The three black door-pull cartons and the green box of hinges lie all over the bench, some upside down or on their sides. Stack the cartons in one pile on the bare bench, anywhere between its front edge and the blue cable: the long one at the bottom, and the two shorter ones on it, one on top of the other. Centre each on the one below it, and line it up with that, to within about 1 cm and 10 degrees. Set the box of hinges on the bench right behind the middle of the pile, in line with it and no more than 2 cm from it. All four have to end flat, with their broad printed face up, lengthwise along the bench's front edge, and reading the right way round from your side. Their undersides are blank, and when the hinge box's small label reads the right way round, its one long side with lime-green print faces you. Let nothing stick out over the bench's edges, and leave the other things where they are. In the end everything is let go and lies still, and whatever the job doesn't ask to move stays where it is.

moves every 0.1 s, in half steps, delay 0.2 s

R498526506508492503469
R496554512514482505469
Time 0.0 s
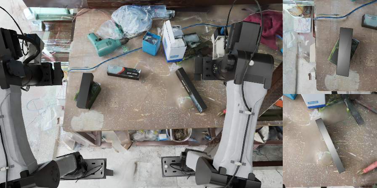C566 R556641334500587549600499501092 L421641329498588547600500504092

R493570512518474506485
R487566510522470507500
R484564511525468507500
R482538504521474506500
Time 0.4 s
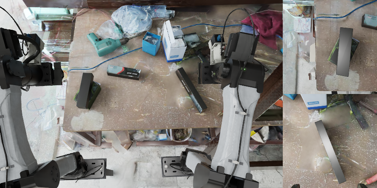C566 R557652337496585553600501507061 L421641329498588547600500504092

R482540506518472506500
R485542516525472507500
R485560516525470507500
R482542506518474506500
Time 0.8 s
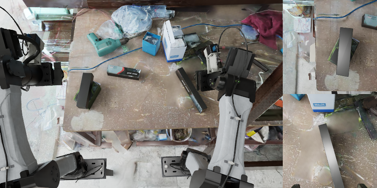C566 R557663340487579560598502518061 L421641329498588547600500504092

R482538506517474508500
R486542515521474506500
R486564515518472509500
R484556511513476510500
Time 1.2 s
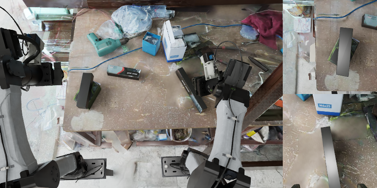C566 R557674342479573565596502529061 L421641329498588547600500504092

R484552505510480510500
R486540505512482507500
R489540501511484506500
R488536499508486506500
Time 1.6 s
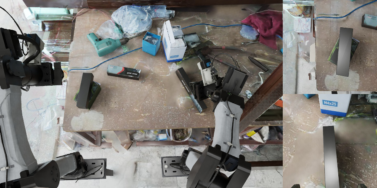C566 R557685344471568568593502537061 L421641329498588547600500504092

R488522499506490505500
R491514498505492504500
R493512499505494504500
R496514499505496504500
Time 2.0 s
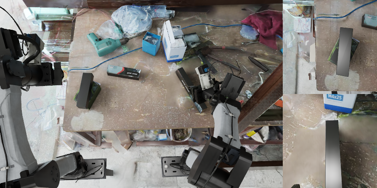C566 R556691344467566568591502541061 L421641329498588547600500504092

R494512498502496504500
R494506498
R494498501
R498490506504498501500
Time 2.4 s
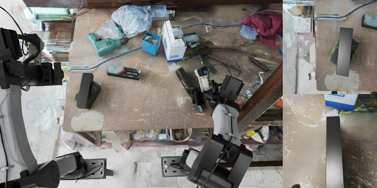C566 R556694343467566568591503542061 L421641329498588547600500504092

R501482508506500499500
R501482508
R501482508
R501482508
R501482508
R503482510
R504482508
R504482508
R503482510
R501482508
R501482508
R504482508
R504482508
R504482508
R505512504498500493500 L528506507506502489495
R507542501490500490500 L556510516510504477495
R510560497486500489500 L580510521515506468492
R506568492483500489500 L594504523518508461494
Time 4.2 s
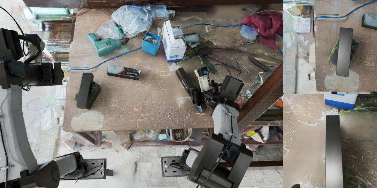C566 R557695343468567567591502542061 L422642329500588547600499504089

R502554494486498489500 L588500518517506462500
R500544497489498489500 L589500519511508460500
R500540497490498490500 L594502520509508459500
R498536496492498494500 L585502518508508461500
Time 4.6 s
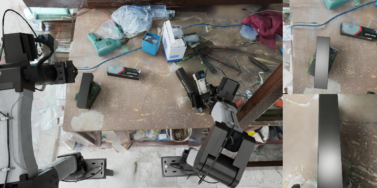C566 R558705342472574561591502540061 L434646334514583553599484498083

R497528498494498495500 L586508516504508460500
R496518499495496496500 L586508519501510460500
R496512502 L586510519498512460500
R495506504500496497495 L588512520495514458500
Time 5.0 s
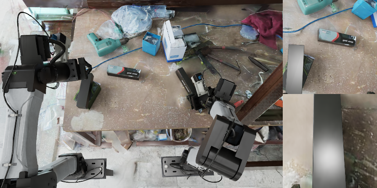C566 R559710341474578557592501540061 L446649339531577556594468493083

R494502505501498498495 L592518521493514457500
R494500505501498498492 L585516515492514461500
R494496505502498501492 L587512512488516460500
R494492505503498502492 L589510516488518460500
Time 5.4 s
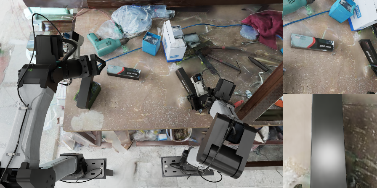C566 R559712341475579556592501540055 L458652345547570554586452487083

R492490507503498502492 L583508514488518463500
R492490507503498502492 L584512510485520463500
R492490507503498502492 L587510512484522462500
R492490507503498502492 L579508509486520466500
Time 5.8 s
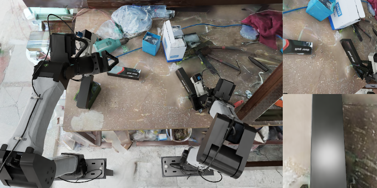C566 R559712341475579556592500540043 L470654349562562548576437482083

R492490507503498502492 L577518499485518473500
R492490507503498502492 L577522492487514477500
R494490505503498502492 L563530494490508487500
R495490506503498502492 L542536495491500495500
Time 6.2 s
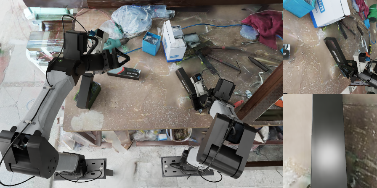C566 R559712341475579556591500540031 L482657352574554540565427479083

R495492506503498502492 L520524498493496499500
R496492505503498502492 L510512500
R496492505503498502492 L504492501501500498500
R496492505503498502495 L506476499505502496500
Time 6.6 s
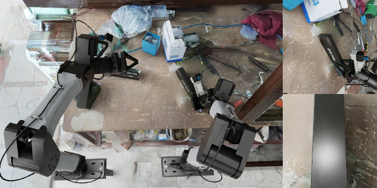C566 R559712341474578556591500541025 L488662351576553537562424480083

R497462513509498502506 L506476499505504496500
R501434521514496501500 L506476499505504496500
R507410531521496499500 L506476499505504496500
R494392533525498504500 L506476499505504496500
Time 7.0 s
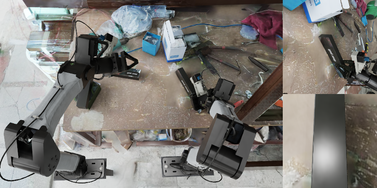C566 R558711340473579555591502541025 L488662352576553537563424481083

R476388524524500511500 L506476499505504496500
R459392514519502518500 L507476501506504495500
R466416514516502515500 L507476501506504495500
R455432513515506519500 L506476499505502496500
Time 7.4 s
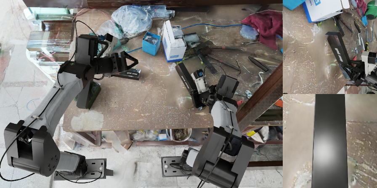C566 R555700340470575558591504541025 L488662351576553537563424481083

R439444506513508525500 L504478501507502498500
R421450497511510531500 L504476501507502498500
R439468490505510529500 L504476501507502498500
R439470490502516530500 L504478501507502498500
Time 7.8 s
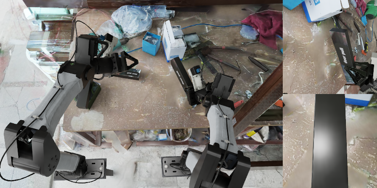C566 R547692341465569563591509541025 L488662351576553537562424481083

R437462496505520529500 L506476502507502498500
R432456496507522531500 L504478501507502498500
R437454496505526532500 L504476501507502498500
R438458498501526534500 L504476501507502498500
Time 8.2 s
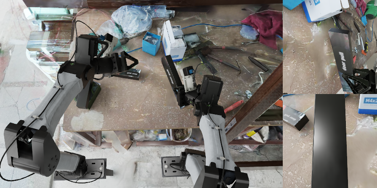C566 R534687339457562566590521538025 L488662351576553537562424481083

R438458498503526535500 L506476502507502498500
R465470503500524526500 L506476502507502498500
R468470503500526526500 L504476501507502498500
R461464505503528528500 L504476501507502498500
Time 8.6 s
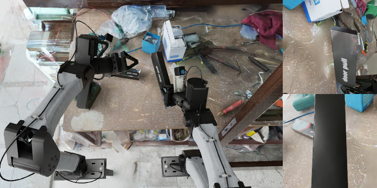C566 R520680337451552570587535535025 L488662351576553537562424481083

R451456505507526531500 L504478501507502498500
R471462508506524525500 L504478501507502498500
R483474512502526520500 L506478502507502498500
R486480512502526517500 L504478501507502498500
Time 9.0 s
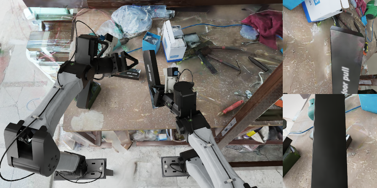C566 R509676336447545572583546531025 L488662351576553537562424481083

R483478512503522515500 L504478501507502498500
R490484513503522512500 L504478501507502498500
R496488515503520510500 L504476501507502498500
R498490516504520508500 L504476501507502498500
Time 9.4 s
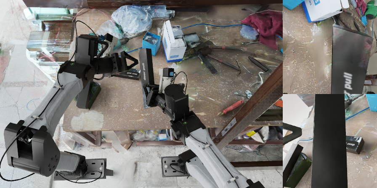C566 R503673336447541575580554527025 L488662351576553537562424481083

R506492515504518505500 L504478501507502498500
R512494514503514502500 L504478501507502498500
R516500512501512498500 L504478501507502498500
R515506509501510496500 L504478501507502498500
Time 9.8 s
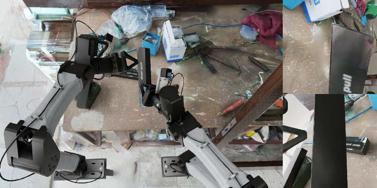C566 R500672336448539576578557524025 L488662351576553537562424481083

R515510509501508493500 L504478501507502498500
R515512509501506493500 L504478501507502498500
R515510509502508494500 L504480501505502496500
R515504509504508495500 L504484501
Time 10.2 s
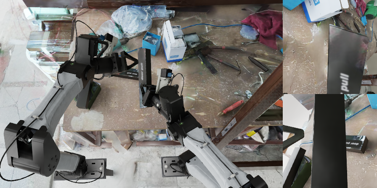C566 R500673336449541576579557522025 L488662351576553537562424481083

R514500511504508495500 L504490498
R514498511505508496500 L503496500
R514496511505508496500 L501496498
R514496511505508496500 L501496498
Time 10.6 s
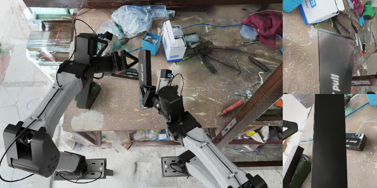C566 R501675335449542575579557521025 L488660352577552538561424479083

R514496511505508496500 L503496500
R514496511505508496500 L503496500
R514496511505508496500 L501496498
R513496510505506496500 L501496498
R510496510505506496500
R505496506
R505496506
R506498505
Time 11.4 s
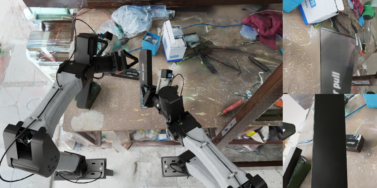C566 R502675336451542577580556520025 L488660352577552538561424479083

R505498504
R502498504
R504496505
R504498505
R504496505
R502496504
R502496504
R502496504
R504496505 L522520494500500503500
R504496505 L543542490499498504500
R502496504 L556566483495498506500
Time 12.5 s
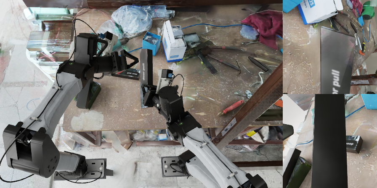C566 R502675336452542577581556520025 L489659352578551538561424478083

R500496503 L552594479485494509500
R502498504 L531588486484490511500
R502496504 L516586492484490511500
R502498504 L510586497484490511500
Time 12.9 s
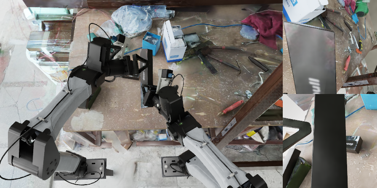C566 R502675336452542577581556520025 L500660349580547537558425470083

R502496501 L504580498484492511495
R497494500 L498578496481492511495
R496490499 L494572495481494511492
R494490501 L495570494483496509492
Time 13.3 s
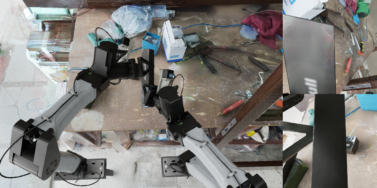C566 R503676337455542579582555518025 L503663349579547540559425470080

R493490499503496502500 L495568494483496509492
R493490499503494502500 L496566492483496509492
R493490499503494502500 L496564492484498508492
R493490499503494502500 L496564492484498508492
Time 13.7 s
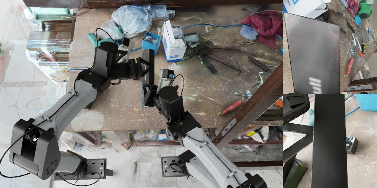C566 R503676337455542579582554518025 L503664349578548540560425471068

R491490498503494502500 L496564492484498508492
R491490498502494504500 L496562492484498508492
R491492498500494503500 L496562492484498508492
R490492497500494503500 L496562492484498508492
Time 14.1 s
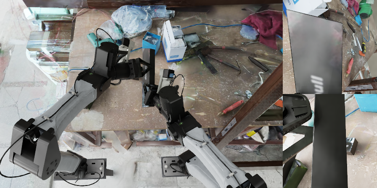C566 R504675337455542579582554517025 L503664349578548540560425472056

R490492497502494501500 L496562492484498508492
R490492497502494501500 L496562492484498508492
R490490497503494502500 L498556493485498506492
R488482499505494504500 L498542493488498506492
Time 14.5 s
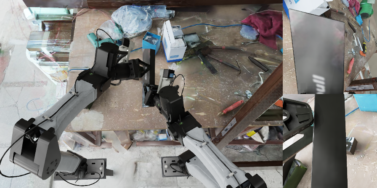C566 R504676337456543579582554517025 L503665349578549540561426473044

R487474500506494505500 L498528496492498504492
R486468502508494506500 L497522498495498504492
R486466502509494507500 L496522499495498504492
R486464502509494507500 L494524498495498504492
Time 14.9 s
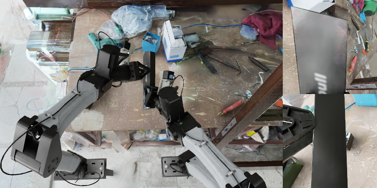C566 R504679336457546578583553515025 L503668348577551538562425475034

R486464502509494507500 L493524499495498504492
R485462503509494507500 L492524501494496505492
R485462503509494507500 L492526501494496505492
R485460503509494507500 L492526501494496505492
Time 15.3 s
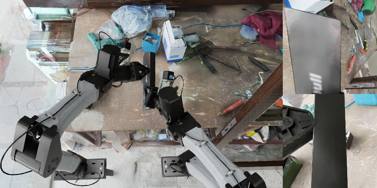C566 R505679336457546577583553515025 L504668348578550538560425474023

R485460503511494509500 L490526503495496506492
R486458505511494509500 L490526503495496506493
R486456505511494509500 L489526504495494506494
R485456506512494507500 L488528506494494508495
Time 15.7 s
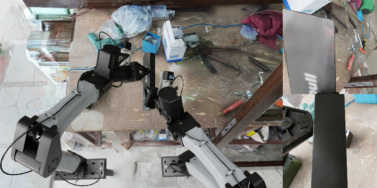C566 R505680336457547577583553515025 L504668347579549537560424474013

R484456505512494507500 L488528506494494508495
R484456505512494507500 L488524506497494508500
R482456504511492509500 L489522504497494508500
R482456504511492509500 L489522504497496508500
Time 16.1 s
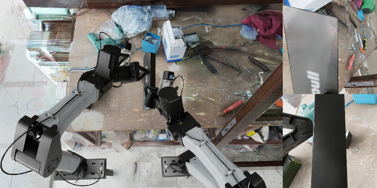C566 R505680336457547577584553514025 L504669347579550536560424475000

R482456504511492509500 L489520504496496505500
R482456504511492509500 L489518504496496505500
R482456504511492509500 L489520504496496505500
R484472501508492506536 L494504505500498503500
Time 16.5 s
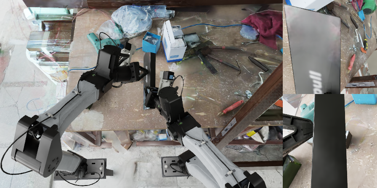C566 R505680336457547577584553514025 L504669347578551537561424475000

R488488496503494502536 L496488505506498499500
R504480485500494500519 L496486505
R520482475497498498500 L496486505
R520482480 L496486505
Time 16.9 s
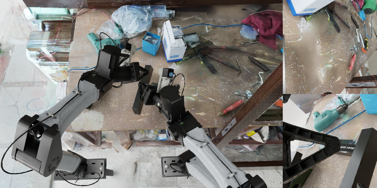C566 R502673337451539578580556522060 L504669348578551537561424476000

R526474490495502506500 L496486505
R532486492484502508500 L496486505
R523490513474498520500 L479468494507502498500
R505488532471492533500 L465452483508506496500
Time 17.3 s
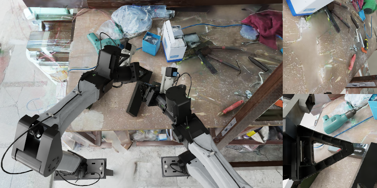C566 R504664334447534578577558527060 L504669348578551537561424475000

R494496543464486540500 L463448476513510500500
R488508541456482544500 L464450482519512502500
R489504537456480547500 L477474487525516517500
R487490536459480549500 L485492493531518529500
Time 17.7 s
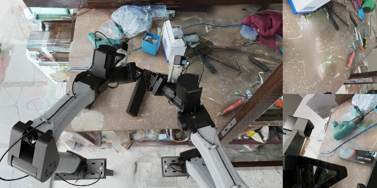C566 R506656340439529574566571526060 L501666345578551535561425474000

R489492534456480550500 L490500497537522537500
R489498537453480550500 L492502504542526540500
R490500538452480549500 L493512499538532542500
R492500539449480549500 L491522498535534543500
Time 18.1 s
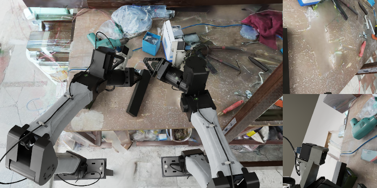C566 R504648348425519563544586525060 L497670341573560531568436465000

R494500541448482548500 L490526500534536541500
R497502543445482548500 L490524500532538540500
R499510540446484544500 L490520500532540537500
R500520538445488538500 L492518501530540536500
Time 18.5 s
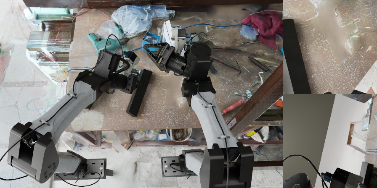C566 R502639355415505552519596522060 L496677337564572526572455447000

R502532527450494525500 L491518498527542537500
R506538522456500514500 L491518498526542535500
R506542518467506507500 L491518498526544535500
R506546518474510505500 L491518498524546534500
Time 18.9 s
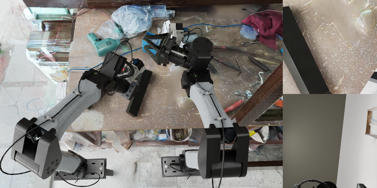C566 R500635358410497544502599511060 L494683334554582520567473431000

R506548518475510503500 L493520499521548532500
R508548519476510502500 L492520501518548532500
R510550520476510502500 L492520501517548531500
R511550519476510502500 L493518499518550529500
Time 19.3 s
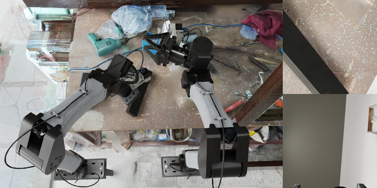C566 R500635357410497543500600509060 L493689330543589513553487416000

R511550519476510502500 L493518499516550528500
R510550520476510502500 L491518498513552528500
R510550520476510502500 L491520498512552527500
R510550520476510502500 L493520499510552526500
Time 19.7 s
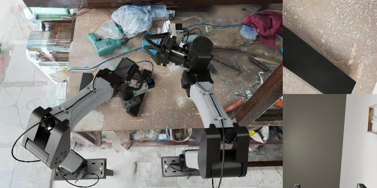C566 R500635357410497543500600509060 L491694327531595507532496405000

R510550520476510502500 L493528499507542521500
R510550520476510502500 L495530504505532514500
R511546519479510501500 L492530504503522510500
R507540513482508501500 L492530501502516507500
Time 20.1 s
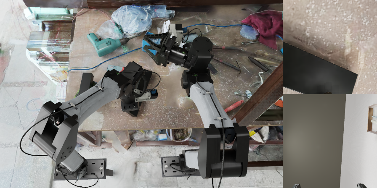C566 R500635358410497543500600507060 L490700324520598502511500401000

R504528508489506501500 L491532495499512507500
R504518505493504499500 L492530494499510507500
R504518505494504501500 L495528496499506504500
R502514504 L494524498499504504500
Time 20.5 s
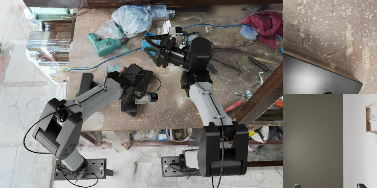C566 R501639359411500546500600501060 L489704324517599502504501400000

R502514504 L494524498
R503516502 L494520498
R503516502 L496512499499502502500
R503514502 L494508501497498500500
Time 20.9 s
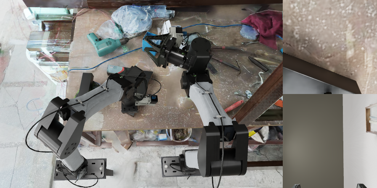C566 R501639359411500546500600500060 L489706324516599502503501400000

R502514504 L494508501
R502514504 L496508499
R502514504 L496508499
R503514502 L494508501
R503514502 L496508499
R502512501 L496508499
R500510503 L494508501
R500510503 L496508499
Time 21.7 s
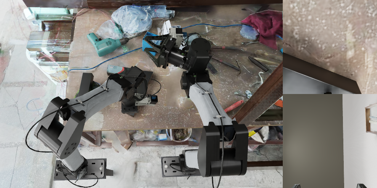C566 R501640359411500546500600500060 L489707324517599502503502400000

R502510501 L496508499
R503510502 L496508499
R502510501 L496508499
R502510501 L496508499
R500510503 L496508499
R502510501 L496506499
R502510501 L497506498
R502510501 L498506499
R502510501 L498506499
R502510501 L498506499
R500508503 L498506499
R500506503 L497506498
L497506498
L498504499
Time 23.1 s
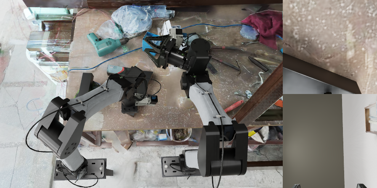C566 R501640359412500547500600499060 L489707324517599502503502400000

L498504499
L500482500
L502458504500500497500
L507432508499498492500
L512410514499494484500
R499518494491506495521 L507418521500482474500
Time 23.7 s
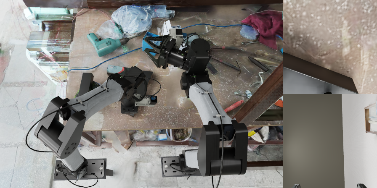C566 R501641360412501547500600498060 L488706322514599498503498400000

R496538489485514491521 L495434519496474466500
R495550484481524482510 L490436520495468461500
R490534477488526473500 L489438514492466458500
R488506483499526466500 L493438512492464455500
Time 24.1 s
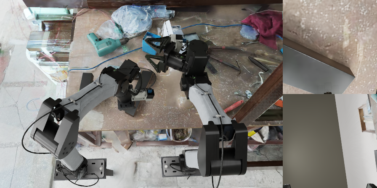C566 R502649359414509551502599485081 L486700325523597495512492401000

R492488494505526461500 L495436514492464455500
R494490498505522458500 L496436512490464454500
R498484503509520456500 L496434512490464454500
R496494505508516453500 L495434514490464454500
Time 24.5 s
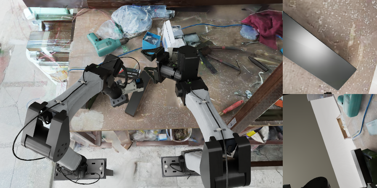C566 R499660355424533556516593466081 L482696327541591495529482406000

R495506506504512452500 L493432512492466455500
R498508506504508450500 L493432512492466455500
R497512508501506447500 L493432512492466455500
R497514508502504446500 L493432512490464454500
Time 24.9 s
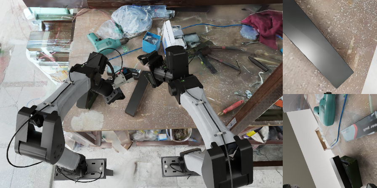C566 R498666353438555557535583457081 L479691330558581499543468415000

R497510508505502445500 L490430513489464456500
R498508506505500445500 L490430510489466456500
R499508507505498445500 L489430511489466456500
R498506509506494447500 L488432509489466456500
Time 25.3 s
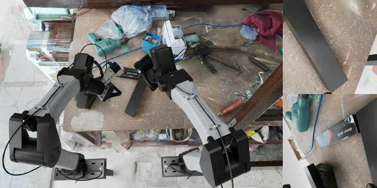C566 R498674350457574552556567451081 L475687333572569508552454428000

R498506509506492447500 L488432509487466455500
R498506506506490447500 L487432507486466456500
R497506508506490447500 L485432506483466456500
R497504508506488447500 L484434505482466455500
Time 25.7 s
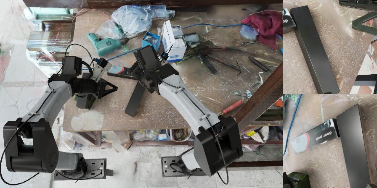C566 R497681348478586546574546451081 L472682336582554520554440441000

R497504508508486448500 L482436504479466456500
R497502508508484448500 L483438502476468456500
R497502508508482448500 L483440502476468456500
R494502511510482452500 L479446504475466458500
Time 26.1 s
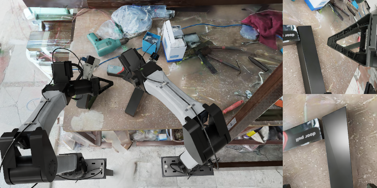C566 R497686346500590543587521455081 L468676339586538535551428454000

R494504511509484456500 L475452506469462458500
R503522512508488471500 L475456509468462460500
R510538513506494482500 L474458510470462461500
R514538508504496488500 L476466512475468470500
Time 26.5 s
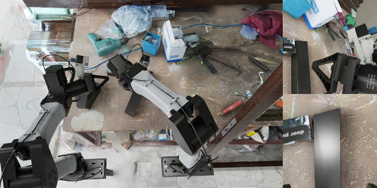C566 R497692346518589543593500463081 L465670342584524548543416466000

R517542501499498489500 L473464515477466467500
R515538504499498492500 L471458518481462465500
R511522506499498494500 L468454518478460460500
R510510503499498494500 L467454520476458459500
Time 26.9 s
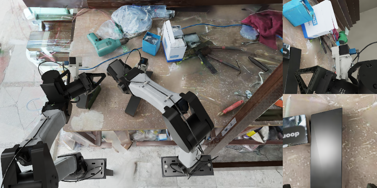C566 R498698347520587545593497464081 L462667343579515559532408480000

R508502503 L472464516483468469500
R499488504503498500500 L475462516486468469500
R491478505505500504500 L476456517487466467500
R491478505505500504500 L478454516489466469500
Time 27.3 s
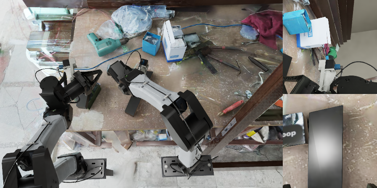C566 R498700347520587545593496465081 L459663345571509569518402494000

R492478507 L479456514492470474500
R494478508 L481462511496476479500
R494478508 L487468507501482486500
R494480508 L492470504503488492500
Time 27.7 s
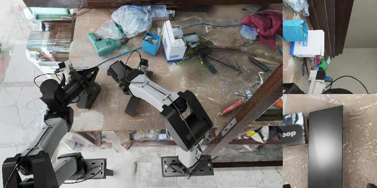C566 R498700347520587545593496465081 L457661347562506578505400503000

R494480508 L496470502507494498500
R495482506 L496466502510498500500
R495482506 L499466502509498502500
R495482506 L499466502509498502500
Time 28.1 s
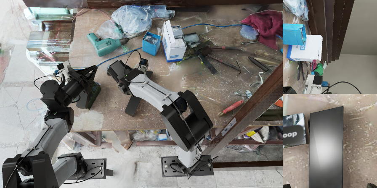C566 R498700347520587545593496465081 L456660348559505581500400506000

R495482506 L499464502510498500500
R495482506 L499464502510498500500
R495484506 L498464503510498500500
R495484506 L496464502510496500500
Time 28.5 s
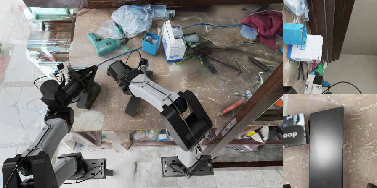C566 R498700347520587545593496465081 L456660348559505581500400506000

R496486505 L498464503510498500500
R496486505 L499464502510498500500
R496486505 L499464502512498501500
R496486505 L499464502512498501500
R498486503 L496464502509498502500
R498486503 L496466502509498502500
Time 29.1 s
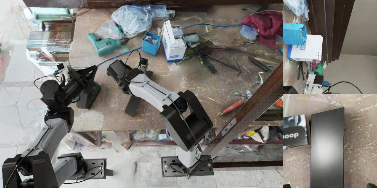C566 R498700348520587545593497465081 L456660348559505581500400506000

R498488503 L499464502510498500500
R498488503 L502462501512498501500
R498488503 L499462502512498501500
R498488503 L499462502512498501500
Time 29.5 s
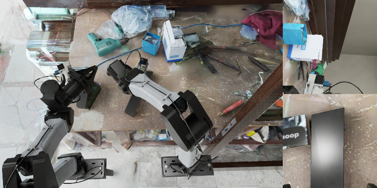C566 R498699348520587545593497464081 L456661348559505581500400507000

R498488503 L499462502512498501500
R499490502 L499462502512498501500
R499490502 L496462502512498501500
R499492502 L496462502512498501500
R499492502 L499464502512498501500
R500492500 L499464502512498501500
R500492500 L499464502512498501500
R500492500 L499466502509498502500
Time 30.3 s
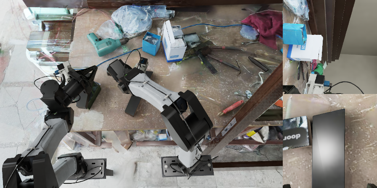C566 R498699348520587546593497464081 L456661348559505581500400506000

R500494500 L499466502509498502500
R500494500 L499464502512498501500
R500494500 L499464502512498501500
R500496500 L499466502509498502500
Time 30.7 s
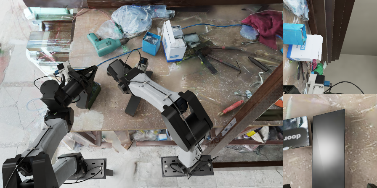C566 R498699348520587546593498464081 L456660348559505581500400506000

L499468502509498502500
L499466502509498502500
L499466502512498501500
L499466502512498501500
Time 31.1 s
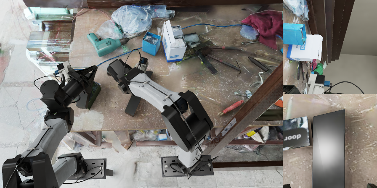C566 R498698348520587546593498464081 L456660348559505581500400506000

L499466502509498502500
L499470502507498501500
L499468502509498502500
L499468502509498502500
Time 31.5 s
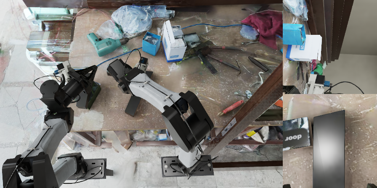C566 R498698348519587546593498464081 L456660348559505581500400506000

L499466502509498502500
R497526508492498504500 L499466502509498502500
R492550517483498509500 L498466503512498501500
R491578518473498512500 L498466503512498501500
R492602517466498511500 L498468503509498502500
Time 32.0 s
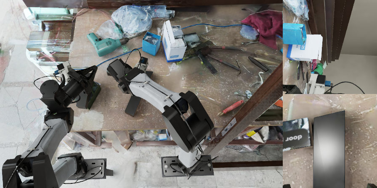C566 R497698349518587546593500464081 L456660348559505581500400506000

R494602505465496509500 L499472502507498501500
R492584501471496508500 L499470502509498502500
R490556500481494508460 L498470503509498502500
R490540500486494505460 L498470503509498502500
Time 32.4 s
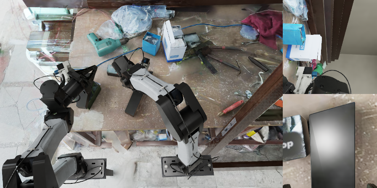C566 R498708351515592535592500462081 L456660348559504581500400505000

R494534498488494503460 L498470503509498502500
R492532497489496501460 L499470502509498502500
R494532495489494501460 L499470502509498502500
R494532495489494501460 L498470503509498502500
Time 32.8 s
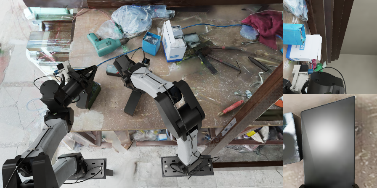C566 R497710352513593533592501462047 L456660348559504581500400505000

R494532495489496501460 L498472503507498501500
R494532495489496501490 L498472503507498501500
R494532495489496501490 L498474503507498501500
R492502497493496502490 L501470496509496502540
R494472498498496503490 L501466488509496502540
R493464499 L503466487509496502540
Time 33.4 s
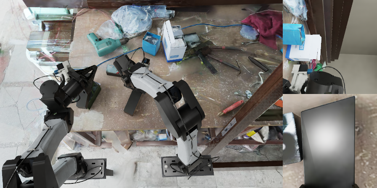C566 R497710352513593533592500462046 L456659348559504581500400505009

R490440500504498505490 L509476489507496501540
R489412501507500508490 L512486491504496501540
R489418504508500509490 L508494493502496501523
R488432509511506521490 L527486508503496500508
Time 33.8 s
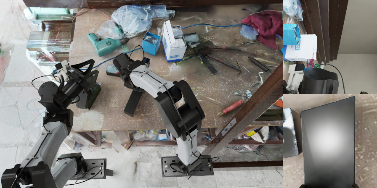C566 R498707350515595529593497462046 L456655346558501581501400501077

R494454505509510530490 L549478525506496499500
R498472499505510526490 L543476526507496501500
R500472497504512534490 L531472529508492499500
R494472498505512542490 L528472527508490499500
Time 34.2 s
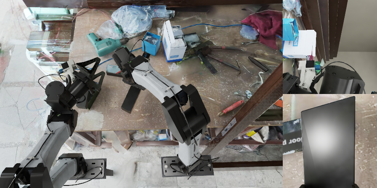C566 R496698352507594533592507461046 L463655347560502580501400501092

R490466497506512551490 L521476522506492499500
R488458496507510553490 L506478515506492499500
R484458495505508555490 L497492508503494500500
R482460494504504556490 L498510499497498500500
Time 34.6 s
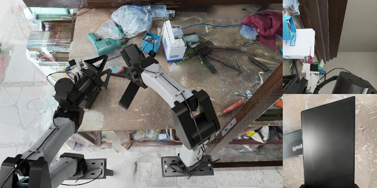C566 R495693354491592538586527456046 L468655349559501581501400501092

R482460494504502556490 L500510497
R481460492504500556490 L500510497
R479456491506496558490 L500510497
R479454488506494558490 L500510497
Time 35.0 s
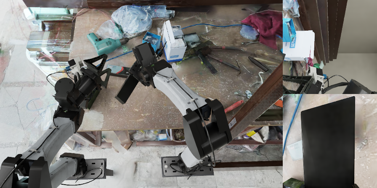C566 R493687357469583546573552455046 L468655349558501581501400500092

R478454486506490558490 L500510497
R477452487507486556490 L500510497
R477450484507484556490 L500510497
R478450483508480555490 L500508497
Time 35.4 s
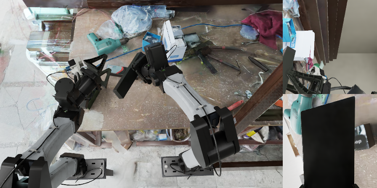C566 R492680359449568552556573460046 L468655349558501581501400500092

R478454483507478553490 L501504498
R478460483506474551490
R478464483506470548490
R479472481504468546490
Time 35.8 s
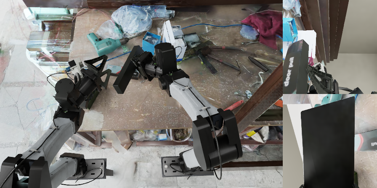C566 R490672362431547555536588470046 L468656349558502581501400501092

R479480484505464542490
R481490482500462538490
R482484484504462531490
R485478486504464524490
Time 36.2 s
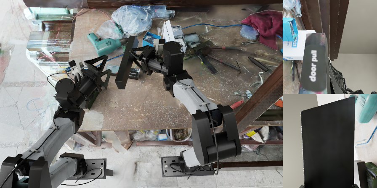C566 R488662365417521551517598487046 L468656349558502581501400502092

R486476489504468518490
R489476494505474514490
R491470498509476512490
R493470499510478510490
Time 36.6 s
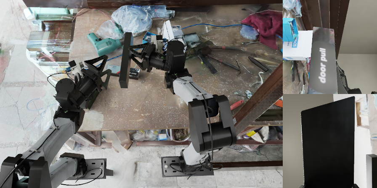C566 R486658365409508541506600494046 L468656349558502581501400502092

R494476501510480510490
R496488499505484506490
R497498498500488503490
R500500497499492502490
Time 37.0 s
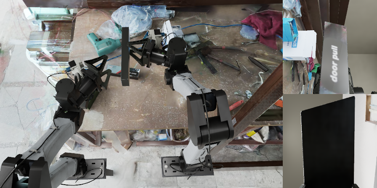C566 R485653365406500534500600502046 L468656349558502581501400502092

R498504499497494500490
R500510500
R498516499496498499490
R498522499494498498490
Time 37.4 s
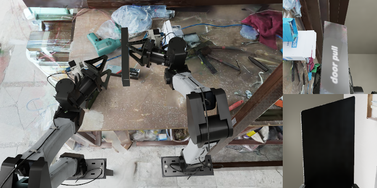C566 R485653365405499531500600501046 L468656349558502581501400502092

R498520499494498498490
R500518497
R501514498
R501514498
R501514498
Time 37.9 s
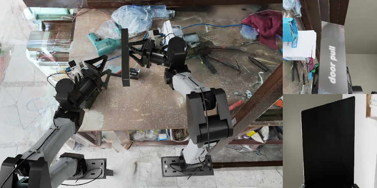C566 R485654365405500531500600499046 L468656349558502581501400502092

R501514498
R501514498
R500514497
R500514497
R500512497
R500512497
R500512497
R500512497
R500510497
R500510497
R500510497
R500510497
R500510497
R501508498
R500508497
R500508497
R500508497
R500508497
R500508497
R500506497
R501504496
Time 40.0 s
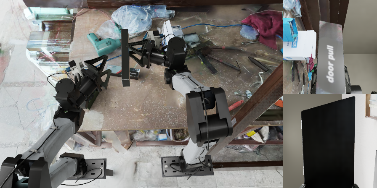C566 R484655365405501531500600498046 L468656349558502581501400502092

R501504496
R500504497
R500504497
hold
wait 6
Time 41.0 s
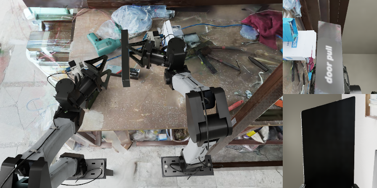C566 R484656365405501531500600498046 L468656349558502581501400502092

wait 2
L526486505504516501500
L553472511508532499500
L551470512508530499500
L560470514510536500500
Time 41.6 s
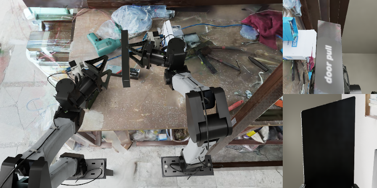C566 R484656365405501531500600498046 L469656349560502580501400502092

L563476514508540499500
L553482513507534501500
L549484508506532499500
L545478507507530498500
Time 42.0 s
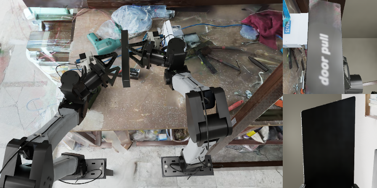C566 R484656365405501531500600498046 L478655351573501569501400500092

L540478511507526498500
L531482509506522499500
L527484508506518499500
L519482508506512499500
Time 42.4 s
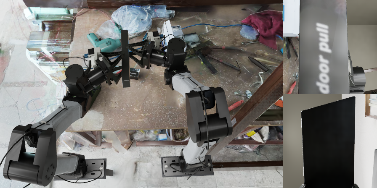C566 R484656365405501531500600498046 L484655352581500559501400500092

L512482507506508499500
L504488508503504500500
L501494508
L500500510500500500500
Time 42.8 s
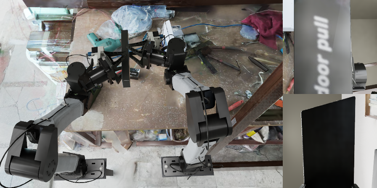C566 R484656365405501531500600498046 L486655352584500554501400500092

L497506510
L494512511497498500500
L494512511
L495510509
L495510509
L495510509
L495510509
L495510509
L495510509
L498508506
L498502503
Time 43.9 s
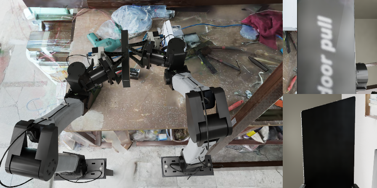C566 R484656365405501531500600498046 L486656352584501554501400501092

L498498503
L498498503
L498498503
L498498503
L498498503
hold
hold
L498498503
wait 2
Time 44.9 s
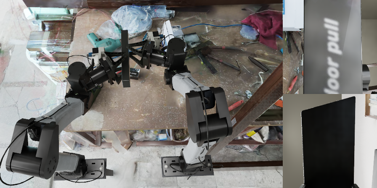C566 R484656365405501531500600498046 L486657352584502554501400501092

hold
hold
L500496500500500500460
L500496500500500500460
L500496500500500500460
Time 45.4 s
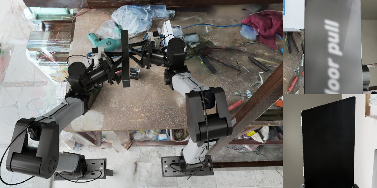C566 R484656365405501531500600498046 L486657353584502554501400501082

L500498500500500500460
R500494500 L500500500500500500460
R500494500 L500498500500500500460
R500494500 L500500500500500500460
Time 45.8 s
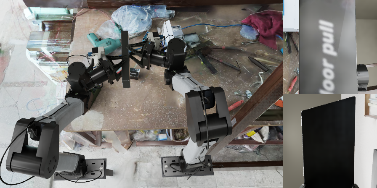C566 R484657365405501531501600497046 L486657353584501554501400501047

R500494500
R500494500
R500506500497502500536 L500486500503500500490
R500520500493500499536 L500472500508500499490
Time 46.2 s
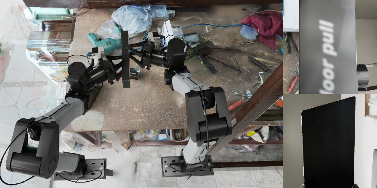C566 R484657365405501531501600497046 L486657353584501554501400501046

R519516492493500499528 L485468491511500499490
R538512481493498499500 L469460484514502498490
R558508464496500499500 L466468479516506502490
R569496450502502501500 L474478472519510508490
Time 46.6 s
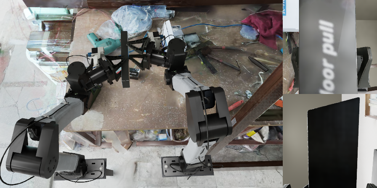C566 R486657365405501531501600497080 L484657353583502555501400502046

R547488456 L489486471518512509490
R539494447500510500500 L503496477522516514490
R539504437496520499500 L508498483528520519490
R546504432497526500500 L510500490531524522490
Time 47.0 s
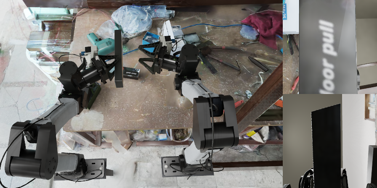C566 R496657360406501534500600498080 L479657352584501554503400498046

R550504440497528500500 L510506490538528527490
R547514443493528499500 L511506489543532529490
R531514463493520499500 L514504483552536531490
R517510485494512501500 L515504481557540531490
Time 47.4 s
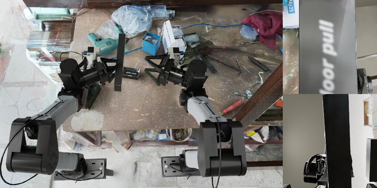C566 R502656348410501543500600498080 L480662351589508545512401493046

R504504501497504500500 L513502480561542530490
R499498502500500500500 L512500479565542528490
L513496480569542526490
L512496481571542523490
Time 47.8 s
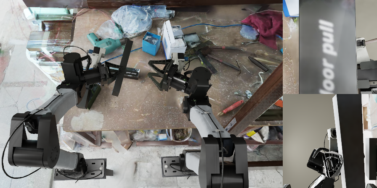C566 R504656344412501547500600498080 L481670348593519530525405482046

L513502487573542527490
L515508491573540529490
L515510491575542528490
L516512489572542528490
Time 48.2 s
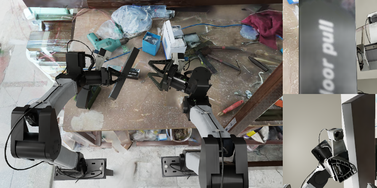C566 R504656344412501547500600498080 L481676344594530517534413464046

L515514487568544527490
L515516487563544526490
L514516485560542527490
L512518484556542526490
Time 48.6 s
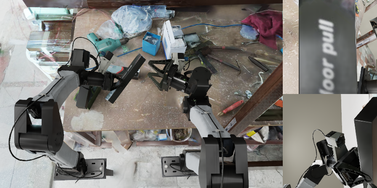C566 R504656344412501547500600498080 L481681341590543508539430441046

L510518477552542525490
L508518473549540525490
L506522467546540526490
L505526458542540528490
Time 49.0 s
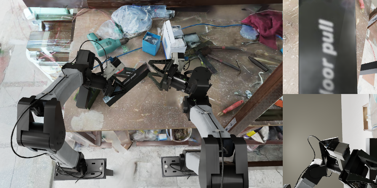C566 R504656344412500547500600499080 L481687338582557502536450421046

L501526453539540528490
L502520456541538529490
L501514463542538528490
L500512467542538528490
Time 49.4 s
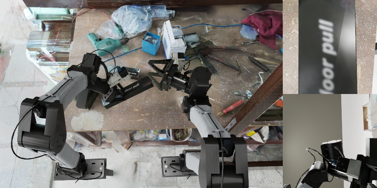C566 R504656344412501547500600499080 L480694333571570498528470409046

L497514468542538528490
L497516465541538529490
L496524469532530525490
L499528479525524517490
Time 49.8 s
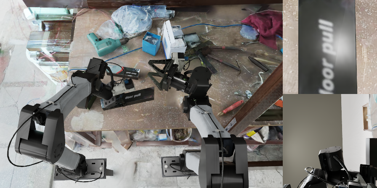C566 R504656344412501547500600498080 L480698328559581500514490402046

L498530483517518511490
L502516484511512506490
L505512486506510502490
L509510489504508498490
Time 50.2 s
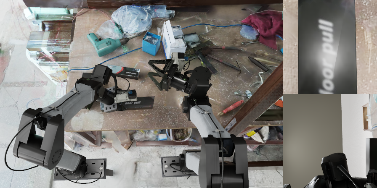C566 R504656344412501547500600498080 L478704326550587504505502400046

L509512489502508497490
L509516485500508497490
L509518485497508498490
L509514485497506498490
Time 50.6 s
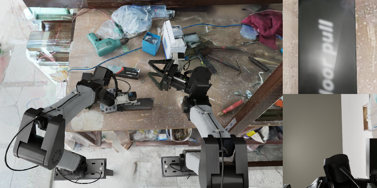C566 R504656344412501547500600498080 L478706326549587506504504400046

L511508486498506496490
L507506485495504496490
L504510482492500497490
L504508482492500497490
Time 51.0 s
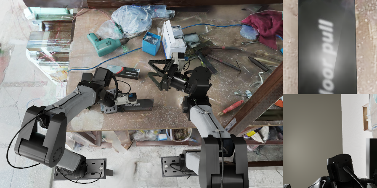C566 R504656344412501547500600498080 L478708326548588505504503400046

L505506484492500497490
L508502486495502496490
L508502486495502496490
L508500486495502496490
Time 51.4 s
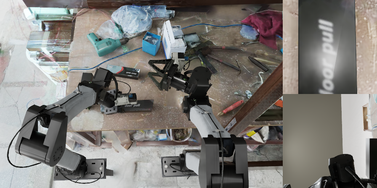C566 R504656344412501547500600498080 L478709325548588504504502400046

L507500488495502496490
L507500488495502496490
L507500488495502496490
L507500488
L507498488
L507498488
L507498488
L507498491
L507498491
L507498491
L507498491
L507498491
L507498491
L506498492
L505500494
L504500495
L502500494
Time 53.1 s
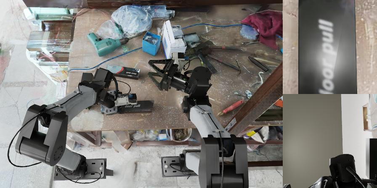C566 R504656344412501547500600498080 L478709324549587502503501400046

L502500494
L502502494
L502500497
L502500497
L502500497
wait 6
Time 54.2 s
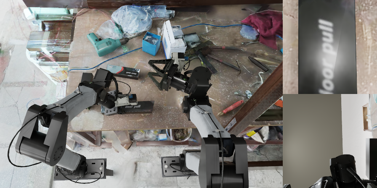C566 R504656344412501547500600498080 L478709324549587501503500400046

hold
L500508500
L500520500503500500490
L500522503
L500520500
L494520498498498503531
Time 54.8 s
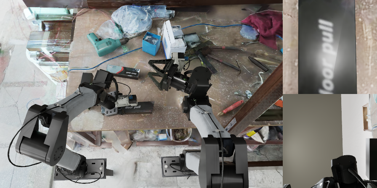C566 R504656344412501547500600498080 L478711323549587502503501400046

L488522496498498506531
L488518499498498506526
L488518499499498507500
L490482510504500505500
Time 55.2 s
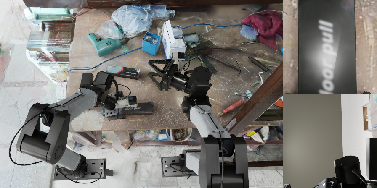C566 R504656344412501547500600498080 L479712323550587502503500400076

L490450520509502502500
L483420522512500501500
L480396532518500499500
L463418527517482501500
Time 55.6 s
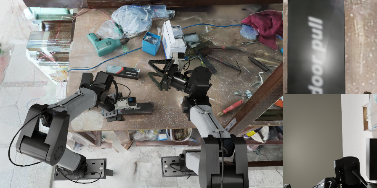C566 R504656344412501547500600498080 L478710320548587498503496400076

L448452518512466504500
L439470513509454505500
L433480508506446505500
L432478513508442503500
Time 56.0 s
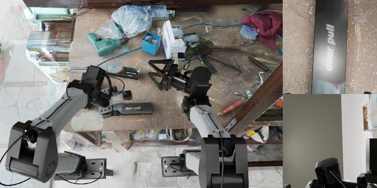C566 R504656344412501547500600499080 L474698322550586508512502401076

L431474517508440503500
L429474516506440502500
L429474516506438502500
L429476513507438501500
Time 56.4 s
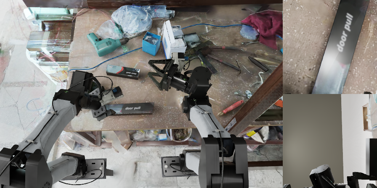C566 R504656344412501547500600499080 L465693323548584524538505407076

L429476513508438499500
L427476512507438498500
L427476512507438498500
L427476512508438496500
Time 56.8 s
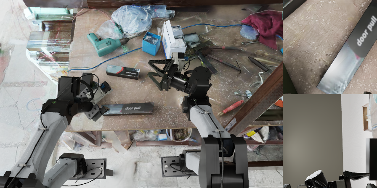C566 R504656344412501547500600499080 L457688323543581540562506422076

L426476511509436495500
L424476509508436493500
L424476509509438492500
L424476509510438490500
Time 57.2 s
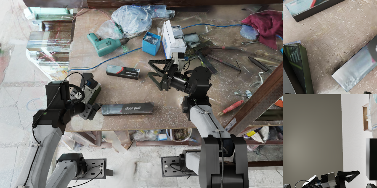C566 R504656344412501547500600499080 L449683324534576556582505443076

L425476508510438490500
L424476507511438489500
L424474507511438489500
L434498510507448491500
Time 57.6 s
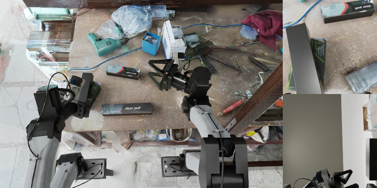C566 R504656344412501547500600499080 L440678325523569568594501467076

L446520514505458494500
L461538510498470499500
L471538505494478501500
L475532506495484504500
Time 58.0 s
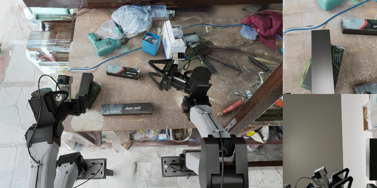C566 R504656344412501547500600499080 L434677326514563576599495487076

L477526507495486506500
L479526507495488506500
L482520504495490506500
L480512502497490508500
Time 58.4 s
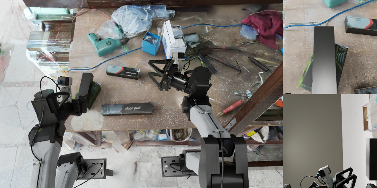C566 R504656344412501547500600499080 L434680327512564576599493490076

L480508502498490509500
L482498504501494508500
L484490505502496507500
L482490504502494507500
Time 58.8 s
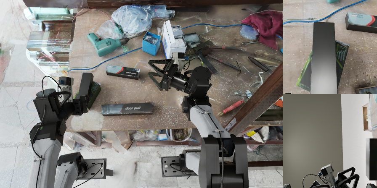C566 R504656344412501547500600499080 L434682327512565575599492491076

L484490505502494507500
L484490505504494508500
L484490505504494508500
L481490505502494507500
L481492505502494507500
L484492505502494507500
L482490504503494510500
L481492505503494510500
L481490505503494510500
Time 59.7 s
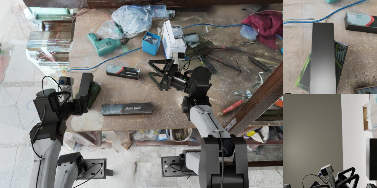C566 R504656344412501547500600499080 L434682327513565575599491490076

L481492505503494510500
L481490505503494510500
L481490505503494510500
L473520512495492514510
L467548520485490519510
L468544515488490519505
L473560512482494519500
L478564516482496519500
L481566521481498518500
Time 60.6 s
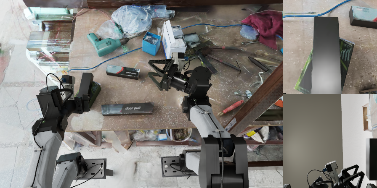C566 R504656344412501547500600499080 L433688330511570571599492492086

L482566516481498518500
L479544514488498516500
L479528511492498517500
L479512507496496515500
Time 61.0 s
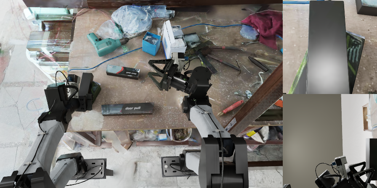C566 R504656344412501547500600499080 L434697333511576564599493491086

L479504507499496514500
L478498508502496514460
L478498508502496514460
L479498507502496514460
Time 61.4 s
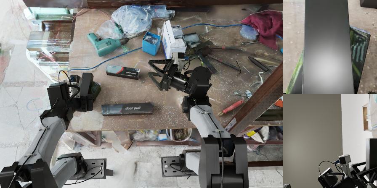C566 R504656344412501547500600499080 L434700333511578561599494490076

L479498507502496514460
L478498506502496514460
L478498506501496511460
L479498507501496511460
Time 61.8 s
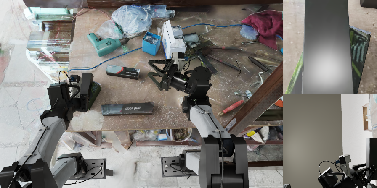C566 R504656344412501547500600499080 L434700333511578561599494490041

L478498506502496514490
L477498507502496514490
L476458512507496513490
L476418517516498512490
L493388515522496502490
L510366520527494491490
L530386523531488476490
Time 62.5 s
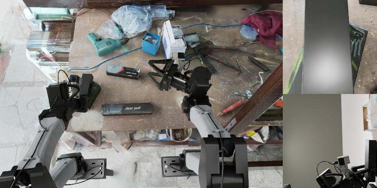C566 R504656344412501547500600499080 L434697331511580560599494490041

L545416520531482466490
L553436516528480458490
L551448509522478452490
L549452508517478449490
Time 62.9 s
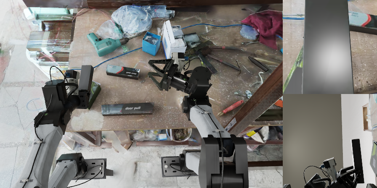C566 R504656344412501547500600499080 L440684333518569570598483491041

L549448508515480445490
L549446508513482444490
L549446508513484444490
L549448508509488443490
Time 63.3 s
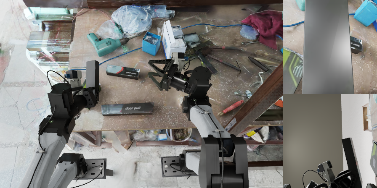C566 R504656344412501547500600499080 L451678334530556577591459494041

L547450508506490444490
L547456508503492444490
L547460508499494446490
L547464508495496445490
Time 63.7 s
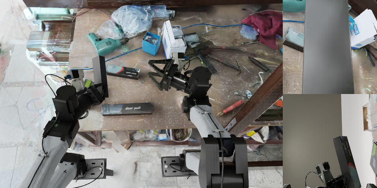C566 R504656344412501547500600499080 L461671335543541580575434493041

L547464511493498447490
L547462511492500445490
L545460510492502445490
L544460509491504447490
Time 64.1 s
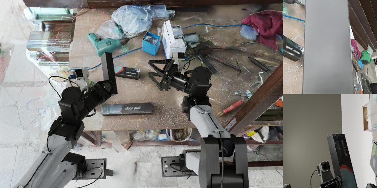C566 R504656344412501547500600499080 L471666335555527579553416492041

L545460507488508447490
L547456508488510447490
L548450510488512447490
L540450511489510456490
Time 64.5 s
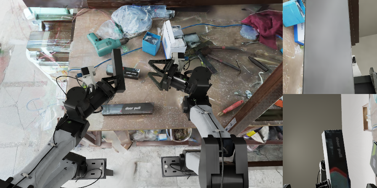C566 R504656344412501547500600499080 L480660336566513574527404493041

L531448512491510463490
L515450514498502473490
L505450514504498482490
L498460516507494491490
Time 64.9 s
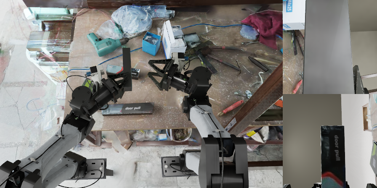C566 R504656344412501547500600499080 L488657336574504567506400500041

L495468516508494496490
L493474515508492496490
L493476515507492498490
L492482514506492499490
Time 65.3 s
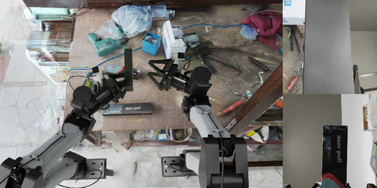C566 R504656344412501547500600499080 L489657336576503565502400503041

L492488514504492501490
L492488514507492501490
L491484515507492501490
L491484515507492501490
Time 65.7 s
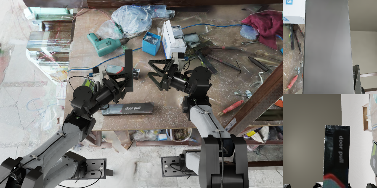C566 R504656344412501547500600499080 L489658335576504565502400505041

L489480514508490499490
L489480514508490499490
L489482514508490499490
L489482514508490499490
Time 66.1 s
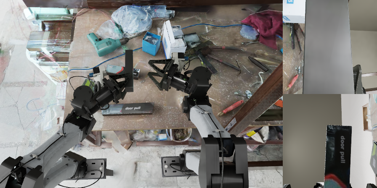C566 R504656344412501547500600499080 L489659335576505565502400505041

L489482514508490499490
L489482514508490499490
L489482514508490499490
L489484514507492501490
L490488513504492501490
L494488511504494501490
L495488509504494501490
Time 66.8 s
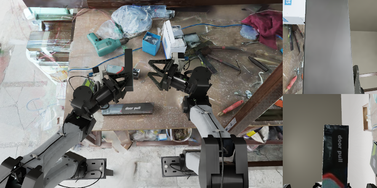C566 R504656344412501547500600499080 L489658336576503565501400504041

L495488509504496501490
L494488508504496501490
L495488509504496501490
L497488508504496501490
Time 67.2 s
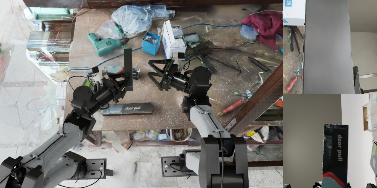C566 R504656344412501547500600499080 L489658336575504566501400504041

L497488508504496501490
L497488508504496501490
L494488508504496501490
L494488508504496501490
R473504512497502500506 L497488508504496501490
R446508527497504500506 L497488508504496501490
R451508527 L497488508504496501490
R451502527 L495488506504496501490
R452496526502506501500 L495488506504496501490
R447496522 L495488506504496501490
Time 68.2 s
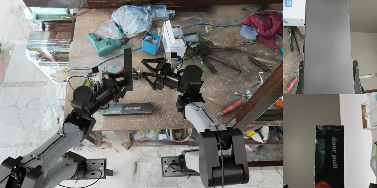C566 R498658347412502547500600496086 L489658336575504566501400504041

R454494523 L495488506504496501490
R462494519 L495488506504496501490
R466492517499506502500 L497488508504496501490
R472492513 L498488506507498501490
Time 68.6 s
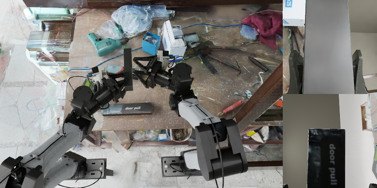C566 R490659349412503547501600496086 L489658336575504567501400504041

R479492511 L499488504
R483496509 L500488503
R481498508 L500490503
R482496506 L500490503
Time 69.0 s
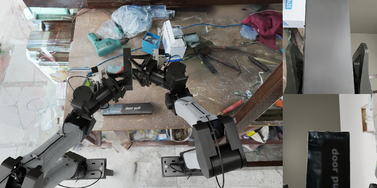C566 R487658351413502549501600497086 L488658337574503567502400503041

R485496506 L500490503
R489496504 L502490501
R492494497499498502500 L502490501
R495492491499496502500 L500490503
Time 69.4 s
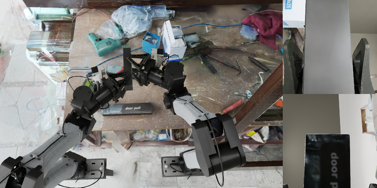C566 R485659352413503549501600496086 L488658337574503567502400503041

R495492491 L500490503
R495490491 L500490503
R496488492 L500490503
R496488492 L502490501
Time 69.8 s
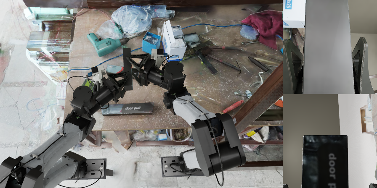C566 R485659352413503550501600496086 L488658337574503567502400503041

R496488492 L502490501
R496488492 L502490501
R496488492 L500490503
R496488492 L500490503
R496488492 L500490503
R496488492 L500490503
R496488492 L502490501
R496490495 L502490501
R496494495 L502492501
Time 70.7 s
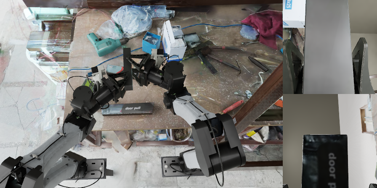C566 R485659351413503549501600496086 L488658337574503567502400503041

R497498498 L502492501
R497498498 L502492501
R497498498 L502492501
R497498498 L502492501
R497498498 L500494503
R497498498 L500494503
L502494501
R497498498 L502494501
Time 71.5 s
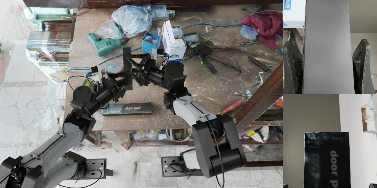C566 R485658351413503549501600496086 L488657337574503567502400502041

R497498498 L502496501
L502494501
L502494501
L500494503
L500494503
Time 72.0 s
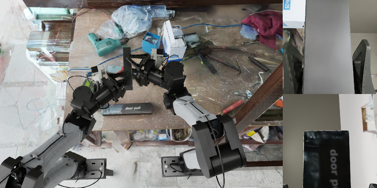C566 R485658351413503549501600496086 L488657337574502567502400502041

L502494501
R492498504 L502496501
R484498508500502500500 L502494501
R485498509500504500460 L502494501
R494502511500504500460 L502494501
R502508514498506499460 L502494501
R505508514498506499460 L500496503
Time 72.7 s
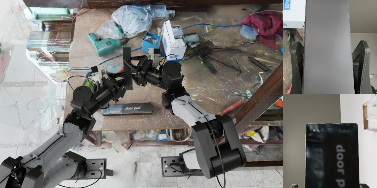C566 R482657350412502547500600497056 L488657337574502567502400502041

R505506514500506500460
R505508514500506500460
R505508514498506499460
R505508514
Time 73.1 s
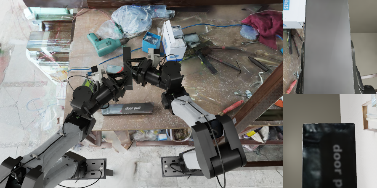C566 R482657350412502547500600496042 L488657337574502567502400501041

R503508512
R503498512503506500490 L502508501496500502538
R503486512506506502490 L502520501492500504538
R521498499503502500490 L489514484493506502531
R539512485500498500490 L477516467493510502500
R543514480504494495490 L460508461496512505500
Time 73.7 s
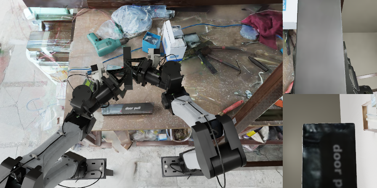C566 R482657350412502547500600496042 L488655337574501567502400500077

R542518479509492492490 L451512459495516509500
R518518484521482483490 L457524477491522521500
R503522487530476478490 L470528489488530531500
R495522484538470474490 L478514493493538535515
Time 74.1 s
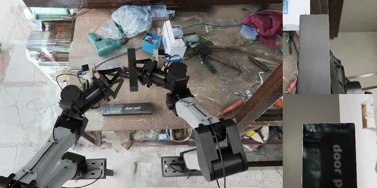C566 R487658348411503545502600497042 L480653335574504567505400501078

R491520485544468473490 L479506491499540537515
R492522484547466473490 L479510488503542538508
R492522484548464474490 L478510493508542539500
R491520483552464475490 L472514501511538541500
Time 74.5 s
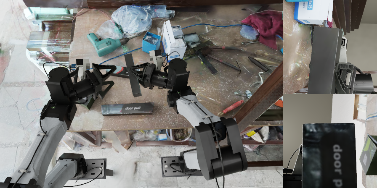C566 R486663344406511532514599508042 L473656336579527555524404514092

R488518483556462477490 L467518507514536544500
R486516482557462479490 L463524509513536545500
R485518483558460481490 L461530510512536547500
R484522488558462477490 L460536512512536547500
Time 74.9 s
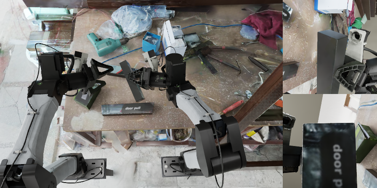C566 R485668340404522517526593525042 L468658336579547539545412514092

R484528495558466474490 L459542511509534547500
R485528496560464475490 L455546508503534548500
R486530499560464475490 L455550506499534547500
R485532496557462476490 L455552506496534548500
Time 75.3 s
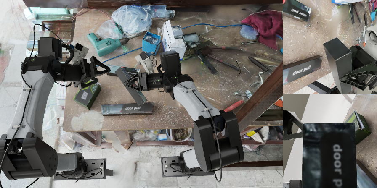C566 R483673335406534505532583545042 L462660339572564526565424504092

R485534496554462476490 L458556502493534548500
R486534495551462477490 L459558501490534548500
R486536495548464477490 L458560498489532547500
R486536495547464476490 L458562495488532549500
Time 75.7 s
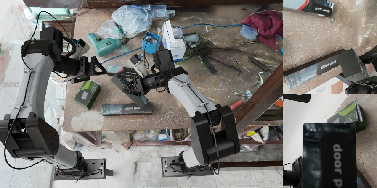C566 R482677332412547496533567567042 L455665341559580514581442493092

R488538493544464476490 L458564492485532549500
R489540494542464475490 L455564493483532548500
R489542494541464474490 L455566493482530549500
R489542494539466472490 L452566493482530549500
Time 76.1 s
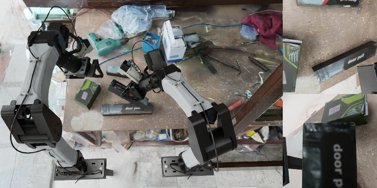C566 R480682329421560492527547584042 L449671344540592504590462480092

R489542494537466473490 L452564490481530551500
R492542494535466471490 L451566492481528551500
R492544494536466470490 L449568491481528551500
R493548492535466469490 L458580480478522541500
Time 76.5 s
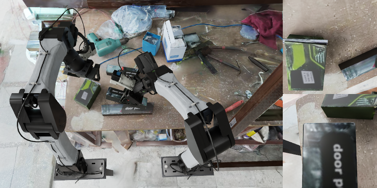C566 R478687326432573491516527595042 L443679346517598496593483468092

R496550492533468467490 L463592469477518533500
R503564492527474472490 L475588458476510522500
R506574495519482479490 L484574455476506514500
R512580494509488482490 L492556461481504508500
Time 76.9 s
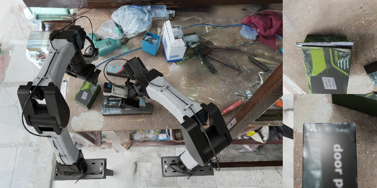C566 R477692323445583494502508600042 L438688347499600492591498458092

R517582488499492484490 L497540465484502505500
R514572488497494488490 L498534463484502505500
R510556490496496492490 L500530464484500505500
R509542489495498494490 L496524469486498505500
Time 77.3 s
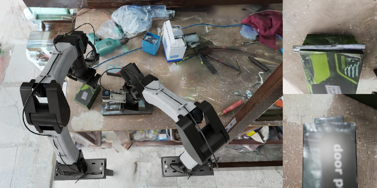C566 R477699323450587498496500600042 L436693347495599491590500457092

R507534491494498495490 L494520475490498503500
R507532491494498495490 L493518477490498503500
R508526493495498496490 L492518474489498501500
R506520495494500498490 L495518471488498503500
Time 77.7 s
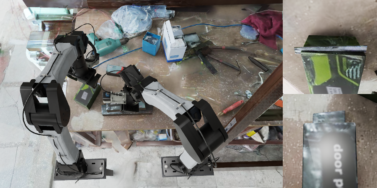C566 R477701323451587498496499600042 L436694347495600492590501456092

R508514496 L497518472488498503500
R508510499496502499490 L497518472488498503500
R506510499 L497518472488498503500
R504510501 L497518472488498503500
R507510501 L497518472488498503500
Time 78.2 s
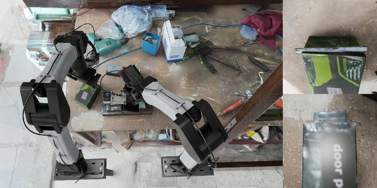C566 R477701323451587498496500600042 L436694347495600492590501456092

R507510501 L497518472488498503500
R504510501 L498512480492498501500
R506510499 L499508489
R507510501 L499506489
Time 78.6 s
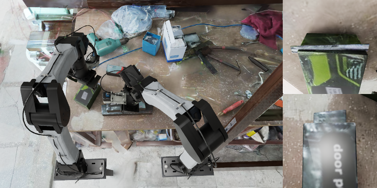C566 R477701323451587498496500600042 L436695346494599490590501456092

R506510499 L500506490
R504510501 L500506490
R507510501 L500506490
R504510501 L499506492
R504510501 L500506490
R506510499 L499504492
R506510499 L500504490
R506510499 L499504492
R506510499 L499504492
R507510501 L499504492
R506510499 L499504492
R504510498 L499504492
R508524496496500499490 L499504492
R511536496493498499490 L501504493
R515546494491498498490 L499502494
R515548491490498497490 L501502496
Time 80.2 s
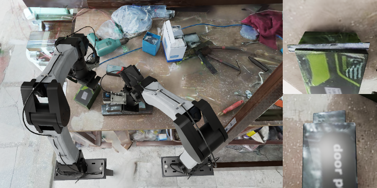C566 R477702323451587498496499600041 L435695345494599488590500456092

R511542489490498497490
R507530491491496498490
R505522494493498499490
R502506497497498500490
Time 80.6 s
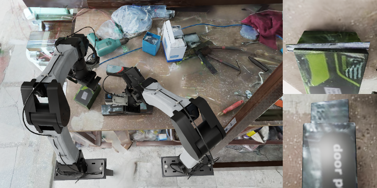C566 R479706323452588497496501600041 L435696345494599488590500456092

R499492502500500503490
R499492502
R499492502
R499492502
R499492502
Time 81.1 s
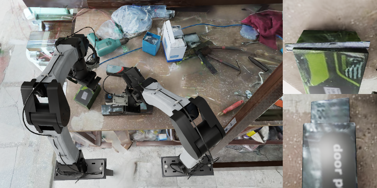C566 R479706323452588497496502600041 L435696344494599488590500456092

R500492503
R499492502
R499492502
R499492502
R499492502
R499492502
R499492502
R498492503
R498494503
R499496502
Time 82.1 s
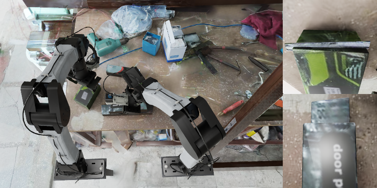C566 R479706323452588496496502600041 L435696344494599487590500457092

R499498502
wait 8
R500520497497500498490 L501504498
R499540494494500495490 L504510498
R501544493494500495490 L504520498
R504548488491502493490 L502526497
R514552483489502489530 L501544498501496498500
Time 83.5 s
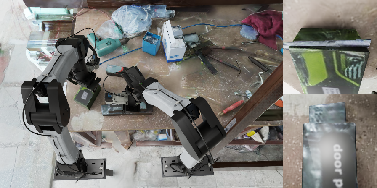C566 R478705324450587498496500600041 L435697343494599486590499457092

R520552480488502486530 L498558496
R520552480488502486525 L498552496
R520552480488502486500 L499544494
R519522489490502490500 L500526500
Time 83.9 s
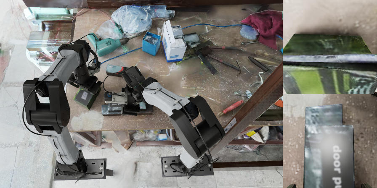C566 R478706325450587499496499600069 L435704342494599487590500457092

R518492496495500494500 L500516503
R513484500 L501510506
R511454506502498501500 L501506506500498500460
R517436498 L498504506502498501460
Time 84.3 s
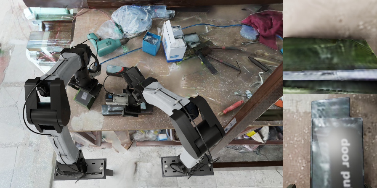C566 R479706323452588496496503600070 L435707341494599486590500457092

R515450497499498502500 L501504506503498500460
R529472485 L501504506503498500460
R553498465494498498500 L501504506502498501460
R575512447489498494500 L501504506502498501460
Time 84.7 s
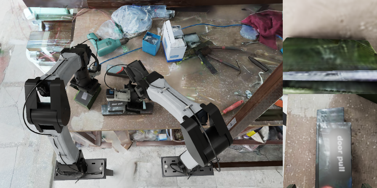C566 R481695323450586496495501600070 L435707341493599486590500457070

R562520450488498493500 L499504504
R562518452489498494500 L499504504
R568514452491498495500 L501504506
R575510449491498495500 L501504506
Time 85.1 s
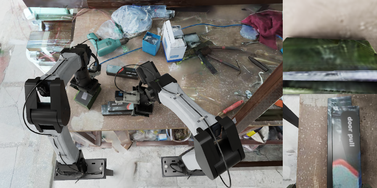C566 R490691318449586496496502600070 L435707341494599486591500457069

R562510457494496495500 L499504504
R549514463494494495500 L499504504
R543520465492494497500 L501504506
R539522467491496495500 L501504506
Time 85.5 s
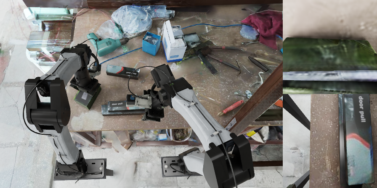C566 R501688313448586496497502600070 L435707341494599486591500457069

R532522469491496495500 L501504506
R527522472491496495500 L501504506
R522522474491496495500 L501504506
R516526477489498494500 L499504504
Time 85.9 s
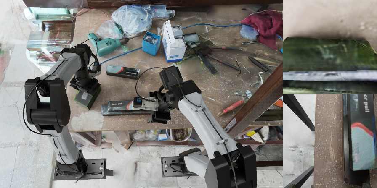C566 R506687311448585497496501600070 L435707341494599486591500458069

R510526480489498494500 L499504504
R508524486491500493500 L499504504
R509522492493500492500 L501504506
R509518495496502492500 L501504506
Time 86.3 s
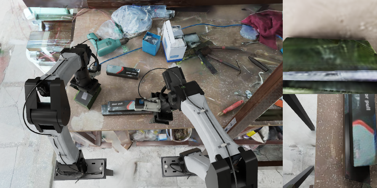C566 R507686310448585497495500600070 L435707341494599486591500458069

R510514497496502492500 L502504504
R511518496495502491500 L499504504
R511520496493502489500 L499504504
R511520496493502489500 L499504504
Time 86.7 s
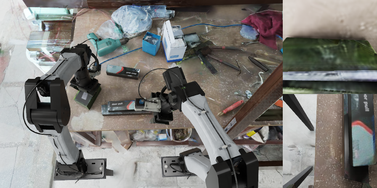C566 R507686310447585499495499600070 L435707341494599486591500458069

R511520496493502489500 L502504504
R511520496492502491500 L502504504
R511520496492502491500 L500504503
R510520497493502492500 L499504504
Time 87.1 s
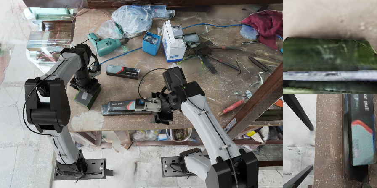C566 R507686310448585499495498600070 L435707341494599486591500458069

R508520496493500492500 L499504504
R509520495492500491500 L500504503
R509520495492502491500 L502504504
R508520496493502492500 L500504503
R508518496493502492500 L499504504
R509520495492500491500 L499504504
R509520495492502491500 L501474511506498499490
R508518496493502492500 L501446521511498499490
R508520496493502492500 L502434527514500498490
R509520495492502491500 L505406529516500499490
R509520495492502491500 L506386525516500499490
R509520495492502491500 L504400524517502498490
R509520495493502492500 L524412524519490492490
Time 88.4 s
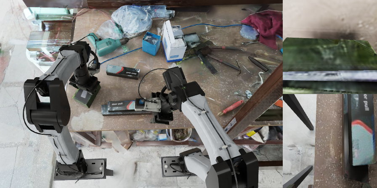C566 R507686310448585499495498600070 L435703342493599485592500460069

R508520496493502492500 L545416517515478487490
R508518496493500492500 L555420515513464487490
R509518495493500492500 L558430520513456490490
R508518496493500492500 L555438517511450493490
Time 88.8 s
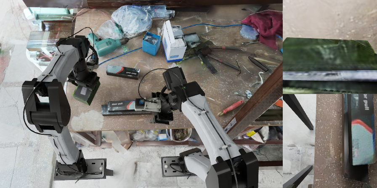C566 R508686310448585499495498600070 L438696342496599484594498467069

R507518498493502492500 L550444514508446493490
R507518498493502492500 L549448512506444495490
R507518498493502492500 L550452511506444495490
R508518496492502494500 L549454508504444495490
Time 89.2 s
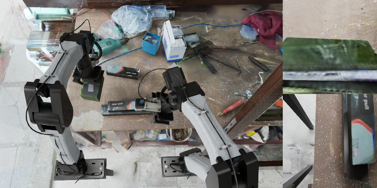C566 R508686310448586499495498600070 L445691343501599485600497491069

R506516495492502494500 L549454508505444494490
R505516496492500494500 L548454510505444494490
R505516496494500495500 L550454511505444494490
R505516496494500495500 L551456512505444494490
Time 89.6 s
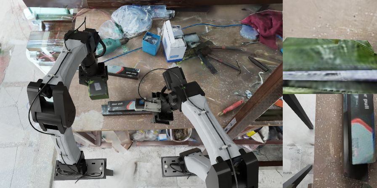C566 R508686310449586499495498600070 L451688343505599485598498520069

R505516496494500495500 L551460512505444494490
R505516496492500494500 L551462512506444492490
R505516496492502494500 L552462518509444492490
R505516496494502495500 L552464515507444491490
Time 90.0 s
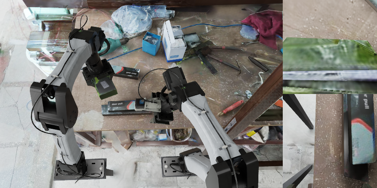C566 R508686310449586499495498600070 L457687344508599486588499547069

R504516498494500495500 L551464509506444492490
R505516496492500494500 L548470500503444492490
R505516496492500494500 L548476494501444493490
R504516498494500495500 L546476493501444493490
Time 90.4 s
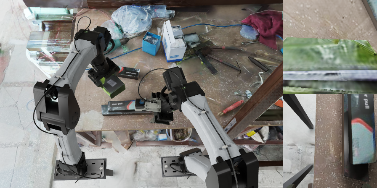C566 R508686310449586499495498600070 L464687345511599489572499570069

R504516498494500495500 L546474490501444493490
R505516496494500495500 L546470496503444492490
R505516496494500495500 L546470496505446491490
R505516496494500495500 L546470496503446490490
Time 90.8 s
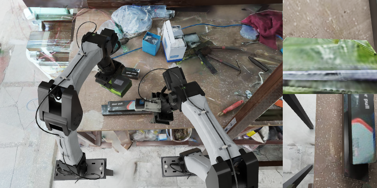C566 R508686310449586499495498600070 L470689345513599491549501587069

R505516496492502494500 L546468496503444490490
R505516496492502494500 L544468499503444492490
R505516496494500495500 L541472499506444495490
R505516496494500495500 L532482495506456495490
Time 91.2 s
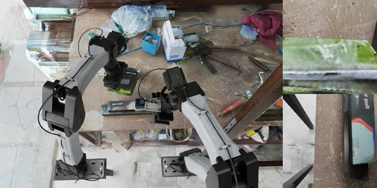C566 R508686310449586499495498600070 L476691345515599495523502597069

R505516496494500495500 L520490490507466498490
R505516496494500495500 L509500482507480498490
R505516496492502494500 L505500484510490497490
R505516496492502494500 L505494484511498496490
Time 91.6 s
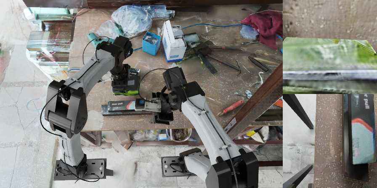C566 R508686310449586499495498600070 L481697344516599496501503600069

R505516496494500495500 L507482488514502495490
R505516496494500495500 L508474493515504494490
R505516496494500495500 L510464497515504494490
R505516496494500495500 L509458502515504494490
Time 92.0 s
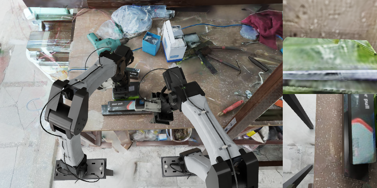C566 R508686310449586499495498600070 L481705341514599496497505600069

R505516496492500494500 L511452506515504494490
R505516496494502495500 L506456505511504496490
R504516498494502495500 L502460504510504497490
R505516496494500495500 L499466504508504499490
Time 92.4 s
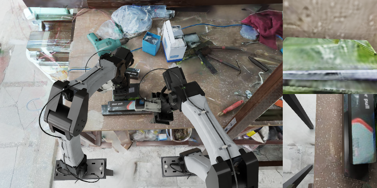C566 R508686310449586499495499600070 L481706340514599496496504600069

R505516496494500495500 L495470504508504499490
R505516496494500495500 L492474504507502501490
R505516496494500495500 L490478503506502502490
R505516496494502495500 L492478501506504502490
R505516496494502495500 L493478499506504502490
R505516496494500495500 L493478499506504502490
R505516496494500495500 L493478499506504502490
R505516496494500495500 L493478499506504502490
R505516496494500495500 L493478499506504502490
R505516496494500495500 L493478502506504502490
R505516496494502495500 L496478505507504501490
R505516496494502495500 L501480506506504499490
R505516496494500495500 L502480504504502498490
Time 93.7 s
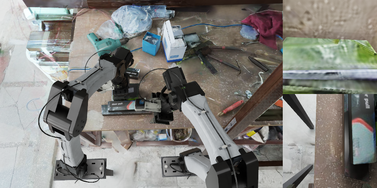C566 R508686310449586499495499600070 L480706340513599497496504600069

R506516495494500495500 L505480504505502496490
R505516496494500495500 L505480504505502496490
R505516496494500495500 L503480502505502496490
R505516496494502495500 L504480505504502495490
R505516496494502495500 L505480504504502495490
R505516496494500495500 L506480505504504495490
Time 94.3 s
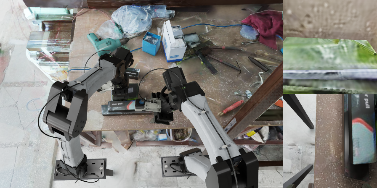C566 R508686310449586499495499600070 L479706340512599497496503600069

R506516495492500494500 L506480505504504495490
R505516496494500495500 L515480504506504495490
R504516498494500495500 L523480503508506493490
R504516498494500495500 L526480502508506493490
R505516496494502495500 L524482501506506492490
R505516496494502495500 L524482501506506492490
R505516496494500495500 L520482500505504491490
R505516496494500495500 L514486501503502492490
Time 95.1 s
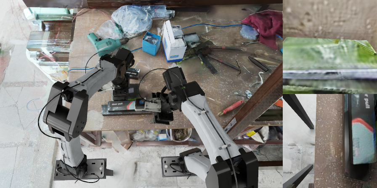C566 R508686310449586499495499600070 L480706340511599498497502600069

R505516496494500495500 L510490500502502494490
R505516496494500495500 L507494501501500496490
R505516496494502495500 L504496501
R505516496494502495500 L504496501
R505516496494500495500 L506496499
R505516494494500495500 L507494501
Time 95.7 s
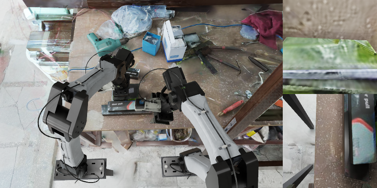C566 R508686310449586499495499600070 L480706340511599499497502600069

R505516496494500495500 L507494501
R505516496494500495500 L507494501
R505516496494500495500 L507494501
R505516496494502495500 L506494499
R505516496494502495500 L506494499
R505514496494500495500 L506494499
R504514495494500495500 L506494499
R504512495495500496500 L506494499
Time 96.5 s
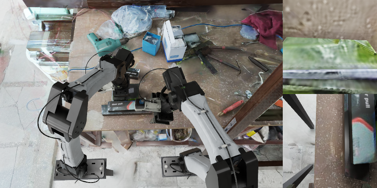C566 R508686310449586498495499600070 L480706340511599499497501600069

R504512498 L504496501
R504512498 L504496501
R504510495495500496500 L504496501
R504512495495500496500 L504496501
R504510498 L504496501
R504510498 L504496501
R502510497 L504496501
R504510498 L504496501
R504510498 L504496501
R504510498 L503496500
R504510498 L504500501
R502510497 L506502499
R502510497 L506504499
R502508497 L503506500
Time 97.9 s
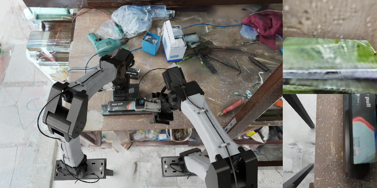C566 R508687310450586498495500600070 L480707340512599499497501600069

R502508497 L499510502497500500516
R502506497 L498516503495500504516
R502506497 L498514503495500504513
R501506498 L498516503496502505500
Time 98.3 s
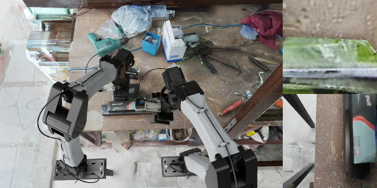C566 R508687310450587498495500600070 L481707340513599500497501600077

R501506498 L493492509500504503500
R501506498 L486466512504506501500
R501506498 L473442512503506500500
R501506498 L459426514504506498500
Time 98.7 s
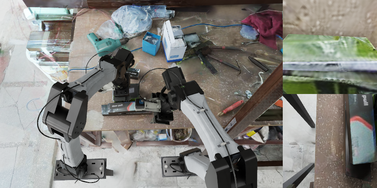C566 R508687310450587497495500600070 L481706340514599499498501600083

R501506498 L472438542499512492500
R501504498 L488456564492520484500
R501504496 L506476586490524480500
R501504498 L514504587489528479500
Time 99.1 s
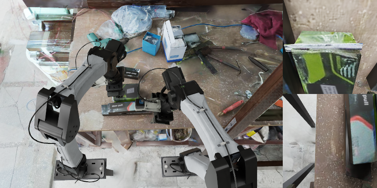C566 R508687310450587497495501600070 L476692342518598500499500600083

R501504498 L519514580490528480500
R501504498 L519510580495528481500
R501504498 L519508580498526480500
R501504498 L515514575499522482500
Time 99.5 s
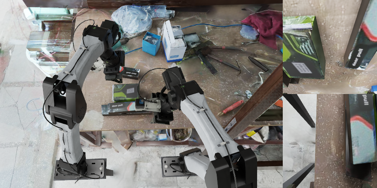C566 R508687310450587497495501600070 L478685356530595495509503600083

R501504498 L508526555498518486500
R501504498 L499548540497514490500
R500504497 L494560531495510494500
L489566527492508497500
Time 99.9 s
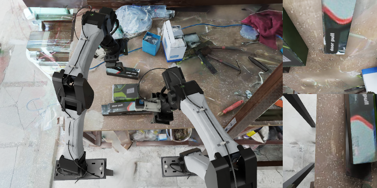C566 R508688310450587497495501600070 L480681366539592494519498598083

R501502496 L488568519492506501500
R501502496 L487566510490506503500
R500502497 L486564502489504504500
L487568500489502504500
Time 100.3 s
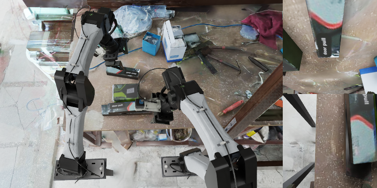C566 R508688310450587497495501600070 L480684369542590493521497598083

L487566497488502506500
L488550496488502506500
L483540502494500508500
L478540508496498512500
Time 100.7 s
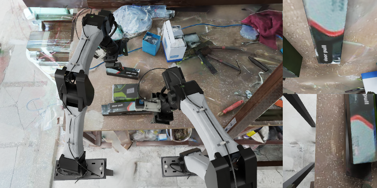C566 R508688310450587497495501600070 L479688369542590492522498598083

L477542507495496514500
L477540507495496514500
L481538505494498511500
L481538505493498509500
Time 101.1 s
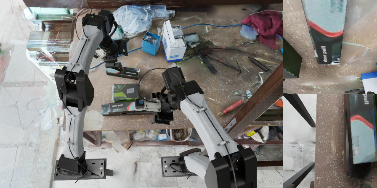C566 R508688310450587497495501600070 L479688370542591492522498598083

L484538505493498509500
L484536505493498509500
L484538508495498509500
L484538508495498509500
L484538505493498509500
L482538504493498509500
L484538505493498509500
L484538505493498509500
L484538505493498509500
L484538508495498509500
L500500500500500500500
L500500500
hold
L496504505
L496506505
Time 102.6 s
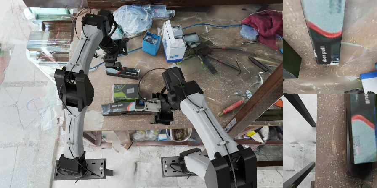C566 R508688310451587497495501600070 L479688370542591493522497598083

L498506503
L499504502500500500500
L498504499
L498506496
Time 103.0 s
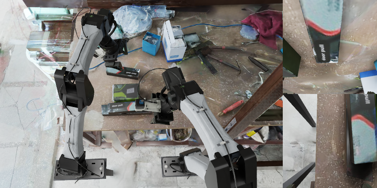C566 R508688310451587497495501600070 L479687370542590494522497598083

L497510498
L496516499
L496518499496500505500
L496520499496500505500
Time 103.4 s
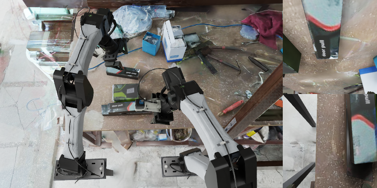C566 R508688310451587497495501600070 L479685370543590494522496598083

L496520499496500505500
L494520498495500504500
L494518498495500504500
L496520499495500504500
L496520499496500505500
L496520499496500505500
L494520498496500505500
L494520498496500505500
L494518498496500505500
L494516501496500505500
L494516501496500505500
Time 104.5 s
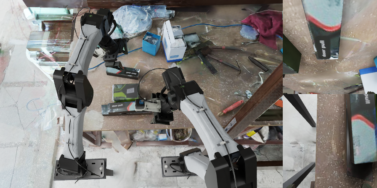C566 R508688310451587497495501600070 L480685370544590494522496598083

L494516501
L494516501
L494516501
L494516501
L494516501
L494516501
L494516501
L494516501
R517494478502500501500 L484546501496500518507
R534490453504500505500 L473574502498498529507
R536484447507498508500 L463588502497498536500
R535484449510496510500 L460598496494498541500
R537490445507494511500 L461600498495498542500
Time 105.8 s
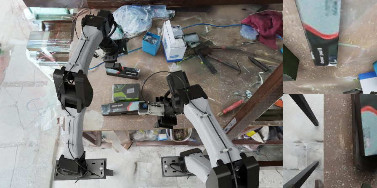C566 R513688305451587496497503600070 L478690371540592495521496598090

R534494450505494509500 L464596497496498540500
R515492474509492507500 L462604493492498539500
R501494493509490507500 L461610492492498539500
R496496499505492506500 L466596491491498534500
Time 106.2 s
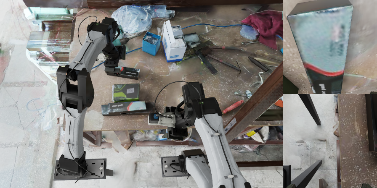C566 R520687296449586498499502600070 L475701371526596496521498598090

R501504498500496500500 L470588487488498529500
R507510501495498496500 L473580489489498524500
R506510499495498496500 L477576487488498521500
R506508499495498496500 L481572485485498519500
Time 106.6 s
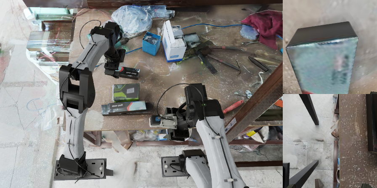C566 R521687296449586499496499600070 L472706372517599499521498598090

R503504500 L484566485486500517460
L487562487486500515460
L488560486487500513460
L490558487487500513460
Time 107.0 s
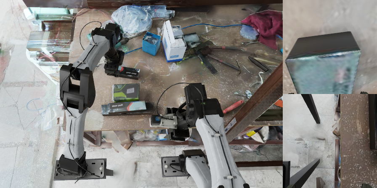C566 R521688296450587497496501600070 L471708372514599499520498598060

L489558489487500513460
L489558489487500513460
L489558489487500513460
L489558489487500513460
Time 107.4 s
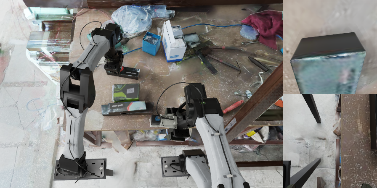C566 R521688295450587497495501600070 L471708371514599498520499598043

L489558489487500513490
L490558490490500513490
L491528495491500511490
L491506498495500509490
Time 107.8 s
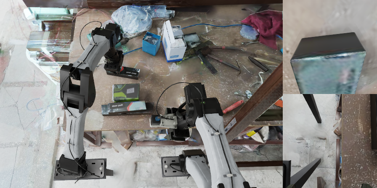C566 R521688295450587496495502600070 L471708372514599498520499598043

L494488508499500507490
L494486508502500507490
L496474512
L497468510
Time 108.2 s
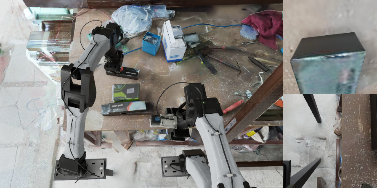C566 R521688295450587496495502600070 L470708371512599496520501598043

L500464510
L500470510502500501490
L498476509
L500480510
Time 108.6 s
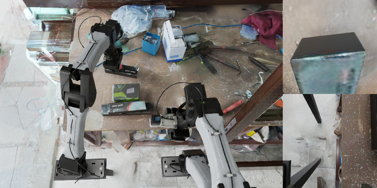C566 R521688295450587496495502600070 L469703371510599496520501598043

L498486509
L499488507
L498494509
L499498507
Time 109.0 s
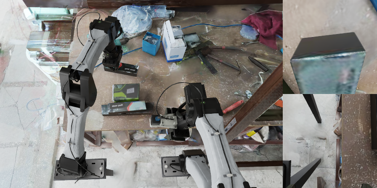C566 R521688295450587496495502600070 L469699371510599496520501598043

L500502503500500497490
L503502500498500493490
L503502500498500493490
L503502500498500493490
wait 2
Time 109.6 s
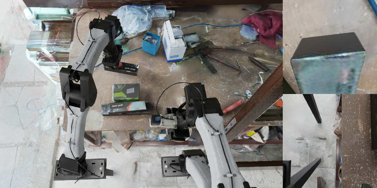C566 R521688295450587496495502600070 L470698372510599497520501598043

hold
hold
hold
hold
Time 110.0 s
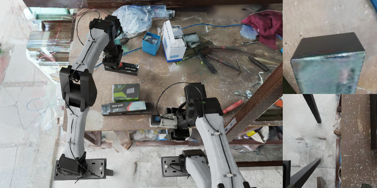C566 R521688296450587496495501600070 L470698372512599497520501598044

L497504500
L496486502500502500490
L495468504500504500490
L503466492502520501490
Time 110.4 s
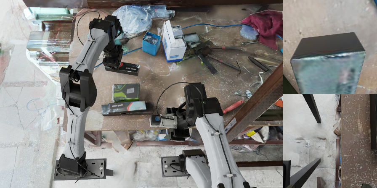C566 R521688296450587496495501600070 L471698371513599496520502598044

L509472485506536499490
L512482471503550500490
L510480465504556501490
L514470465507562501490
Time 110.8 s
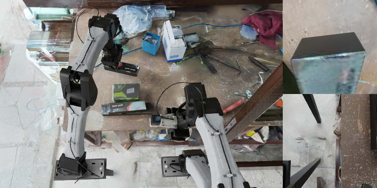C566 R521688296450587496495501600070 L470696370512599492528504596044

L516460467509564502490
L513454470512564501490
L510458465509566502490
L508462458508568503490
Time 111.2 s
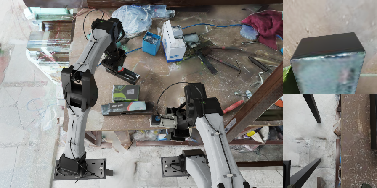C566 R521688296450587496495501600070 L472697365511599488552505585044

L509464456506572502490
L509468459505570504490
L510468465506568502490
L506466467509566502490
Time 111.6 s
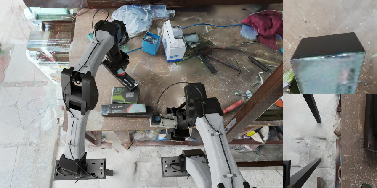C566 R521688296450587496495501600070 L473696360508599485575504566044

L506462467509566502490
L507462468509566502490
L508464471510564500490
L506466467509564502490
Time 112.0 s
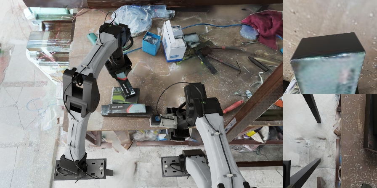C566 R521688296450587496495501600070 L475695355504598482592504540044

L506466469510564500490
L508466473512564501490
L508466473512564501490
L508468476512564501490
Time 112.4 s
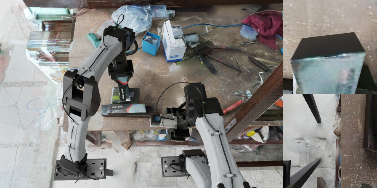C566 R521688296450587496495501600070 L477694349499598481599503511044

L508468476513564500490
L507468475510564500490
L505468474510564500490
L505468474510566500490
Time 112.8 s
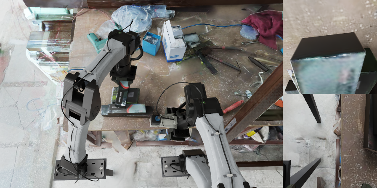C566 R521688296450587496495501600070 L479693345495598482598501482044

L507470472509566502490
L507470472509564502490
L507472472510564503490
L505472474512564501490
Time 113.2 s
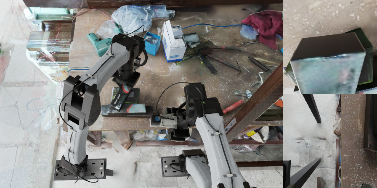C566 R521688296450587496495501600070 L480692340492598484588500453044

L505470474510564500490
L504470475509564502490
L504472475509564502490
L505474474509564502490
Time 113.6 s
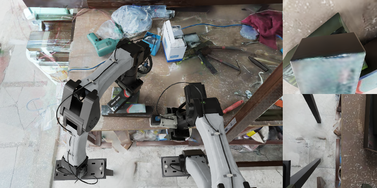C566 R521688296450587496495501600070 L483691335488598487571499429044

L505474474509564502490
L505472474509564502490
L507472475509564502490
L504474475509564502490
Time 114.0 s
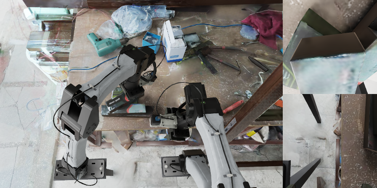C566 R521688296450587496495501600070 L485691331485598490547498412044

L506474476510564500490
L503490480509554502490
L501502486509544502490
L497506490509532502490
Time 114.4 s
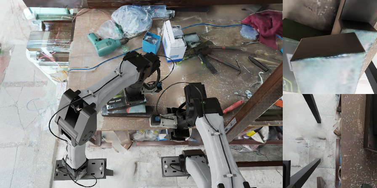C566 R521688296450587496495501600070 L487690326484599495519498402044

L494506495508520503490
L493498499509514502490
L494496501509510502490
L494498501509508502490
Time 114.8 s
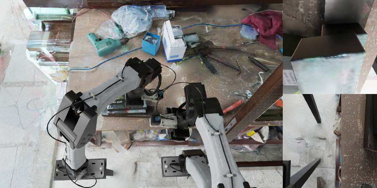C566 R521688296450587496495501600070 L487694325484599496505497400044

L494500501509506502490
L494498501508506503490
L494496501508504503490
L494494501508504503490
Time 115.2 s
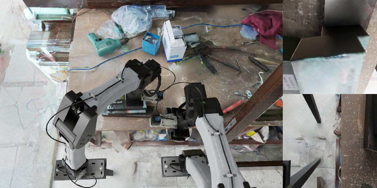C566 R521688296450587496495501600070 L487695325485599497504498400044

L497494498504500501490
L501492496502496497490
L501492496
L500490497
L500492497
L500492497
L500492497
L500492497
L501492496
L500492497
L498492499
L500494500
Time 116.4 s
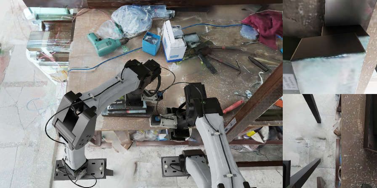C566 R521688296450587496495501600070 L487695325485599498505498400044

L500494500
L500492500
L500492500
L500494500
L500492500
L500492500
L500492500
L499490492503504500490
L498488486503506500490
L499486482503510500490
L500488480503512500490
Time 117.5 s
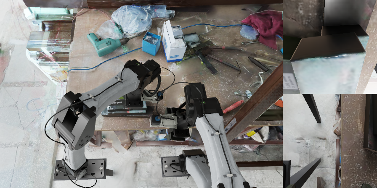C566 R521688296450587496495501600070 L487695324485599498505498400044

L502488481503512500490
L503488490503510500490
L502488497503508500490
L500494503503504500490
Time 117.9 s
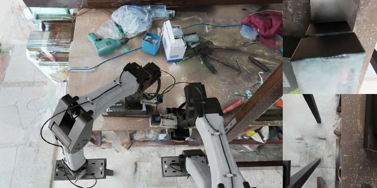C566 R521688296450587496495501600070 L487694321485599498502498400044

L499496507503500500490
L498496506
L498496506
L501496506
L501496506
L501496506
L501496506
L501496506
L501496506
L499496504
L502496504
L502496504
L500496503
L502496504
L500504503
L499512504502502501490
L498514503
L493516499
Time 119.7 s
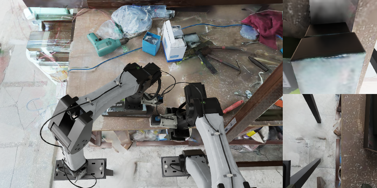C566 R521688296450587496495501600070 L488694321486599499502499400044

L491518495496504505532
L489520494495504506532
L489518494495502506527
L489518494495502506500
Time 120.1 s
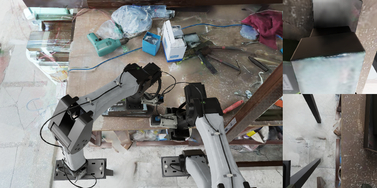C566 R521688296450587496495501600070 L488695322487599500502500400061

L496494499498502503500
L502470501499502502500
L506440505
L514418508505500496500
L500418490509504489500
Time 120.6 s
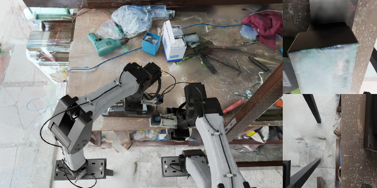C566 R521688296450587496495501600070 L488692321486599498501499400075

L484422475512506484500
L476412466520508475518
L474412462523508470518
L475416458523508467508
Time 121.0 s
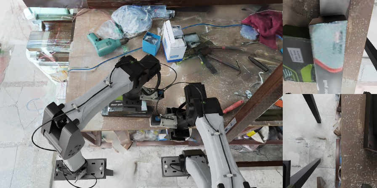C566 R521688296450587496495501600070 L487678321492600506501506400080

L478420460523508467500
L481436462517508472500
L485452471512506479500
L494484482503504490500
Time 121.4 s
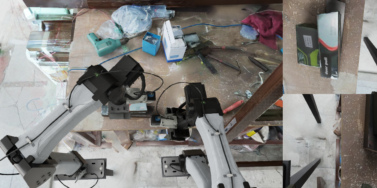C566 R521688296450587496495501600070 L482660314512597523500523403092

L501506493
L503518500494500501500
L503518502493498502500
L502518501493498502500
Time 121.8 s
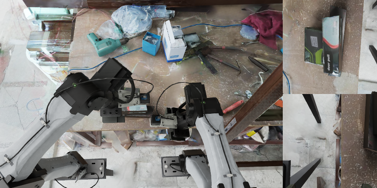C566 R521688296450587496495501600070 L480654311520594528501529404092

L503516500493500502500
L503516500493500502500
L503516500493500502500
L503516500493500502500
L503516500493500502500
L503516500493500502500
L502514501
L500510500
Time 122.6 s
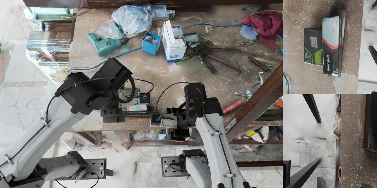C566 R521688296450587496495501600070 L481655311520594527502528404092

L500506500
L501506498
L500506500
L500506500
L500506500
L500506500
L500506500
L500504500
hold
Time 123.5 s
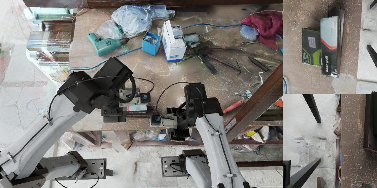C566 R521688296450587496495501600070 L481656312520595526502526403092

hold
hold
hold
L494512505500488500460
L489522511498478499460
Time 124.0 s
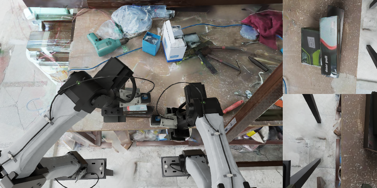C566 R521688296450587496495501600070 L481656312519595526501526403092

L480534522497462498460
L473536532498452496460
L467542535497446498460
L466546537496444499479
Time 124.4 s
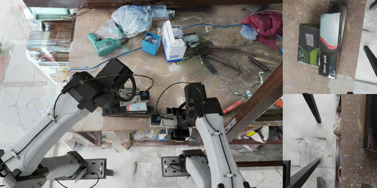C566 R521688296450587496495501600070 L479661314517595525511523403032

L466548537494442501500
L466550540494440501500
L466548537496440499500
L465546536498440499500
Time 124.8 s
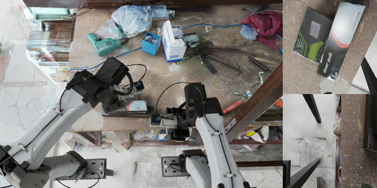C566 R521688296450587496495501600070 L475669319512596525537519409000

L466544534497442498500
L466544534497442498500
L469544534497442498500
L468544531497442498500
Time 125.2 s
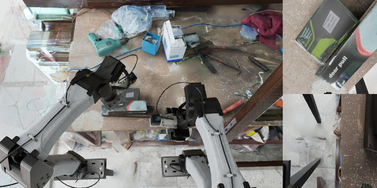C566 R521688296450587496495501600070 L470677324507597524561515422000

L468544531496442499500
L467544533496440499500
L469544534497440498500
L467544533497440498500
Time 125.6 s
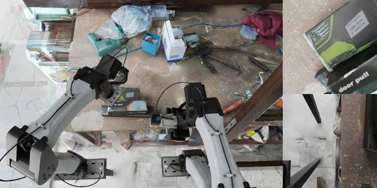C566 R521688296450587496495501600070 L466685329503598522580511442000

L468544531495442496500
L469546529495442496500
L473548528494444495500
L478552526494446495500
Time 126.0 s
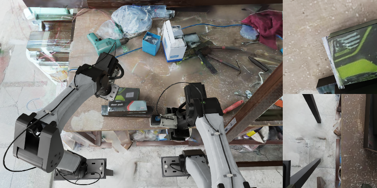C566 R521688296450587496495501600070 L462693334500598519594507466000

L485560516495460496500
L492568507497472498500
L495546496497484500500
L495536496497490500500
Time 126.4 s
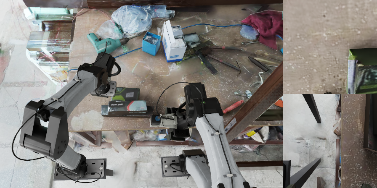C566 R521688296450587496495501600070 L458702338498599516599504489000

L497530500502494501500
L509518507504496501500
L519504508
L520494510506498502500
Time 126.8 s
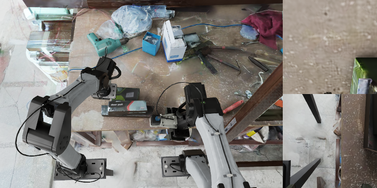C566 R521688296450587496495501600070 L458709338498599515600503493000

L525486517508498503500
L524480521509498502500
L520480526510498503500
L518482522510498503500
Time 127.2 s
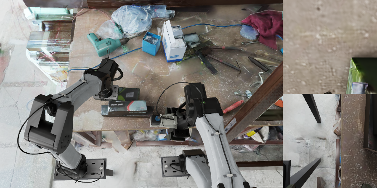C566 R521688296450587496495501600070 L460710337498599515600503493000

L522484517508498503500
L522484517506498502500
L521484519507498501500
L519484518507498501500
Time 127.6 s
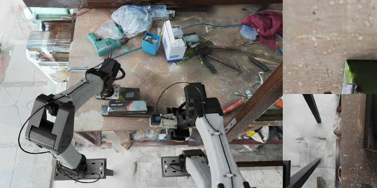C566 R521688296450587496495501600070 L461709338496599516600505494000

L519486512505500496500
L518488506503502492500
L518488504502502491500
L518488504502502491500
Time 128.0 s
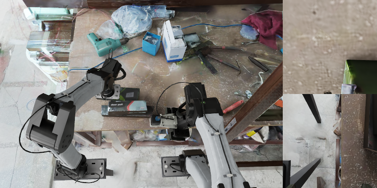C566 R521688296450587496495501600070 L461709338496599515600505494000

L516488505503502492500
L516488505503502492500
L516488505503502492500
L516488505503502492500
L516488505505502494500
L516488505504502495500
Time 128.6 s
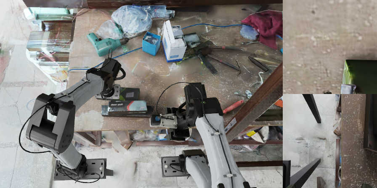C566 R521688296450587496495501600070 L462709338497599515600504494000

L516488505504502495500
L516488505504502495500
L516488505504502495500
L516488505504502495500
L516488505504502495500
L516488505504502495500
L516458512508504493500
L515430519512506491500
L510408520513506490500
L501400518515506491500
L507392498514508498500
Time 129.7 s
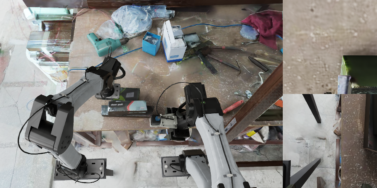C566 R521688296450587496495501600070 L463705337499599514600502494000

L521388483515510504500
L534376476519512508540
L542368472522514507540
L538366471522512507540
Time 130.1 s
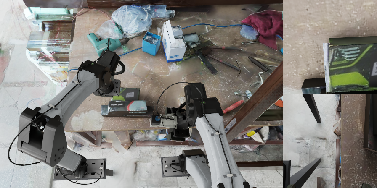C566 R521688296450587496495501600070 L466690334503599516599499488009

L538368471521512506540
L541378474518512506540
L542386475517510508524
L535404481516508505509
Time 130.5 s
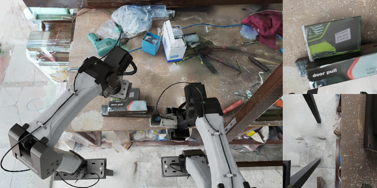C566 R521688296450587496495501600070 L476670325504598520597501475076

L527422491515504507500
L510458503511498509500
L500482513509496507500
L489502514504494508500
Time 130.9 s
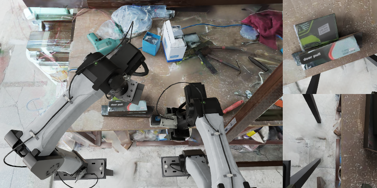C566 R521688296450587496495501600070 L483654319507597524594501467092

L486510512499496507500
L486512512499498507500
L487512510499498507500
L487512510499498507500
L487512510499498507500
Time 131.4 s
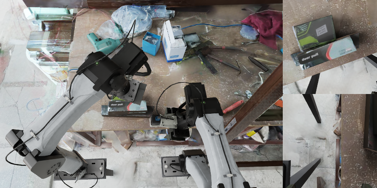C566 R521688296450587496495501600070 L484653319508597525594501467092

L487512510499498507500
L484512511501498508500
L484510511501498508500
L486512512501498508500
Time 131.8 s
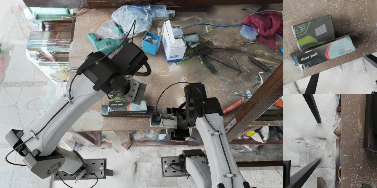C566 R521688296450587496495501600070 L485653319508597524594500467092

L486510512501498508500
L486510512501498508500
L486510512501498508500
L486510512501498508500
L486510512501498508500
L487510510501498508500
L488508509502498507500
L491506505
L492504504
L494500505
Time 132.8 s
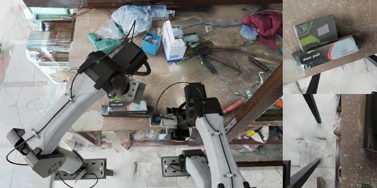C566 R521688296450587496495501600070 L484654319506597524595502467092

L494500505
L495498504
L496498505
L496498505
L496498505
L496498505
L496498505
L496498505
L498500503
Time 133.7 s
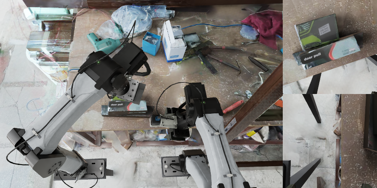C566 R521688296450587496495501600070 L483655320505597524595503468092

hold
hold
hold
hold
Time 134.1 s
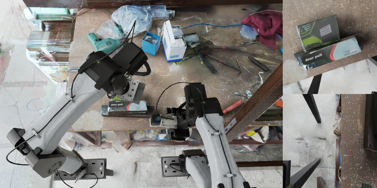C566 R521688296450587496495501600070 L483655320505597525595504468092

L487518507497496500460
L476538514493494499460
L467556520489490501460
L468562518487490500460
L469564517484490501460
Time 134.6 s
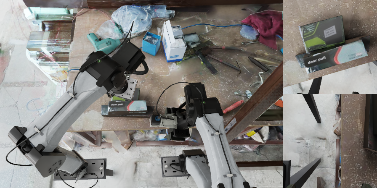C566 R521688296450587496495501600070 L480660323502597523596505471047

L480552510486494499479
L480554512484494498500
L476564517484492498500
L470574519482488496500
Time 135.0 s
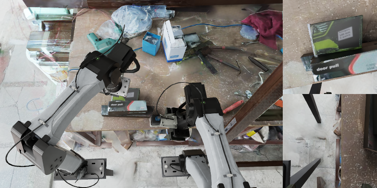C566 R521688296450587496495501600070 L474669327499598518597505478000

L480556510484492498500
L480554510485492496500
L479558517486492495500
L470572519484488495500
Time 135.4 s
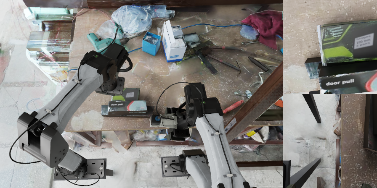C566 R521688296450587496495501600070 L468679330497599512599505485000

L480556510484492495500
L484556508484494495500
L485558513488492493500
L476574517485490493500
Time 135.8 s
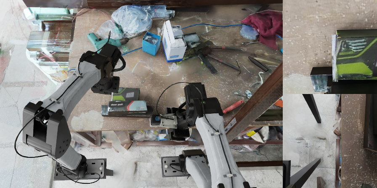C566 R521688296450587496495501600070 L463689334496600506600504491000

L482582506484492495500
L493582499489496494500
L503566492492500494500
L506550489492500494500
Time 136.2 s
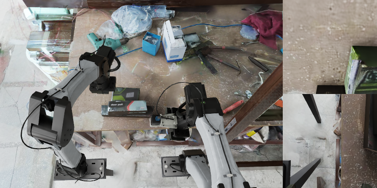C566 R521688296450587496495501600070 L458700338497600502600503497000

L528520499496498495500
L545502507501498493500
L547492511503496492500
L551488512503496492500
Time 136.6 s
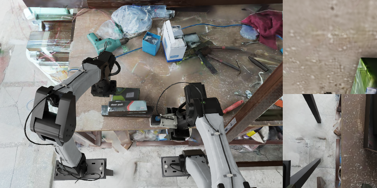C566 R521688296450587496495501600070 L458708337497600500600503497000

L550488514503496492500
L550490511501496493500
L546492506499496494500
L545492504501496493500
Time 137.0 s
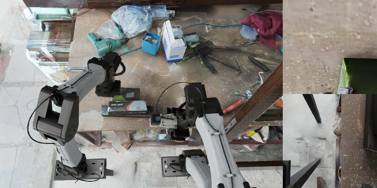C566 R521688296450587496495501600070 L462707338497600501600503497000

L542492505501496493500
L536492505499496492500
L529496502499498492500
L523498500499498492500
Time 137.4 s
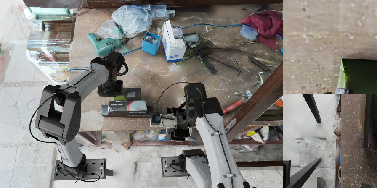C566 R521688296450587496495501600070 L464707338496600501600504498000

L520500498498500493500
L515504494498500493500
L514504495498500493500
L515504494496500495500
L515502494496500495500
L515502494496500495500
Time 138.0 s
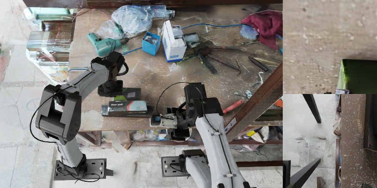C566 R521688296450587496495501600070 L464707338496600501600504498000

L515502494498500493500
L515502494498500493500
L515502494496500495500
L515502494496500495500
L515502494496500495500
L515502494496500495500
L515502494498500493500
L515502494496500495500
L515502494496500495500
L514502495496500495500
L517472501500500490500
L521444506502502484500
L517420508505502484500
L511402511509504485500
L530382501516510489500
L546370490519516495500
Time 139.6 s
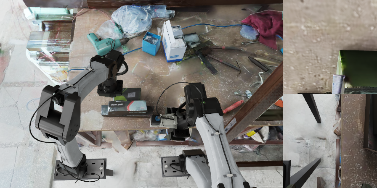C566 R521688296450587496495501600070 L465703336498600497600502497000

L559362480522520497540
L568358474524522498540
L564360474524520498540
L561364474524518498540
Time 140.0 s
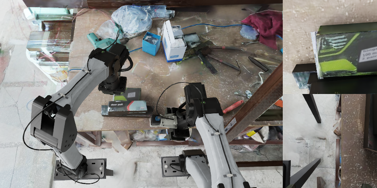C566 R521688296450587496495501600070 L472686332500600500599500487028

L553386478518514499540
L545408484516512499524
L527444498513504500509
L512474507509500502500
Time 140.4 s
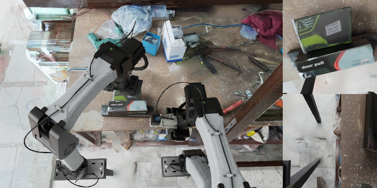C566 R521688296450587496495501600070 L482668325500600506597501474087

L497496508502496504500
L492502507500498503500
L491500505
L492500504
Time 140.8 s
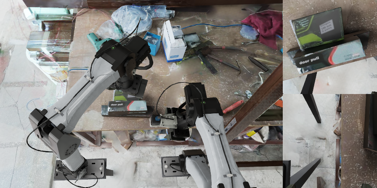C566 R521688296450587496495501600070 L485664325501600508596502472092

L493500502
L493498502
L493498502
L493498502
L493498502
L495496504
L495496504
L495496504
L495496504
L495496504
L495496504
L495496504
L495496504
L496496502
L497498500
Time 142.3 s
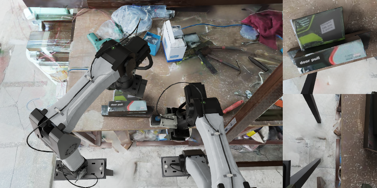C566 R521688296450587496495501600070 L484664325500600507596502472092

hold
hold
hold
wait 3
L500496500
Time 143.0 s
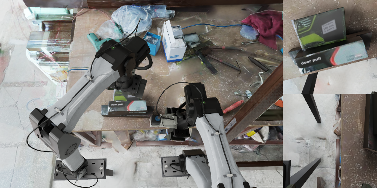C566 R521688296450587496495501600070 L484665325499600508596503472092

done
